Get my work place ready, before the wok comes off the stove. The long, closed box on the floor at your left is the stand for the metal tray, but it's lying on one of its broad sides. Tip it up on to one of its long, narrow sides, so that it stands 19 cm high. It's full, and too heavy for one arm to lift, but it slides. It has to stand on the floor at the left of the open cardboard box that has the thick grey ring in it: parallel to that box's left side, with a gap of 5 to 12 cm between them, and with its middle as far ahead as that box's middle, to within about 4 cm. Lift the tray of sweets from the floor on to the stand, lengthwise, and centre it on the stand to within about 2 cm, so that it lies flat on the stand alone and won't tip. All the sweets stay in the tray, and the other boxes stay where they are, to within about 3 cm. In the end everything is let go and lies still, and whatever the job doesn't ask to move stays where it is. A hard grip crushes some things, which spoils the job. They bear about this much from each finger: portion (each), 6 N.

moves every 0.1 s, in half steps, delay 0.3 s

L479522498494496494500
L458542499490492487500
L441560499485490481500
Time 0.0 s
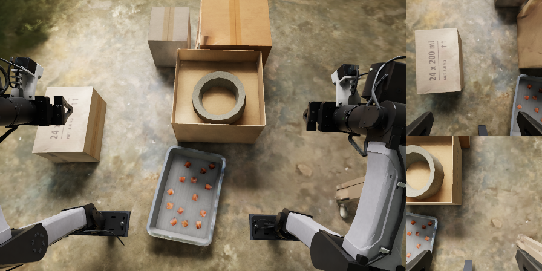C570 R581638313500589546600500499092 L405639319502588548600499497092

L463542505492496483500
L470540509496502479500
L470540509500502477500
L453552509499496473500
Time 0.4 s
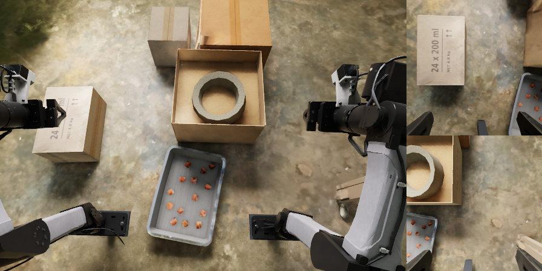C570 R581638313500589546600500499092 L395647317504592539600493507092

L469540511500500477500
L471540514505502476500
L467540512508502473500
L455552510506498469500
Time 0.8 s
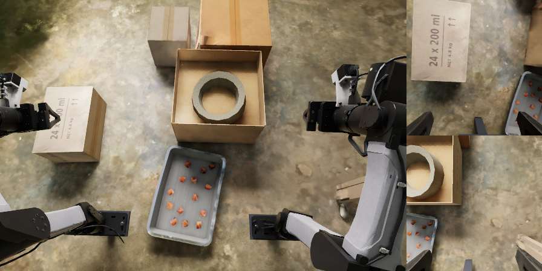C570 R581638313500589546600500499092 L387655316511593536598483513092

L469540511506500475500
L473540512512502475500
L470538512516500473500
L455550510515496469500
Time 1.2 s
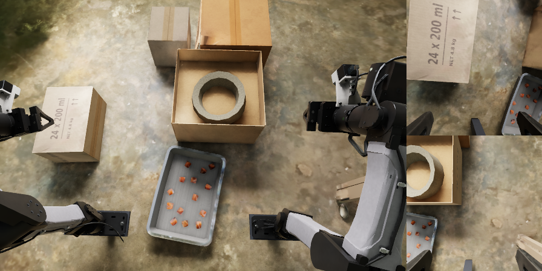C570 R581638313500589546600500499092 L379664316520591536595473517092

L467538512512498475500
L470538515516500473500
L469536513522500474500
L453548509522496468500
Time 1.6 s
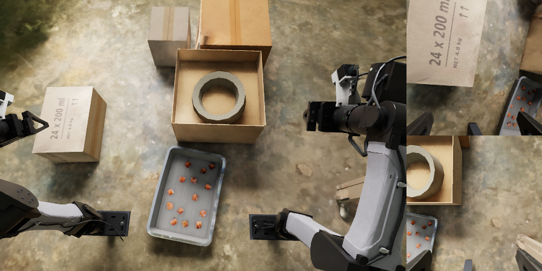C570 R581638313500589546600500499092 L371672316528588539590462521092

L469538508519498474500
L471536511522498474495
L469532513526498475495
L456544512529494469500
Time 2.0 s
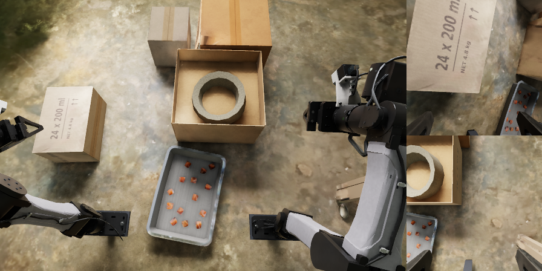C570 R581638313500589546600500499092 L363680316535582545585452522091

L466534511523496475500
L463528516527496479500
L456520520533496479500
L442530520536492477500
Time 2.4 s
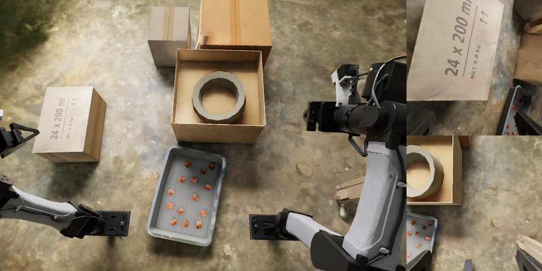C570 R581638313500589546600500499092 L357689315542576550578442523088

L454520513529492481500
L460522513532490481500
L460518519536490482500
L453528520537490481500
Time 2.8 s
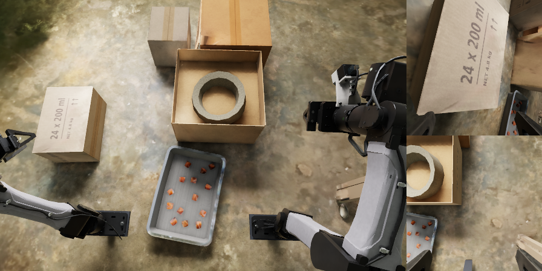C570 R581638313500589546600500499092 L349698315546566559571433520088

L462522512530490482500
L484516512529492484500
L498506516529494486500
L502510517529496486500
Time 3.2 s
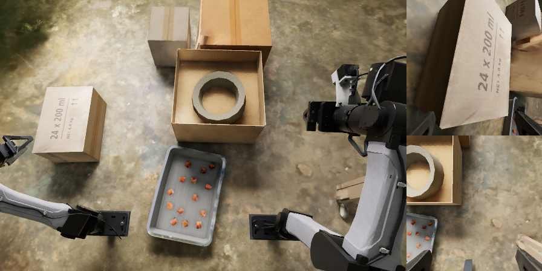C570 R581638313500589546600500499092 L343705316548558566566427516088

L507516510524494485500
L508516506520494483500
L508510503519494485500
L507508504519494485500
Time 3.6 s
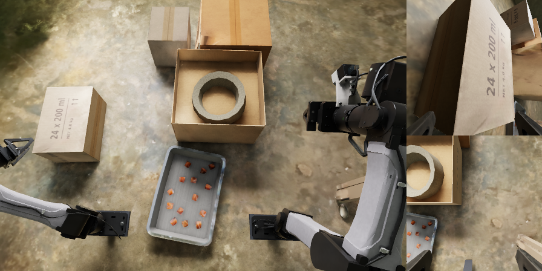C570 R581638313500589546600500499092 L343708317549550571565424509088

L510510504517494483500
L511510503516494482500
L511508503515494483500
L510500502513494485500
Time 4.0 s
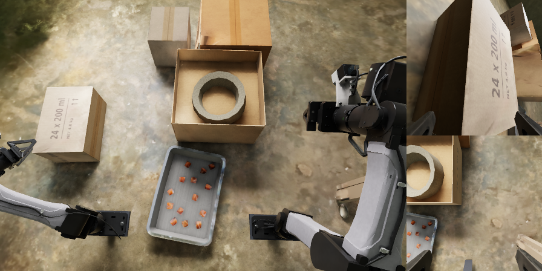C570 R581638313500589546600500499092 L343711317549547573564423506088

L507496502512494486500
L506492500510494485500
L506494500509494486500
L506494500507494485500
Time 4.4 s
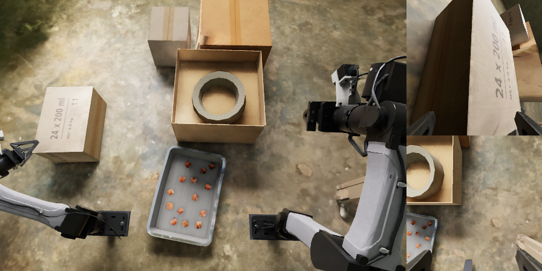C570 R581638313500589546600500499092 L344712318550544575563422504088

L507492502507494485500
L507492502506494486500
L507492502505496487500
L507492499502498490500
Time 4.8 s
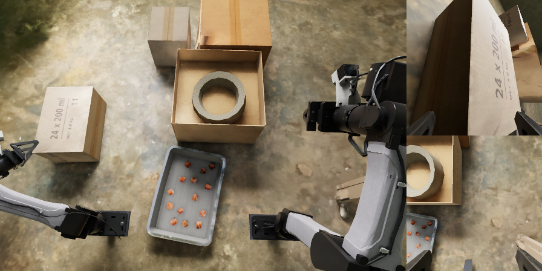C570 R581638313500589546600500499092 L344713318549542576562422503088

L507496499499500493500
L504496499
hold
hold
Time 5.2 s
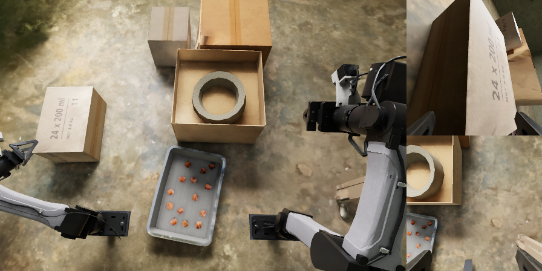C570 R581638313500589546600500499092 L344712318550538578558419503088

hold
hold
hold
L504500499500500500500
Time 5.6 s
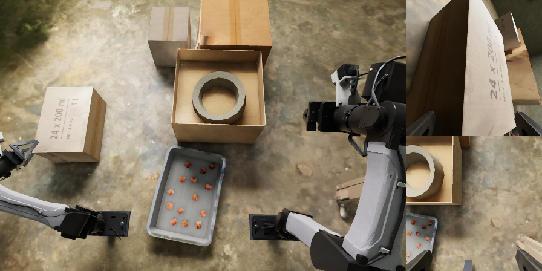C570 R581638313500589546600500499092 L345712318551538577557418503088

L513502502497502497500
L521504502496502496500
L530506502496504493500
L535506502493504490500
L537504506493504490500
L545500507490504484500
L556498507489504477500
L566494506485506470500
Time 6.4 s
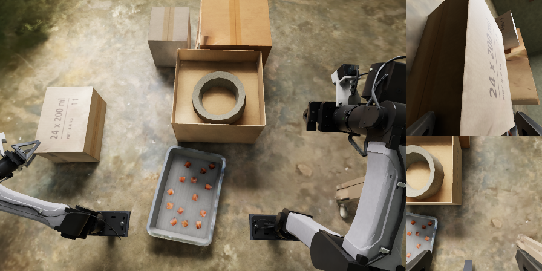C570 R581638313500589546600500499092 L346713317551537577555417504088

L576490504482508464500
L585490496482502464500
L595490489484496463500
L604488484485492464500
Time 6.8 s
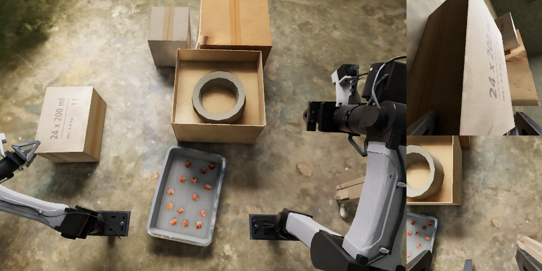C570 R581638313500589546600500499092 L347713317551537578555417503088

L609486481482488459500
L608484480483486456500
L604486484484486457500
L601486487487484457500
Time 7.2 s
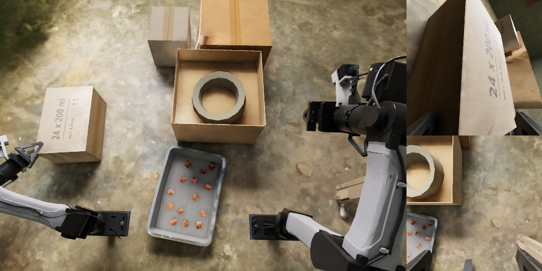C570 R581638313500589546600500499092 L352712315545536582557418505088

L599486491490484460500
L601484492491484459500
L599484494494484459500
L599482494498486458500
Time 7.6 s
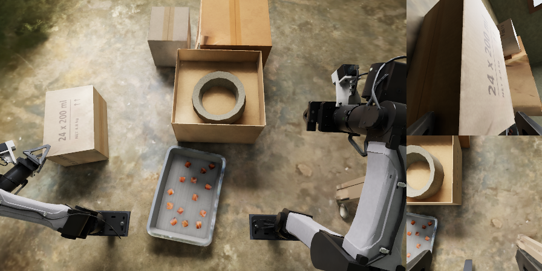C570 R581638313500589546600500499092 L358712312539536585556417510088

L601484495501486458500
L602484499502488456500
L602482502502492456500
L600482504504496455500
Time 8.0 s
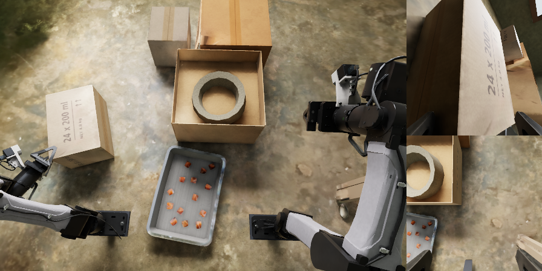C570 R581638313500589546600500499092 L364712310529536589555418516088

L589484506502502456500
L590482505505506456500
L593482502507508458500
L599482499508510459500
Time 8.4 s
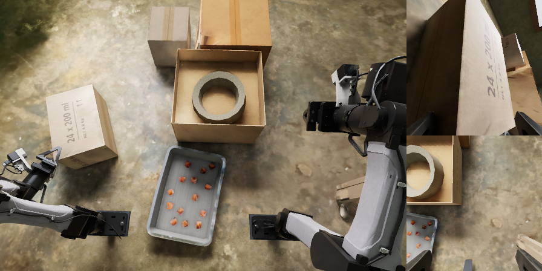C570 R581638313500589546600500499092 L367712310522536591553418520088

L605480499508510459500
L609480498508512456500
L605480497508514456500
L598480498508516456500
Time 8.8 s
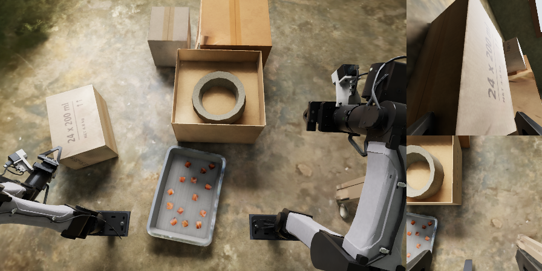C570 R581638313500589546600500499092 L368712310517536592553418523088

L593480499509518458500
L593480499509518458500
L595480501509518458500
L500500500500500500500
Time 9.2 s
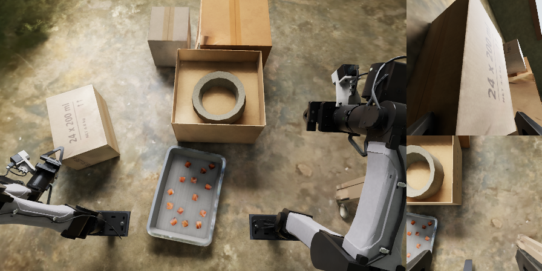C570 R581638313500589546600500499092 L369712309516536592552418523088

hold
L507500499
L508500500
L510500502
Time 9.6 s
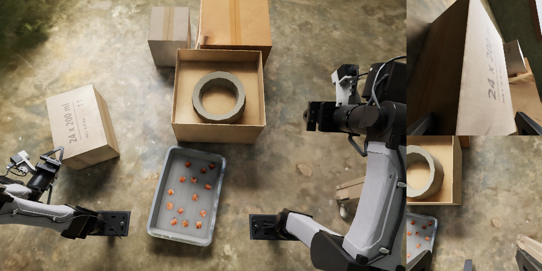C570 R581638313500589546600500499092 L369712309516536592552418524088

L510500502
L510500502
L508500500
L508500500
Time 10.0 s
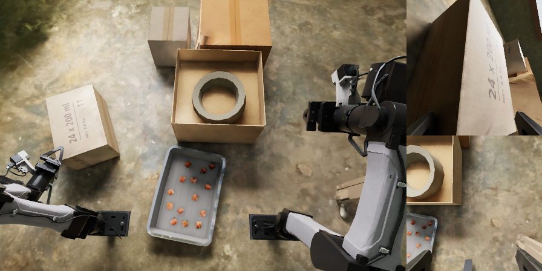C570 R581638313500589546600500499092 L369712309516536592552418524088

L508500500
L508500500
L508500500
L508500500
L508500500
L484490515502504496500
L460478530503506492500
L447472537504506490500
L441462554506508492500
L438460562506504494500
L433458572504504496500
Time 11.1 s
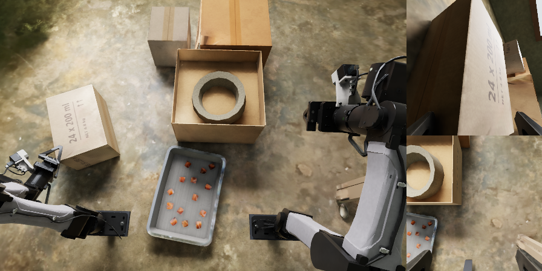C570 R581638313500589546600500499092 L367711312520535591548415522088

L442466555
L437464555504498499500
L434462561506496497500
L425456575506496497500
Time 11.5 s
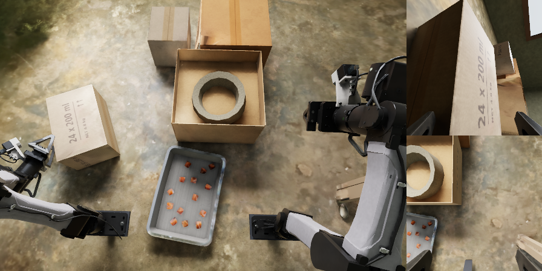C570 R581638313500589546600500499092 L361706322528531591542411518088

L435458562506496503500
L431452564507496504500
L428452566508496503500
L419448577510496502500
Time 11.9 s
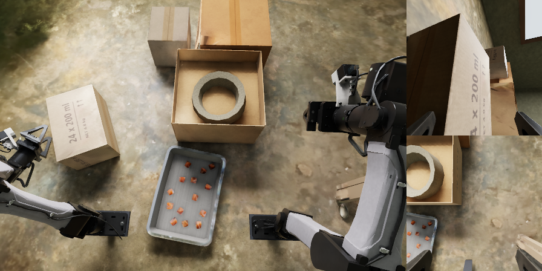C570 R581638313500589546600500499092 L356703330531529591535408518088

L435456562510496504500
L435464565510494502500
L432472574513494499500
L423472587514494500500
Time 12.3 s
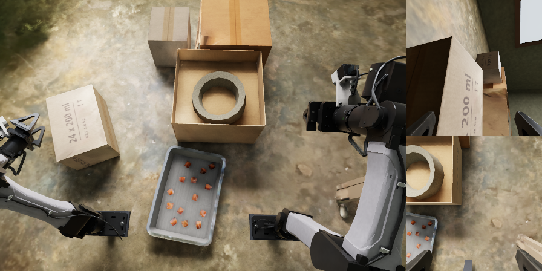C570 R581638313500589546600500499092 L350699339533526591529406516088

L440496571517492503500
L458518549518492505500
L470536532518490505500
L471526525517490509500
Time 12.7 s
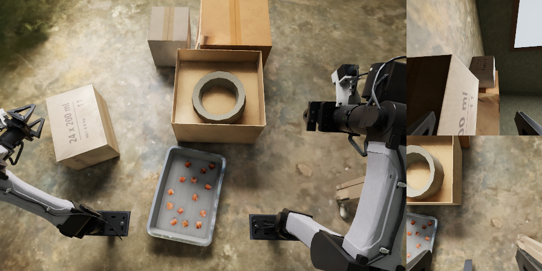C570 R581638313500589546600500499092 L346703350536522591517403516088

L473514521518490513500
L473502521519492517500
L473504518519492517500
L474506516517492517500
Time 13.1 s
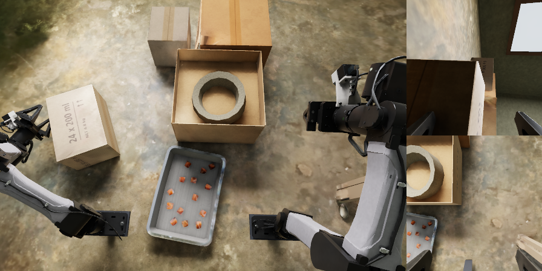C570 R581638313500589546600500499092 L347713351537518591509402516088

L474498516517492517500
L476496518514492517500
L477498516512494516500
L478500518512494516500
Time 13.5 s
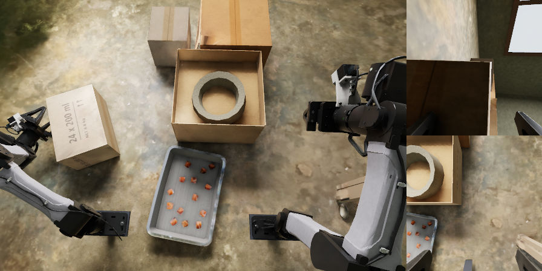C570 R581638313500589546600500499092 L347717352536515592508401513087

L478504518511494514500
L481504518511494512500
L481500518510494513500
L481496518510494513500
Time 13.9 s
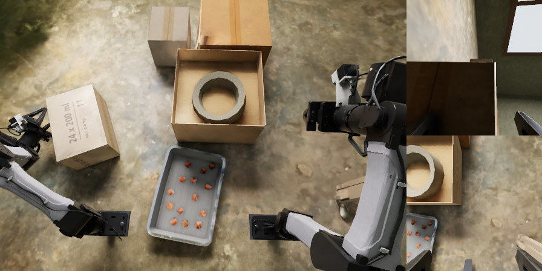C570 R581638313500589546600500499092 L347719352536513592508401511087

L483492517508494514500
L483492517508494514500
L483492517508494514500
L483492517508494514500
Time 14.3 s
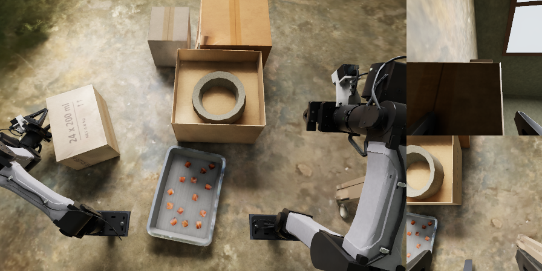C570 R581638313500589546600500499092 L347720352535512593508401510087

L483490517507494513500
L483488514505494511500
L484486512507496510500
L484486510505496509500
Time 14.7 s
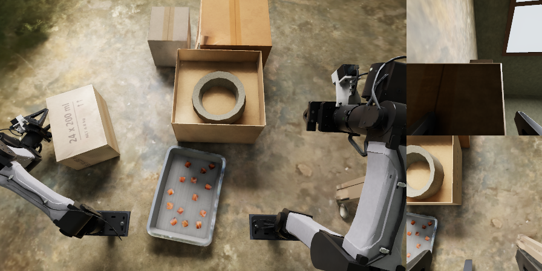C570 R581638313500589546600500499092 L346721352535512593509401510087

L486488508505496509500
L487490504504496507500
L487492501503496506500
L487494498
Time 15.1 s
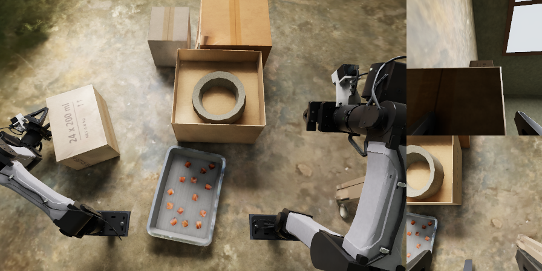C570 R581638313500589546600500499092 L346720354535511593511401508087

L490496496
L492498497
L494496497
L506498500500502500500
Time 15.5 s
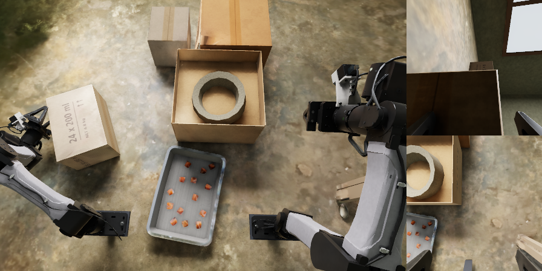C570 R581638313500589546600500499092 L346719354534511593513401507087

L517498503500504497500
L527500508500506497500
L531502509499506496500
L541504511499508493500
L548506512497510491500
L559506513497514491500
L572506514499518490500
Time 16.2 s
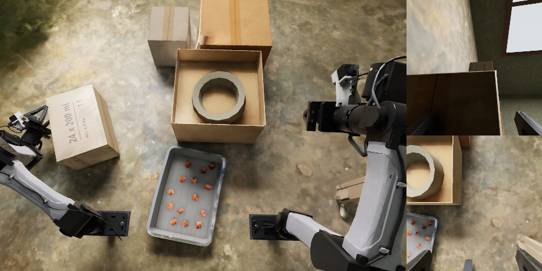C570 R581638313500589546600500499092 L346719355533511594513401507087

L586504515499526487500
L597502515499532484500
L611500515499540484500
L626498513500546483500
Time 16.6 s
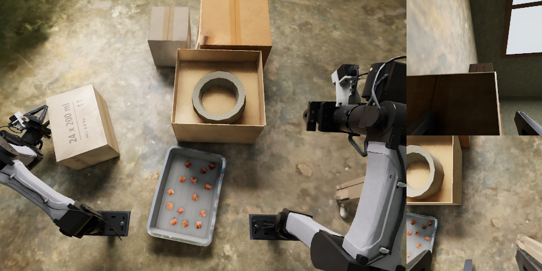C570 R581638313500589546600500499092 L346719355532511594512401507087

L628496521500550483500
L634492530502552484500
L638488537500556486500
L641484543500558486500
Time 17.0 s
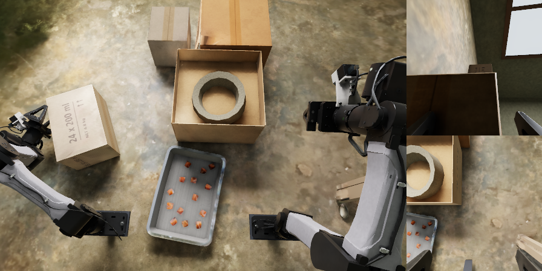C570 R581638313500589546600500499092 L346719356531510594511401507087

L641482543499560484500
L639482538499560484500
L634482533499560484500
L631482530499558484500
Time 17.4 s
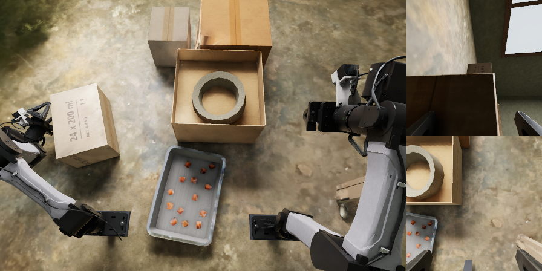C570 R581638313500589546600500499092 L350718361535510593512401506087

L632480531499560484500
L637478533500560486500
L637478530500560486500
L635478526500558486500
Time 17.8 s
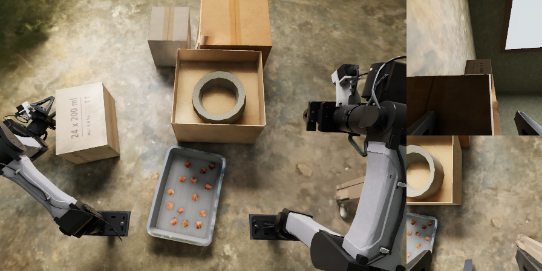C570 R581638313500589546600500499092 L353717366540510591511401506087

L631480521500556486500
L621484511500554486500
L617484507499552484500
L619484508499554484500
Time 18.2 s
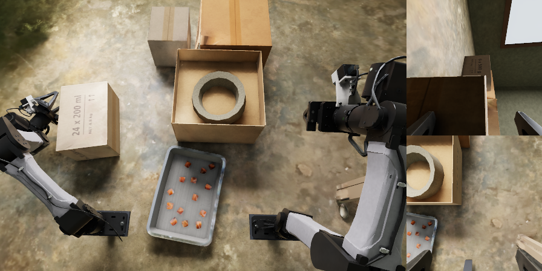C570 R581638313500589546600500499092 L356715370545509589512401505087

L621482511499554487500
L623482513499554487500
L623482510500552489500
L621482508500552489500
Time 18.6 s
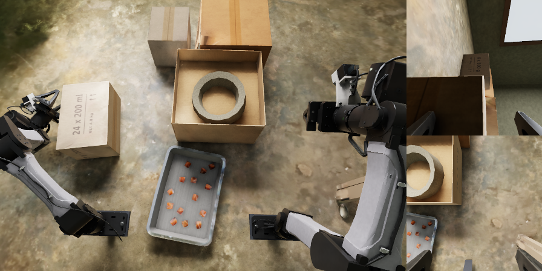C570 R581638313500589546600500499092 L357715371546509588510401505087

L622484505502552490500
L617486501500550489500
L500500500500500500500
hold
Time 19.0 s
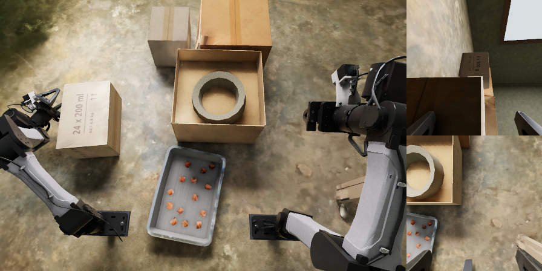C570 R581638313500589546600500499092 L358714372548509588510401505087

L506500500
L507500502
L508500500
L508498500
L508500500
L507500502
L508500500
L507500502
L507500502
L507500502
L507500502
L506500500
L506500500
L506500500
L506500500
L506500500
L506500500
L506500500
L506500500
L506500500
L506500500
L490498484494504508491
L477496470490506515491
L481496449481512524484
L485492426474518528489
L492490408474528528483
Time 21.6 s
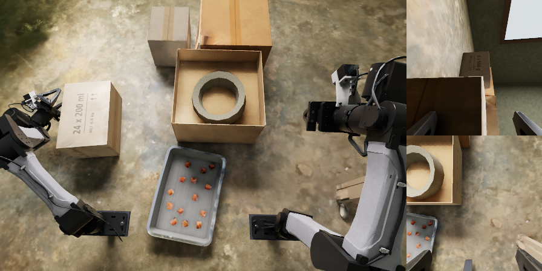C570 R581638313500589546600500499092 L358716372549513586516401506076

L494492395477534528488
L497494378483542522482
L504492363487550515488
L514488365491550505489
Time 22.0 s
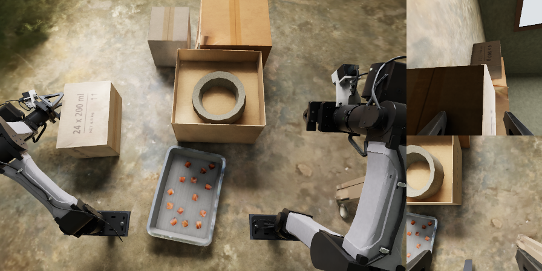C570 R581638313500589546600500499092 L358716367556526579530405511055

L527496366492548497495
L544512372488540487500
L556516382482532478500
L559506402482524476500
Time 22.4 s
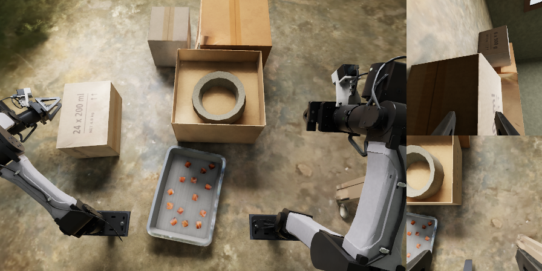C570 R581638313500589546600500499092 L356713363561532572543410504041

L551494423482514476500
L544480444481506471500
L545474454477502464500
L550464460474500456500
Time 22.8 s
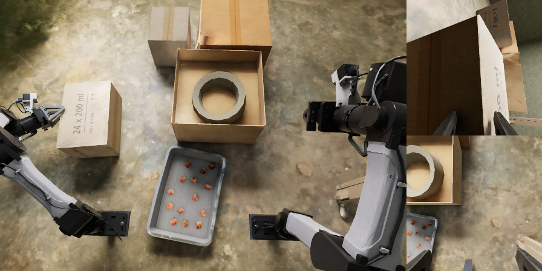C570 R581638313500589546600500499092 L361715355571532563544410496041

L556454463470498448500
L564446463468498453500
L572440462467500460500
L581434461467502465500
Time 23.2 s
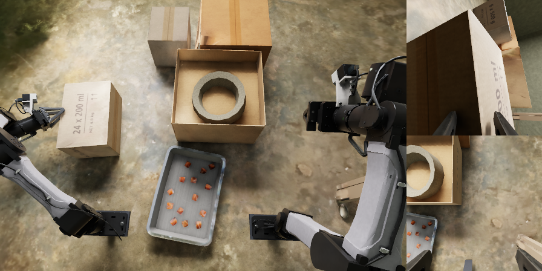C570 R581638313500589546600500499092 L362715354571532563547412493041

L589428459464504471500
L596426461461506477500
L597430460461506479500
L596436458461504482500
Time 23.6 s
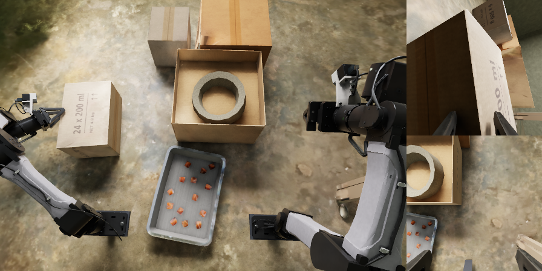C570 R581638313500589546600500499092 L364713354569536563552415491042

L594440457462504484500
L596446455462504486500
L597448454462506489500
L600452451463506494500
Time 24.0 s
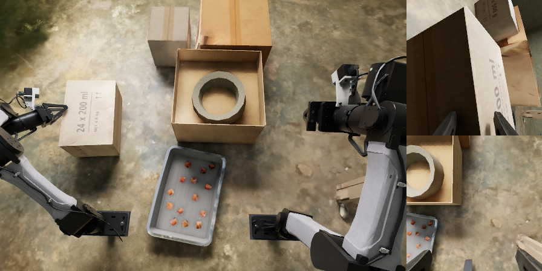C570 R581638313500589546600500499092 L369707355566547559562422493042

L602454450463506496500
L603458448465506501500
L603462446463506505500
L602470444463504511500
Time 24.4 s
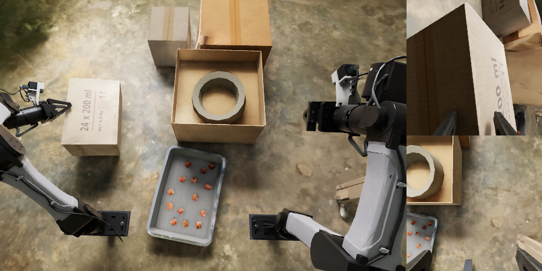C570 R581638313500589546600500499092 L374704355559558556572431495042

L597476443463504513500
L592484443461502518500
L585492441460500522500
L575500439461498526500
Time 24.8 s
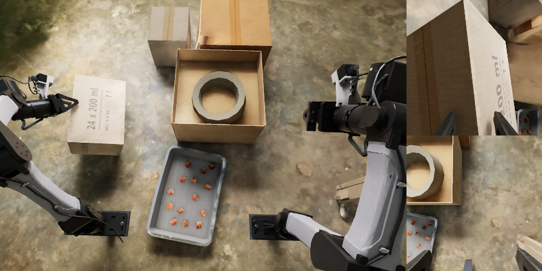C570 R581638313500589546600500499092 L383699356549571551584445496042

L565506438460496530500
L554514437461492535500
L542518437461490537500
L532522436461488540500
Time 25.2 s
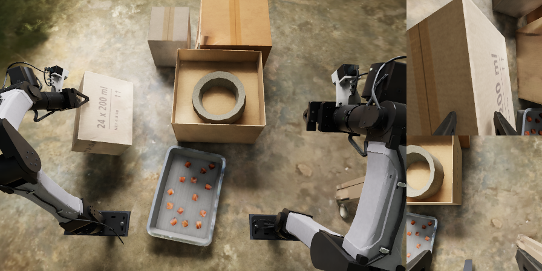C570 R581638313500589546600500499092 L395694357534583544593464496042

L524524435459486544500
L516526435461484549500
L508524437458482551500
L499524435459478556500
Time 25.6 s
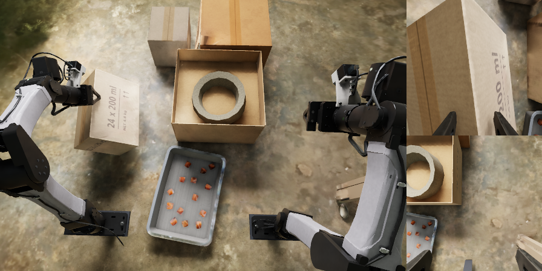C570 R581638313500589546600500499092 L406693358517590539599483497042

L484524435462474559500
L476522446470474562500
L456516451475472566500
L436514451477468566505
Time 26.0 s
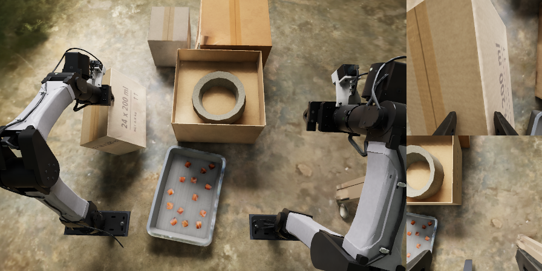C570 R581638313500589546600500499092 L421695356502595532600499495042

L425512450477466563505
L419512450480466560510
L415510451480468560507
L408510450479470562512
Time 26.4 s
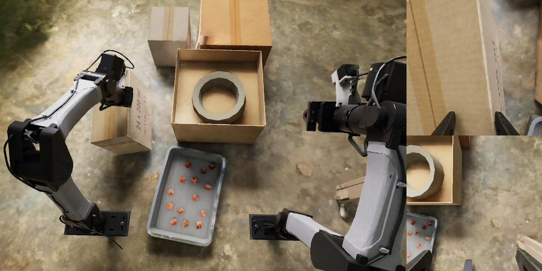C570 R581638313500589546600500499092 L431697356491595531599511497046

L402510450479472565508
L394508450479474565515
L384504448480474566511
L378502448479476565522
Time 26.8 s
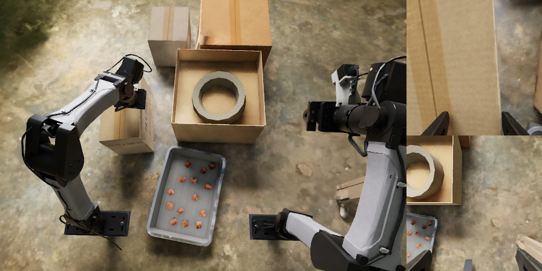C570 R581638313500589546600500499092 L438702357483594530598518501062

L386512451480478563517
L408516456479484550509
L427516462481488538500
L437510466482490528500
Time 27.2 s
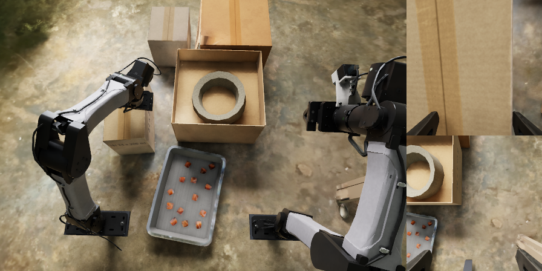C570 R581638313500589546600500499092 L436703356469591529595530506089

L437502469485490525500
L444500471485492522500
L450502473485492519500
L454502475487492518500
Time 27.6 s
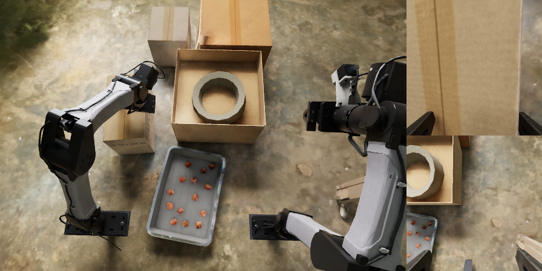C570 R581638313500589546600500499092 L436705355467590528594533506089

L458504476487492515500
L462504478490494513500
L466502479490494510500
L465502481490494510500
L461502482488492511500
L457500481490492513500
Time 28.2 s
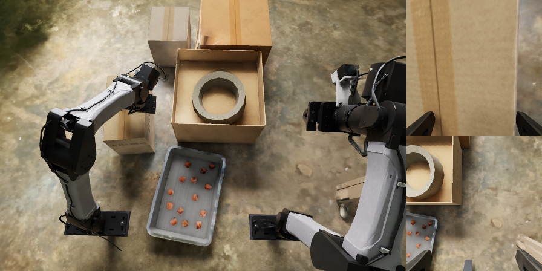C570 R581638313500589546600500499092 L438706355468591528595532505089

L455500482491492514500
L454500483491492514500
L454500483491492514500
L459500484491494514500
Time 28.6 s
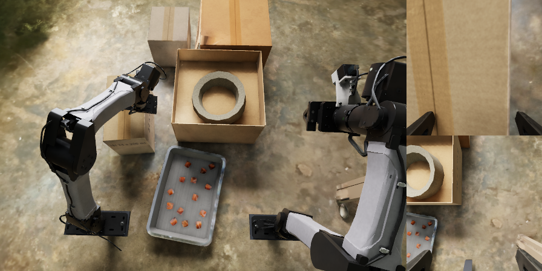C570 R581638313500589546600500499092 L438706355469591527595531505089

L461500485493494513500
L466500488494494511500
L476500492497496508500
L476500492497496508500
L490470496497498503500
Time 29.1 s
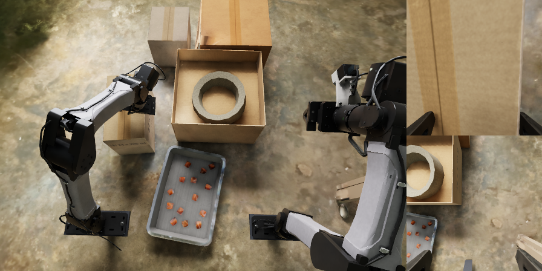C570 R581638313500589546600500499092 L436706354467591525594533506089

L504440499499500499500
L493414484504496502500
L482398470511494506500
L472414441522486512481
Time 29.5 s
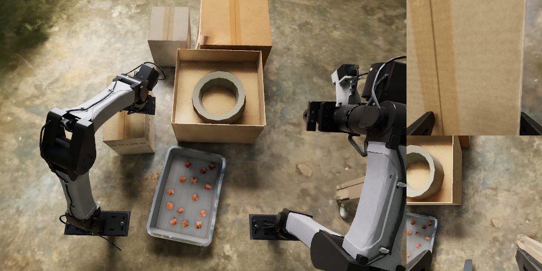C570 R581638313500589546600500499092 L436703353466591523594533506089

L462420417532482519481
L459436423526484522489
L473460434532484516484
L494478442541486511484
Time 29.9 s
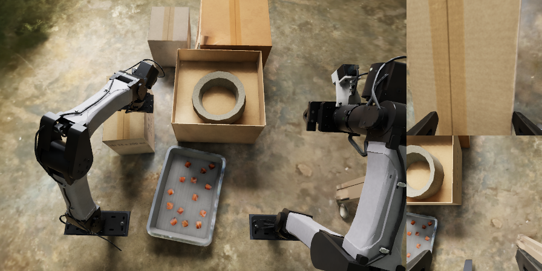C570 R581638313500589546600500499092 L433696347461588527592537512071

L505484451538492505491
L509474461550492500484
L508470465560492496485
L508476470552494494492
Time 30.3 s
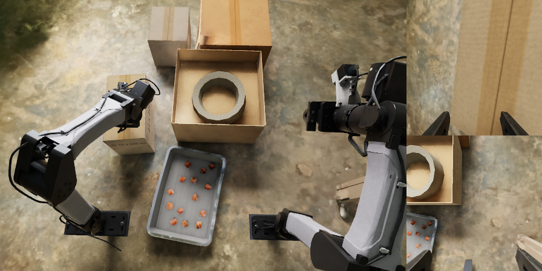C570 R581638313500589546600500499092 L425694331445578529583550523052

L509476463555498494485
L508478462561498491485
L509484466553500491492
L509484466555502488485
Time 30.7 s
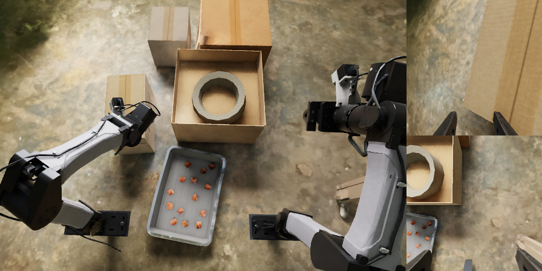C570 R581638313500589546600500499092 L422693324440569540580550533034

L505486465561506486486
L502502459563508484488
L508510470565508482494
L516526496568500479500
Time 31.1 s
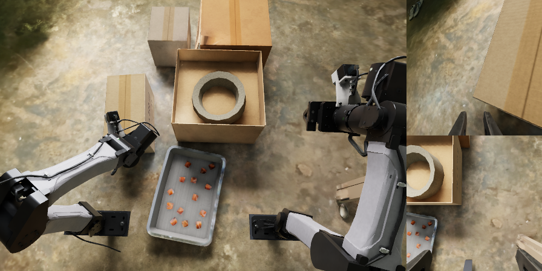C570 R581638313500589546600500499092 L419692314438558553579546541013

L518542510571496476500
L524550522567492475500
L525548526564494472500
L531536529559496469500
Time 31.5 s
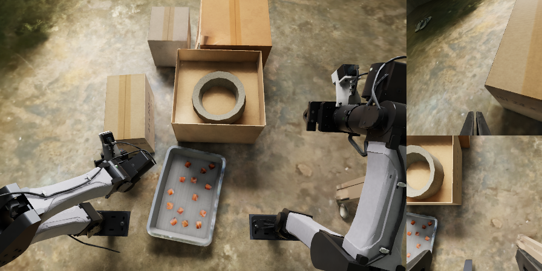C570 R581638313500589546600500499092 L416699308438540568578536550004

L531518523549498470500
L531514520542500471500
L528514518537502475500
L525518515532502478500
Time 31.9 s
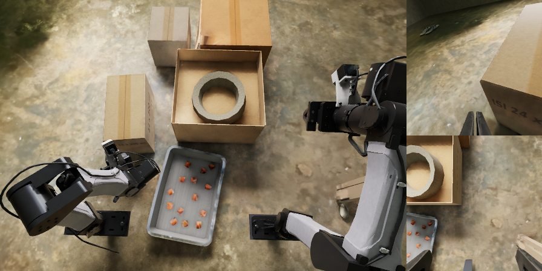C570 R581638313500589546600500499092 L416706310436528572577523559004

L522516512527502479500
L521514510527502479500
L521514510526504481500
L521514510524504482500
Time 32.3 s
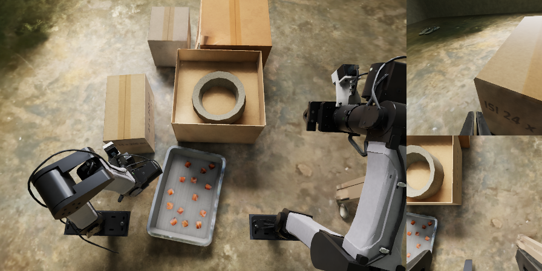C570 R581638313500589546600500499092 L416709311436523573577515562004

L521510508522504482500
L520506506517504483500
L520502506513504485500
L520500506512504486500
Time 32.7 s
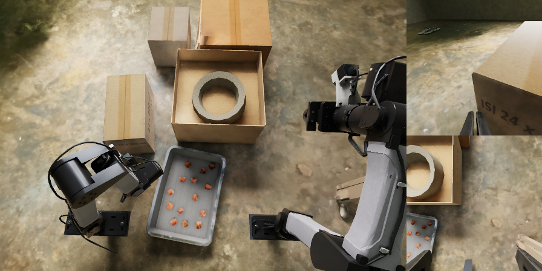C570 R581638313500589546600500499092 L416711311436518574576508564004

L520500506510506487500
L520500506509506489500
L521500505506506489500
L516500502503504492500
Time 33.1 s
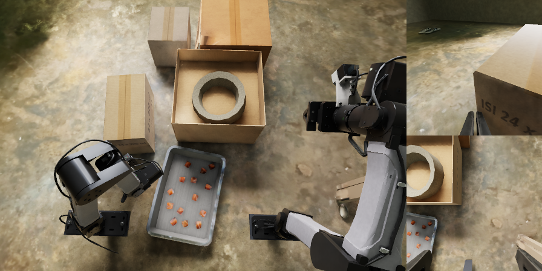C570 R581638313500589546600500499092 L416711311436517575576506564004

L508500500502504496500
L504500502
hold
hold
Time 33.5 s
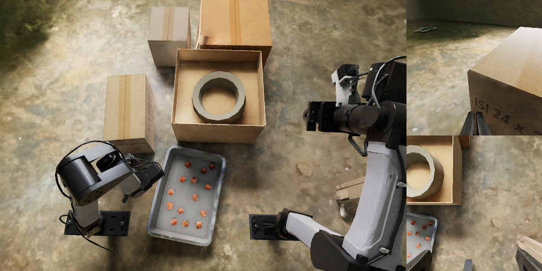C570 R581638313500589546600500499092 L419711312438517577578501563004

hold
hold
hold
hold
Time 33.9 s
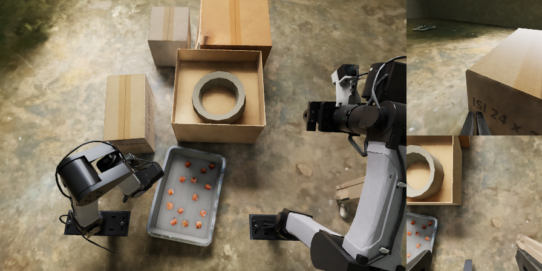C570 R581638313500589546600500499092 L419711312438517577578500563004

hold
L505510511492498491500
L508520526482496484500
L508518534485496484500
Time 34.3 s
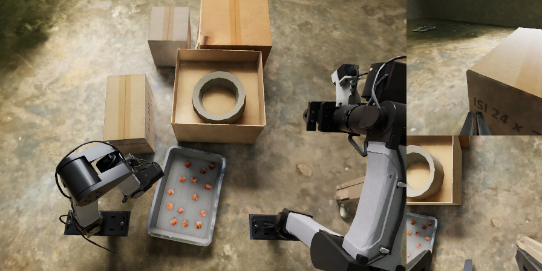C570 R581638313500589546600500499092 L419711312438517577578501562004

L506514541492498486500
L515506544500500486500
L519502546507502485500
L522498543510502482500
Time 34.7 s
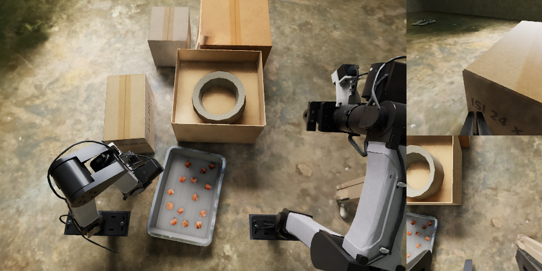C570 R581638313500589546600500499092 L419713316438525574577501564004

L529494544516502476500
L539488552522502471500
L547482558529500464500
L551482573528504462500
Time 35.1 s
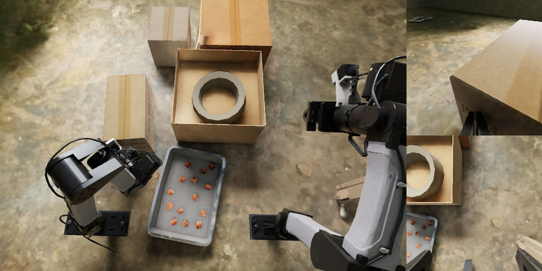C570 R581638313500589546600500499092 L419712318439526575578501563003

L555484586528510460500
L559482599526514458500
L570478605526520455505
L574476620529524453500
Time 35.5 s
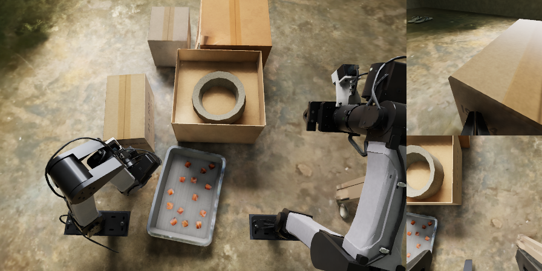C570 R581638313500589546600500499092 L418712319439525575578503563002

L585470621531528451500
L591468621534528448500
L597470610534530446500
L603470598535530447500
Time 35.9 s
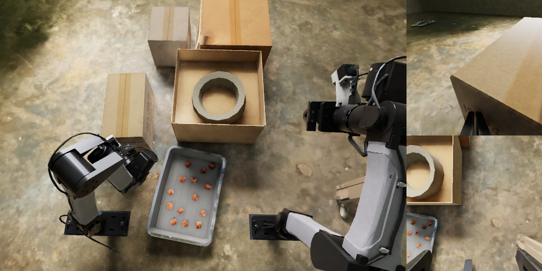C570 R581638313500589546600500499092 L415713322436524573576507564003

L604468600537530446500
L604468594535530444500
L607466603537532443500
L608466601537532443500
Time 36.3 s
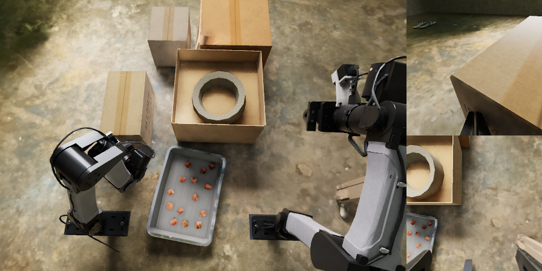C570 R581638313500589546600500499092 L414713323436524573576509564003

L610464600537532443500
L611464596538532441500
L611464593538532441500
L611464593538532441500
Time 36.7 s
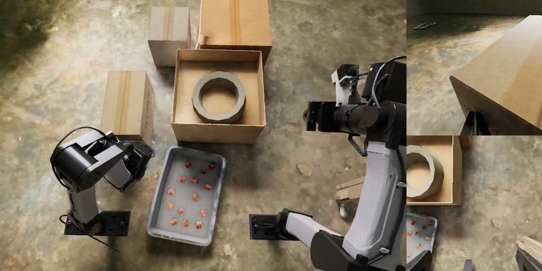C570 R581638313500589546600500499092 L414713323436525573577510564003

L613464592538532441500
L613464592538532441500
L614464590538532441500
L614462587538530441500
L614462587538530441500
L616462586538530441500
L616462586538530441500
L614462584538530441500
L500500500500500500500
hold
L503500500
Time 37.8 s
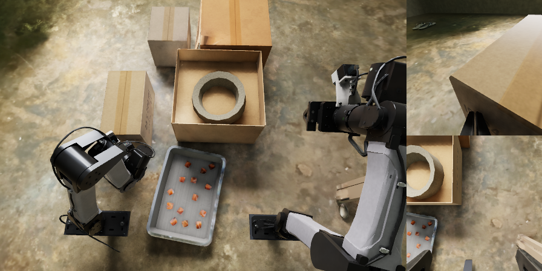C570 R581638313500589546600500499092 L415713323437525573577510563003

L506500503
L506500503
L504500504
L506500500492510489500
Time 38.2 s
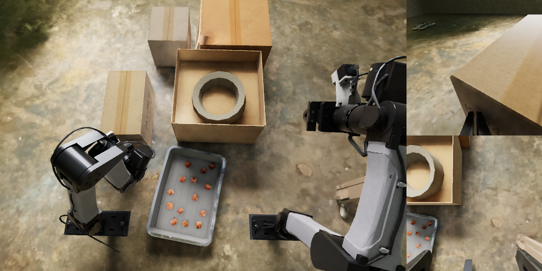C570 R581638313500589546600500499092 L415713323437525573577510563004

L507498499482520478500
L507498496475528471500
L504506493467532471500
L506518489461534474500
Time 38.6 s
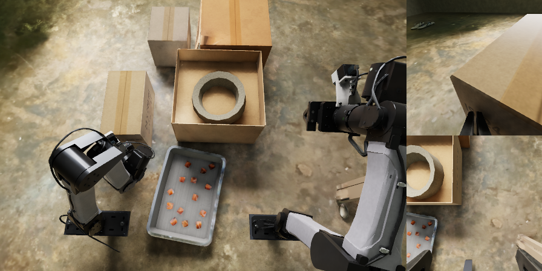C570 R581638313500589546600500499092 L415711322441528575580508560004

L509524486457538475500
L512530483455542479500
L512534480454546483500
L515538481455552491500
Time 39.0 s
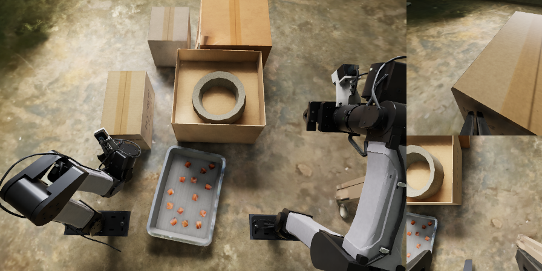C570 R581638313500589546600500499092 L415707323457544579587498549004

L516536482459558495500
L520534483463562496500
L523528484466564496500
L527522488473566495500
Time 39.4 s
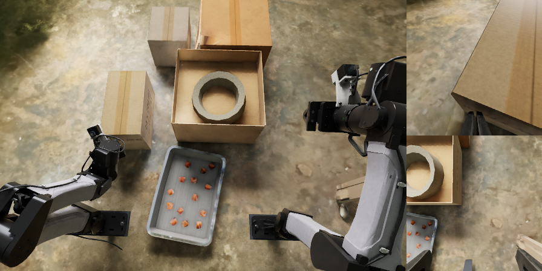C570 R581638313500589546600500499092 L413709321476560576595499531004

L528514492480566494500
L531506501494568494500
L534496506509568492500
L534488512519568490500
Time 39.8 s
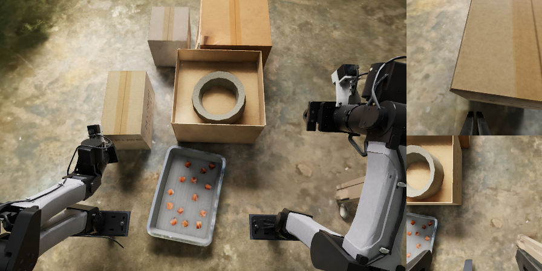C570 R581638313500589546600500499092 L412713318492571570599501511004

L532488513524568491500
L532488513529568489500
L534480515533570491500
L534476518541566485500
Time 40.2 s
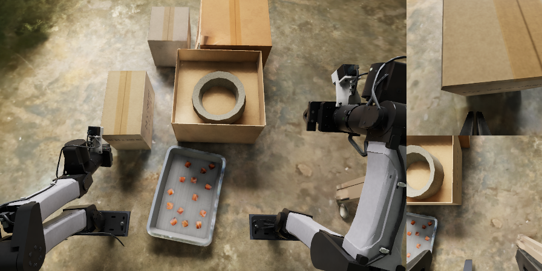C570 R581638313500589546600500499092 L413715317514571569599497483004

L532472519548562481500
L528470523553558477500
L525462526557556476500
L522456532561554474500
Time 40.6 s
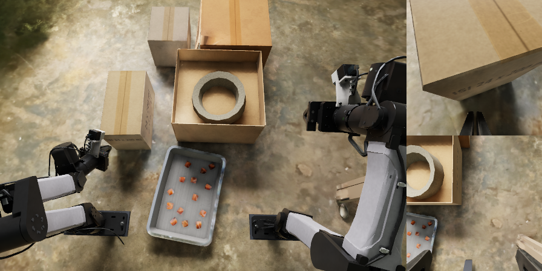C570 R581638313500589546600500499092 L414717316533565569593493463004

L516452531563552476500
L515456524561550474500
L514460514560550473500
L515466507547540480500
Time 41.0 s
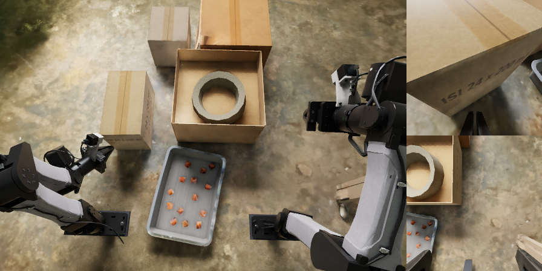C570 R581638313500589546600500499092 L415718318553548570583489445004

L516468499536528485500
L516470493524520488500
L511480492517514489500
L510486493512510489500
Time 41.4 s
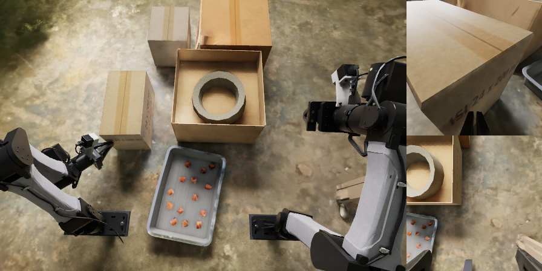C570 R581638313500589546600500499092 L416716321567530568572495431004

L506488494509508489500
L504488496507508490500
L503488497506506494500
L504492499503504494500
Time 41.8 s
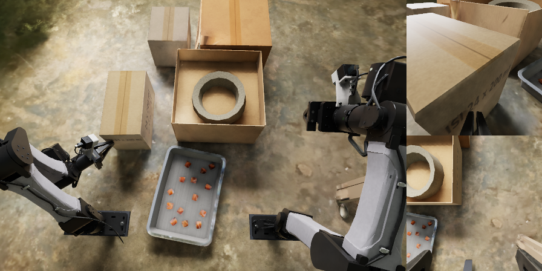C570 R581638313500589546600500499092 L417715320570526567570497428004

L506500494
L504502496
hold
hold
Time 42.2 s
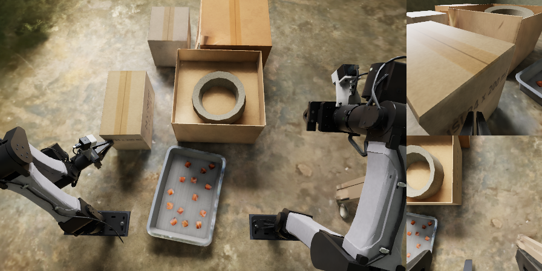C570 R581638313500589546600500499092 L417713320572522566568499426004

hold
L487502501497498503500
L476504507497500506500
L477504516498500507500
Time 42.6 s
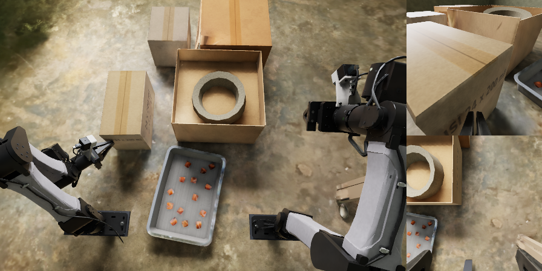C570 R581638313500589546600500499092 L417713320572521566567498426004

L485498522503500509500
L497494523507502510500
L499492531510502513500
L496486542517502517500
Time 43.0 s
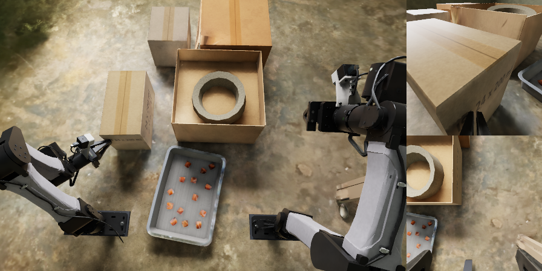C570 R581638313500589546600500499092 L414714322572523566568499427004

L495478552524504522500
L494480561525504523500
L494480569526504525500
L491480578526504525500
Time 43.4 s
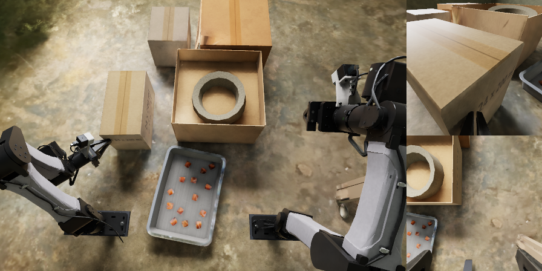C570 R581638313500589546600500499092 L414714322572522566568497427004

L488480586526504527500
L488480595528502529500
L485480603528500532500
L478478604529496530500
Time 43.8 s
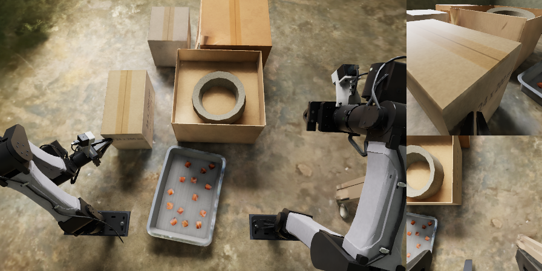C570 R581638313500589546600500499092 L416714323574521564566495425004

L476478617529496533500
L480478635533496537500
L486478641533496535500
L477476627533490535500
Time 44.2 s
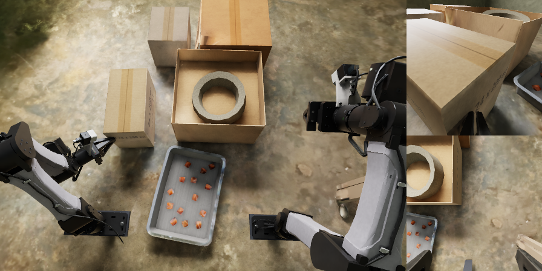C570 R581638313500589546600500499092 L417714324576520562564492424004

L470474634536488538500
L476474631533488535500
L472470632537486539500
L474470635536488538500
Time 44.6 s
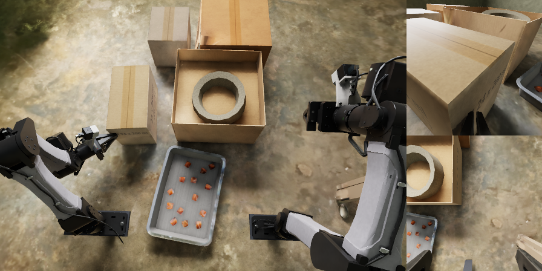C570 R581638313500589546600500499092 L420715329579519558560491421004

L476468642539486540500
L481468640539488538500
L482470628536484538500
L482470620535486536500
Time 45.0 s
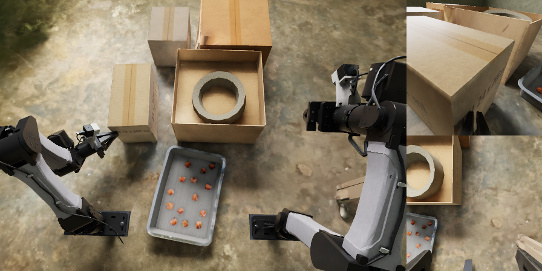C570 R581638313500589546600500499092 L419715332580519557559491420004

L484468637539484543500
L490468634539486540500
L478470610536482538500
L500500500500500500500
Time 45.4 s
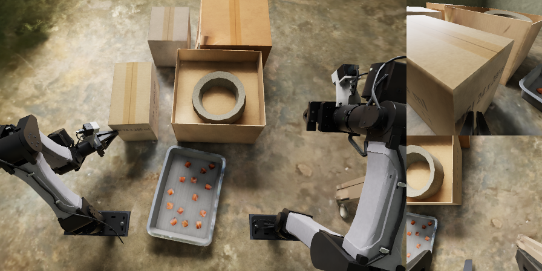C570 R581638313500589546600500499092 L420715334580519557559491419004

L500500500
L497502500
hold
hold
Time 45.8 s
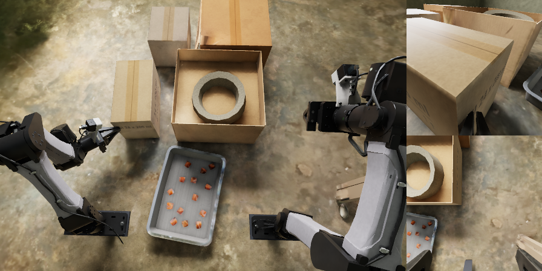C570 R581638313500589546600500499092 L420715335580519556558491419004

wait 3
L493498513507498507500
L488494525511496512500
L484492535517496517500
L479488548521494522500
L475486560525492526500
L467482573529490530500
L460478583533488535500
L456474590536486538500
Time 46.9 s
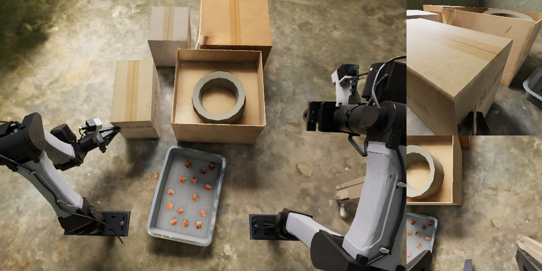C570 R581638313500589546600500499092 L420715335581519556558493419004

L453474590536486538500
L450472592535484536500
L447470595533482535500
L446470599533480535500
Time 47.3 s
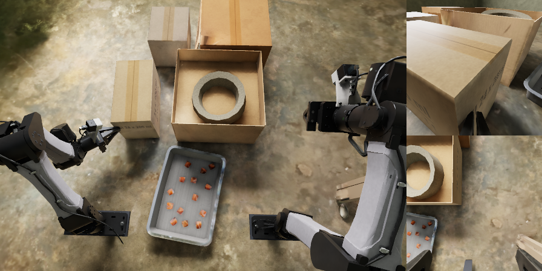C570 R581638313500589546600500499092 L420716336581518555557495418004

L443470602533478535500
L443468605532478533500
L443468605532476533500
L441466606532476533500
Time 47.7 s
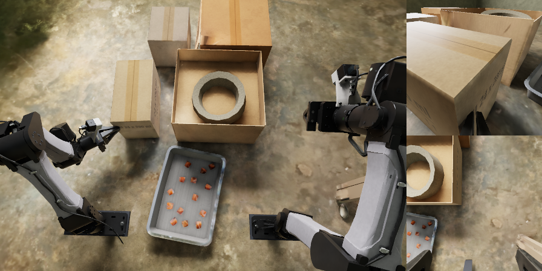C570 R581638313500589546600500499092 L420716336582518555557496418004

L441466609532474533500
L441466609533474535500
L441466606535474536500
L441464601533476537500
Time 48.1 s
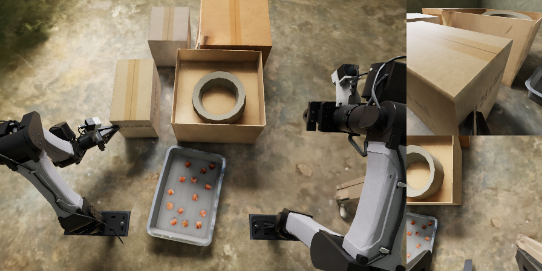C570 R581638313500589546600500499092 L419715337582517555556494418003

L440464599533476537500
L500500500500500500500
L500500500
L500500500
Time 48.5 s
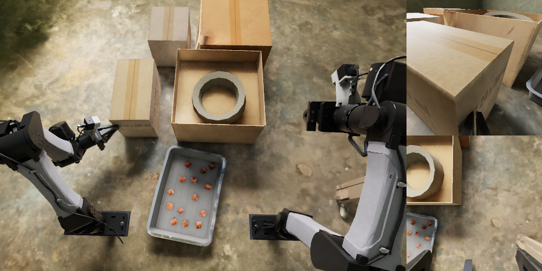C570 R581638313500589546600500499092 L418715338581517556557494418003

hold
hold
hold
hold
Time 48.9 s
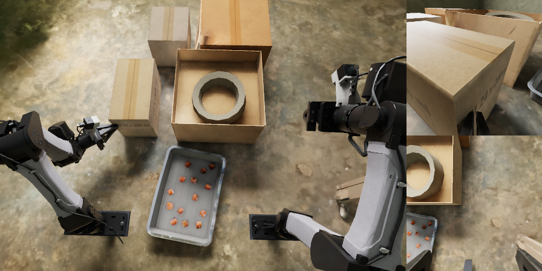C570 R581638313500589546600500499092 L418716338581517556557494418004

hold
L508502476490496501500
L517504451482494501500
L530508438468490498505
L532506447462486501505
L532510458455484502506
L535516458448482500505
L533518457445482500506
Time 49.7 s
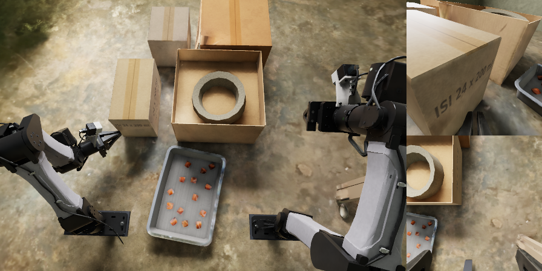C570 R581638313500589546600500499092 L423717328580522555559480422008

L534522454442480500500
L534524451441480502505
L534526448439480503500
L534528446438480504506
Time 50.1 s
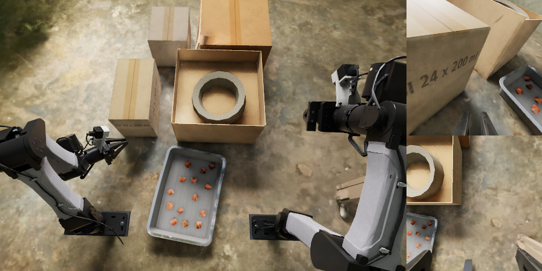C570 R581638313500589546600500499092 L431719320578534552562462432015

L535530444438480507505
L537532440438480510507
L535534436437482513505
L534534434437482516506
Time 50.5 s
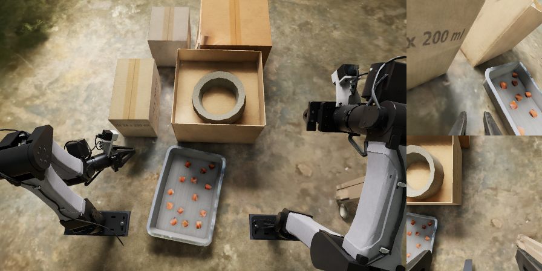C570 R581638313500589546600500499092 L438721311576548544565446447023

L534536431437484521500
L534538429440486524507
L526538431447486526506
L515536438454486527500
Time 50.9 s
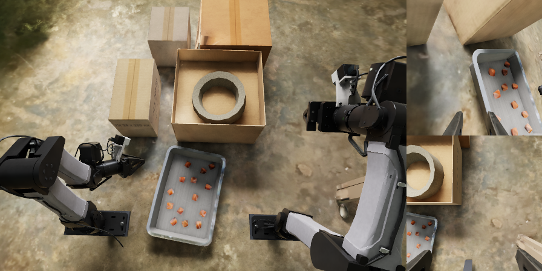C570 R581638313500589546600500499092 L446724303573560533568438461029

L507530449464486526506
L502524462474488525505
L496520470480490522500
L495518474484492521500
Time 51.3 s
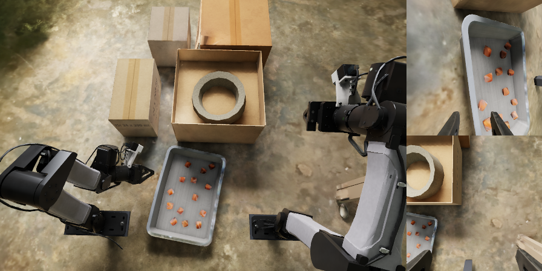C570 R581638313500589546600500499092 L454728293567572517574437475038

L493514481487492518500
L496510487491494517500
L496508490493494515500
L499506493495496515500
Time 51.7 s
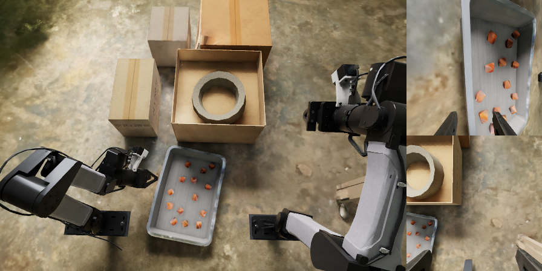C570 R581638313500589546600500499092 L456730288563577510578440481039

L499504496495496515500
L497502503498496513500
L493500510501494510500
L491498514503494509500
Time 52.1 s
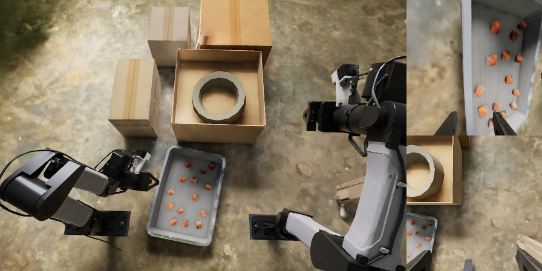C570 R581638313500589546600500499092 L457732285560580506580442483039

L493498513504496507500
L493498513505496509500
L494498514505496509500
L495498513504498507500
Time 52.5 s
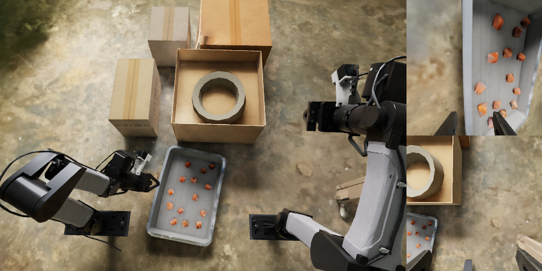C570 R581638313500589546600500499092 L456732285559581506580443484039

L496500507
hold
hold
hold
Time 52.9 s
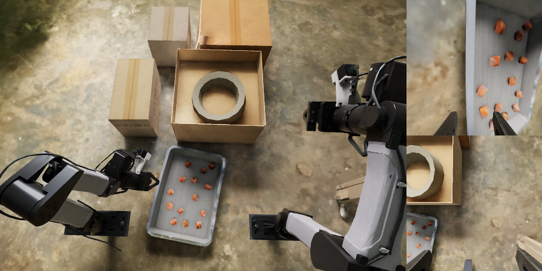C570 R581638313500589546600500499092 L456731286557582508582445484039

hold
hold
L510518496503500497500
L519536490503500494500
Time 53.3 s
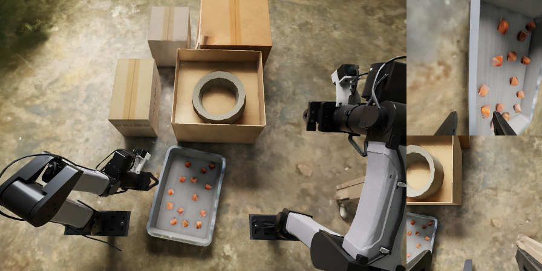C570 R581638313500589546600500499092 L455732286556583508583446485039

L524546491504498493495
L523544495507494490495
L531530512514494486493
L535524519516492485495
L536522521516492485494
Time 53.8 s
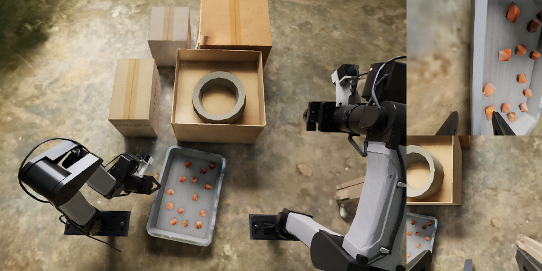C570 R581638313500589546600500499092 L457739282555584504583447485035

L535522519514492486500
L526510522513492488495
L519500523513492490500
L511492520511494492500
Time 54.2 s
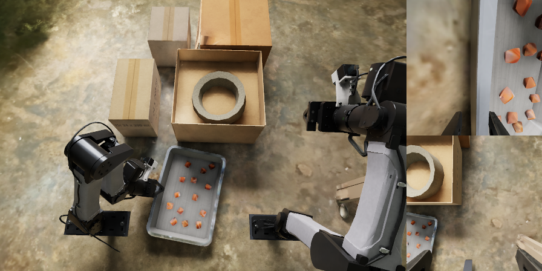C570 R581638313500589546600500499092 L461746281558581506581444484028

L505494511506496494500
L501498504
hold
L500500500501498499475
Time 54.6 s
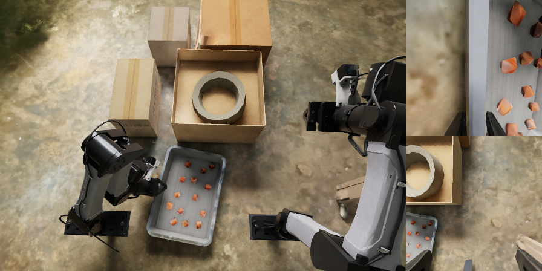C570 R581638313500589546600500499092 L463746284560579511580442483025

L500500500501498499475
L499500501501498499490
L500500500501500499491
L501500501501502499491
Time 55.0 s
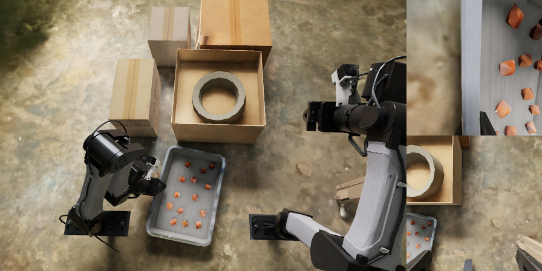C570 R581638313500589546600500499092 L463746284560579512580442484010

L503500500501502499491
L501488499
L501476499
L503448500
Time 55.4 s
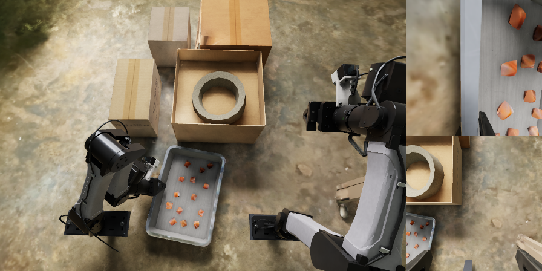C570 R581638313500589546600500499092 L463746284560579513579442484010

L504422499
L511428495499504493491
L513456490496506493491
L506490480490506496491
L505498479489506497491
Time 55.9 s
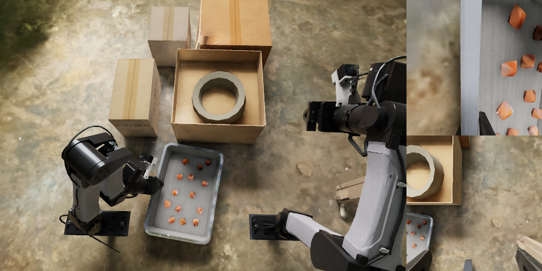C570 R581638313500589546600500499092 L462736286559579518581444483010

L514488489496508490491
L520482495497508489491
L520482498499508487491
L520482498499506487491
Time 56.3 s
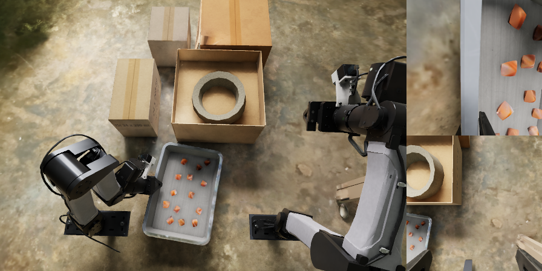C570 R581638313500589546600500499092 L460738284555582515583446486009

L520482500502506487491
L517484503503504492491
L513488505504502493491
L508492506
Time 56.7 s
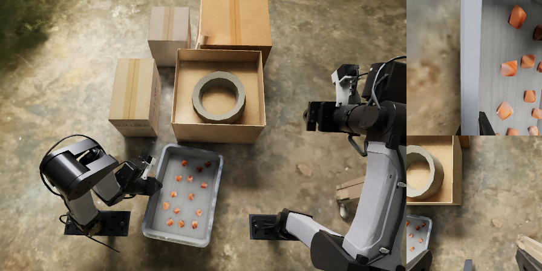C570 R581638313500589546600500499092 L462737283558581512581444485009

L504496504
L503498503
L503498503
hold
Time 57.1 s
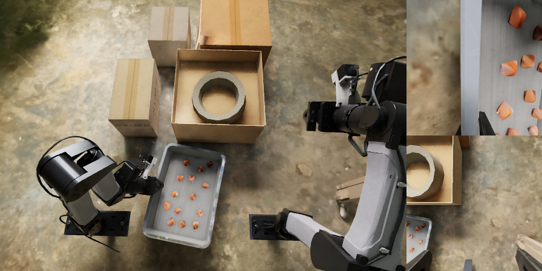C570 R581638313500589546600500499092 L463736283560579512580442484009

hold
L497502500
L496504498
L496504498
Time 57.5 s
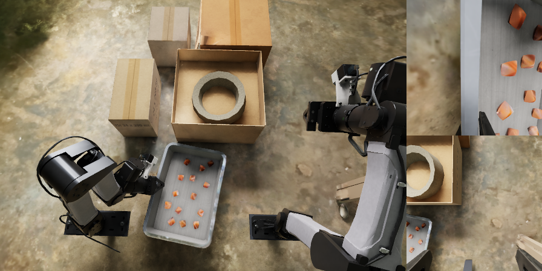C570 R581638313500589546600500499092 L464735284561578513579441483009

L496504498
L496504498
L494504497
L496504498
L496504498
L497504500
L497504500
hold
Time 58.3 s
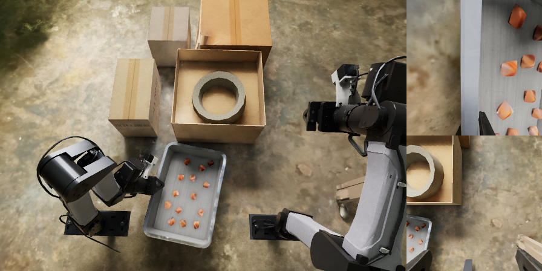C570 R581638313500589546600500499092 L463735284561578513579441483009

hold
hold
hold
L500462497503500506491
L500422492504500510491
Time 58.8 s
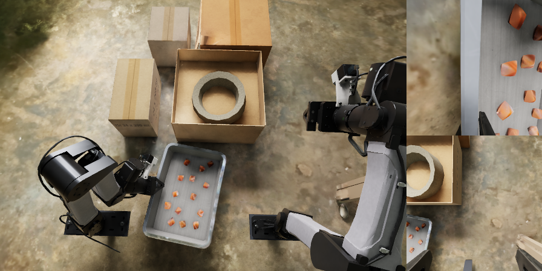C570 R581638313500589546600500499092 L463736284560579513580442483009

L500388489504500513491
L490388481498498518491
L471406473485494528491
L457414469478492532491
L454404472478492529491
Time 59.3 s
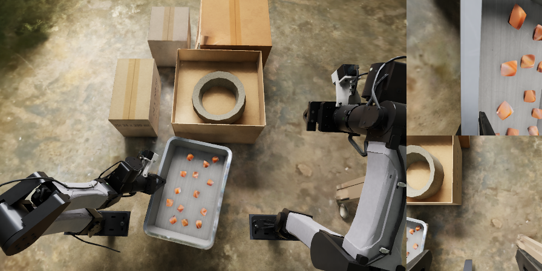C570 R581638313500589546600500499092 L469716286566573520575439474009

L462388478484492524491
L468376495490494518491
L467370512493494513491
L462402536494494511491
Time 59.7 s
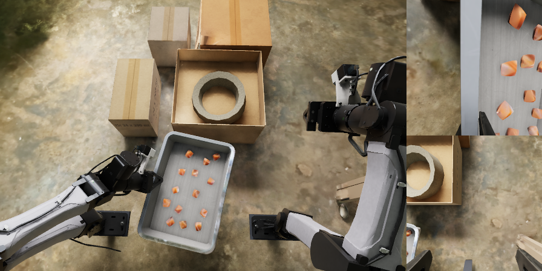C570 R581638313500589546600500499092 L466698284559579516581445479009

L458432554494494508491
L462462559494498508491
L465476559494502506491
L473472562497506500491
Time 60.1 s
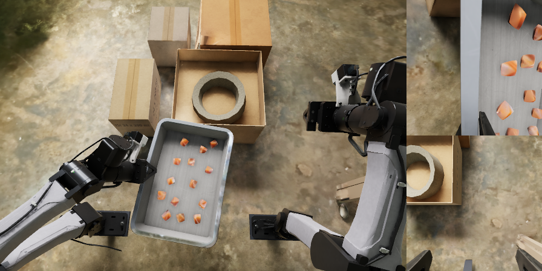C570 R581638313500589546600500499092 L462684293554582520584448486009

L479466567500506497491
L492464544503508494491
L491466542503508494491
L485468548502508493491
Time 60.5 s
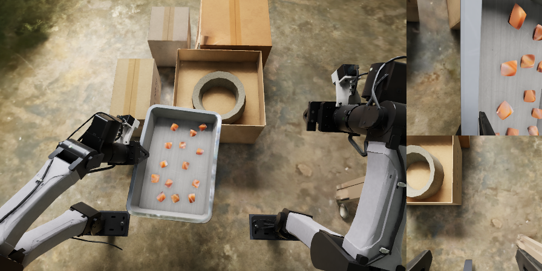C570 R581638313500589546600500499092 L456684306550584520587451492009

L477470569499504493491
L482472548500504494491
L482472542500506494491
L481472543499508493491
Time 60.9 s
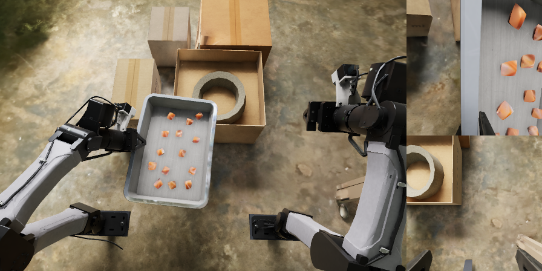C570 R581638313500589546600500499092 L453684315550584521587451493009

L472472560499506493491
L476474542499504493491
L474476533497506494491
L475478535496508493491
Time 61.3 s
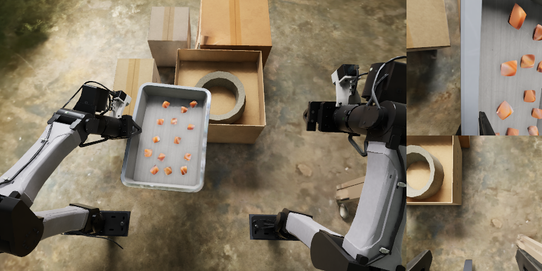C570 R581638313500589546600500499092 L448684325549584523587451494009

L465480550495506491491
L472480532495504491491
L471480525493504493491
L471480525492506491491
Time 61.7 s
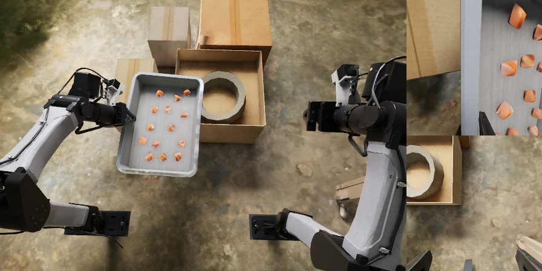C570 R581638313500589546600500499092 L442685336548584525587451494009

L462482539492506491491
L468484522492504491491
L469484516490506490491
L471484516489506488491
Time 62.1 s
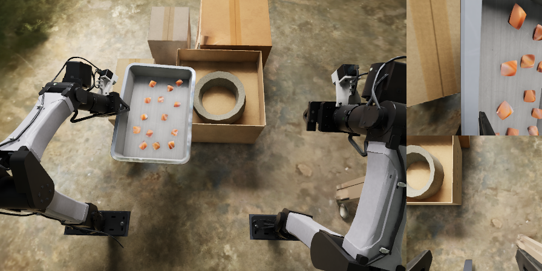C570 R581638313500589546600500499092 L433686347547584527588452495009

L463484533489506488491
L471484516489504488491
L471484514487504490491
L473484512486506488491
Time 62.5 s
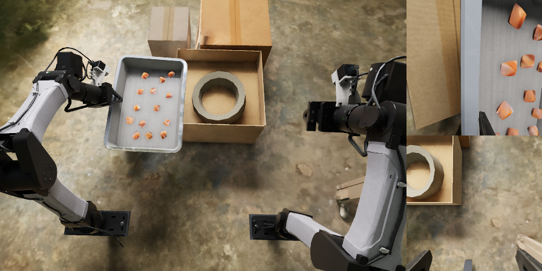C570 R581638313500589546600500499092 L427687354547584528588452495009

L465486528488504487491
L474486511488504487491
L472488505485502487491
L474486508485504487491
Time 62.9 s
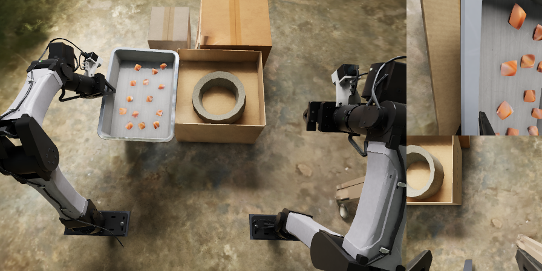C570 R581638313500589546600500499092 L418688365546584530588453496009

L468488522485504487491
L479488507485502487491
L485504490483502485491
L495514477482504484491
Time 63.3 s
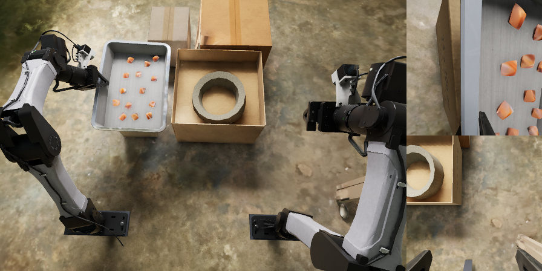C570 R581638313500589546600500499092 L410689375545584531589454496009

L500520480482504484491
L505516482483504485491
L508510476486504486491
L510506476489504488491
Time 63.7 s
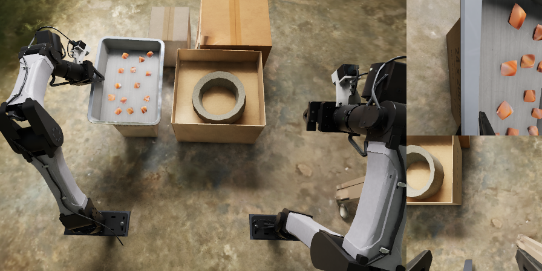C570 R581638313500589546600500499092 L407693377545584530588453498009

L512508475490504490491
L512512475490504490491
L512518475490504490491
L513520476490506493491
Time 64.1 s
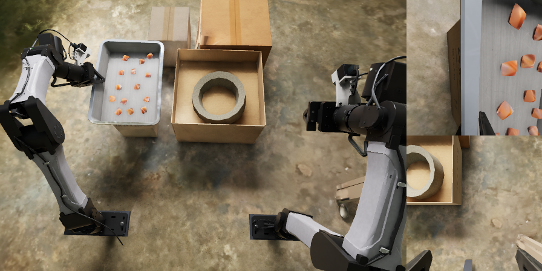C570 R581638313500589546600500499092 L406696377547583529587451499009

L512524478489506494491
L509526478490504496491
L509526478490504496491
L509524478489504497491
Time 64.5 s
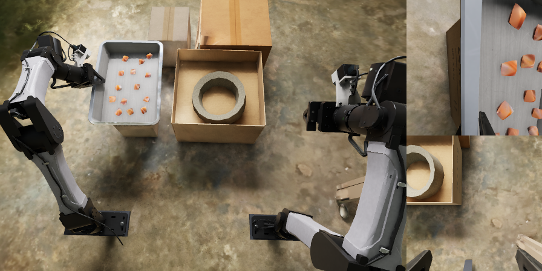C570 R581638313500589546600500499092 L406696377549582529586449499009

L510520476489506497491
L509520475489506497491
L509520475489506497491
L509520475489506497491
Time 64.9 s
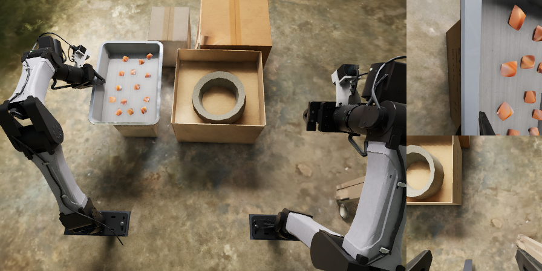C570 R581638313500589546600500499092 L406697377549582530586448500009

L510520476489506497491
L510518476489506497491
L510518476489506497491
L506512483493504498515
L503506492497502500515
L495494489496500498519
L482476487496498501507
L465450478494496503511
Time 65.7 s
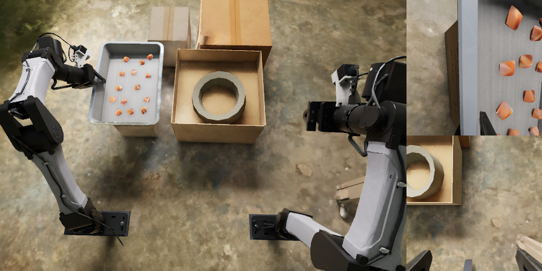C570 R581638313500589546600500499092 L407698377551581529585447497023

L451426472496494504508
L440400458497492514507
L438386441494492523500
L447364418493492539500
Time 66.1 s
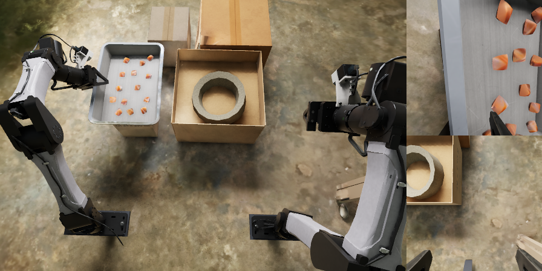C570 R581638313500589546600500499092 L406695376553580528584446494037

L460372435498494538500
L458356424500494550500
L463396441499494540500
L468432453495492532500
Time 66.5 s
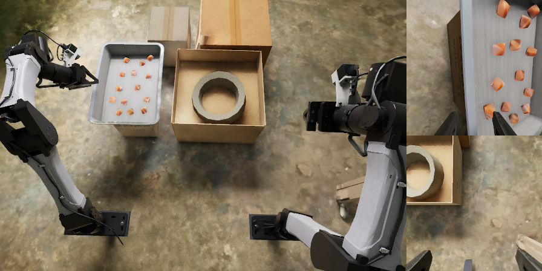C570 R581638313500589546600500499092 L400682368546585527588454495039

L471454467495490524500
L474462475497490520500
L476460478498492518500
L478460480500492517500
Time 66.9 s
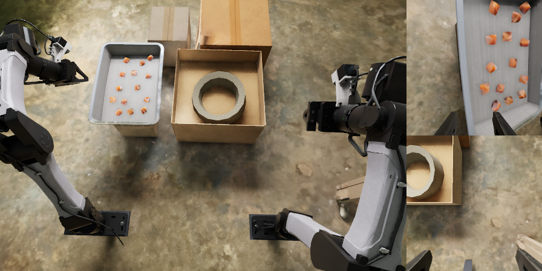C570 R581638313500589546600500499092 L398676364539588526592461495039

L481460483501492516500
L485466490503492511500
L489480494501494507500
L493498498
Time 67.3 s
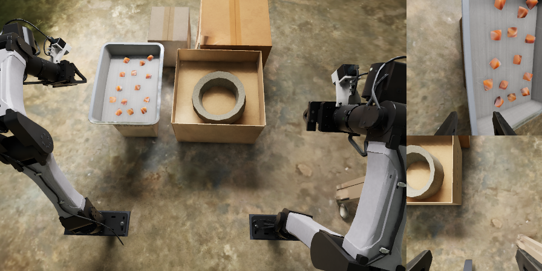C570 R581638313500589546600500499092 L397674362535590526594465497039

L497510500
L500512503
L501510504
L501510504
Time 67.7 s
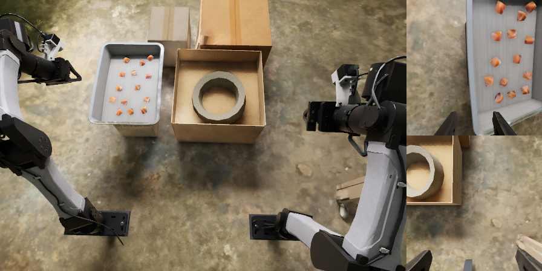C570 R581638313500589546600500499092 L395670361530591528595469498039

L501510504
L500510503
L500510503
L500510503
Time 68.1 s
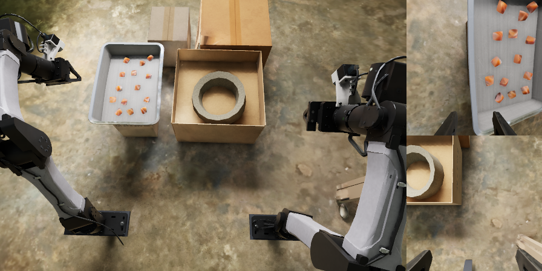C570 R581638313500589546600500499092 L395670361530591528595469499039

L503508503
L503510503
L501508501
L501508501
L501508501
L501504501
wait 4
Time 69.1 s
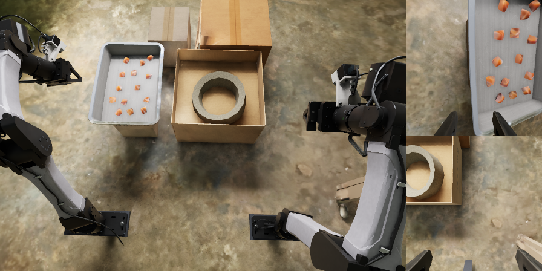C570 R581638313500589546600500499092 L395671361531591527595468499039

hold
hold
hold
hold
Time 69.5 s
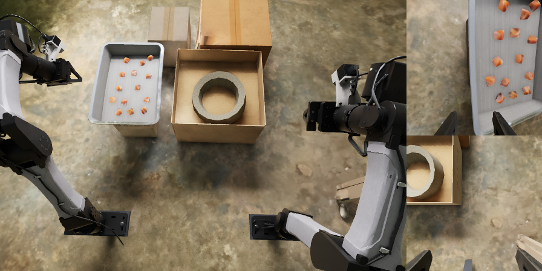C570 R581638313500589546600500499092 L395671361531591527595468499039

hold
hold
hold
hold
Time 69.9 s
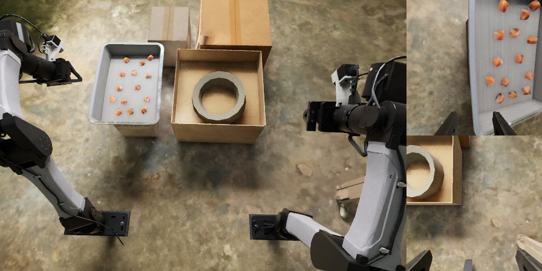C570 R581638313500589546600500499092 L395671362531591527595468499039

hold
hold
hold
hold
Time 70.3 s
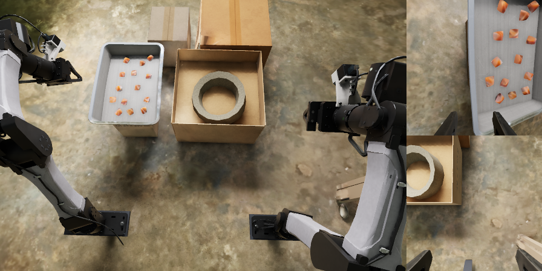C570 R581638313500589546600500499092 L395671362531591527595468499039

done
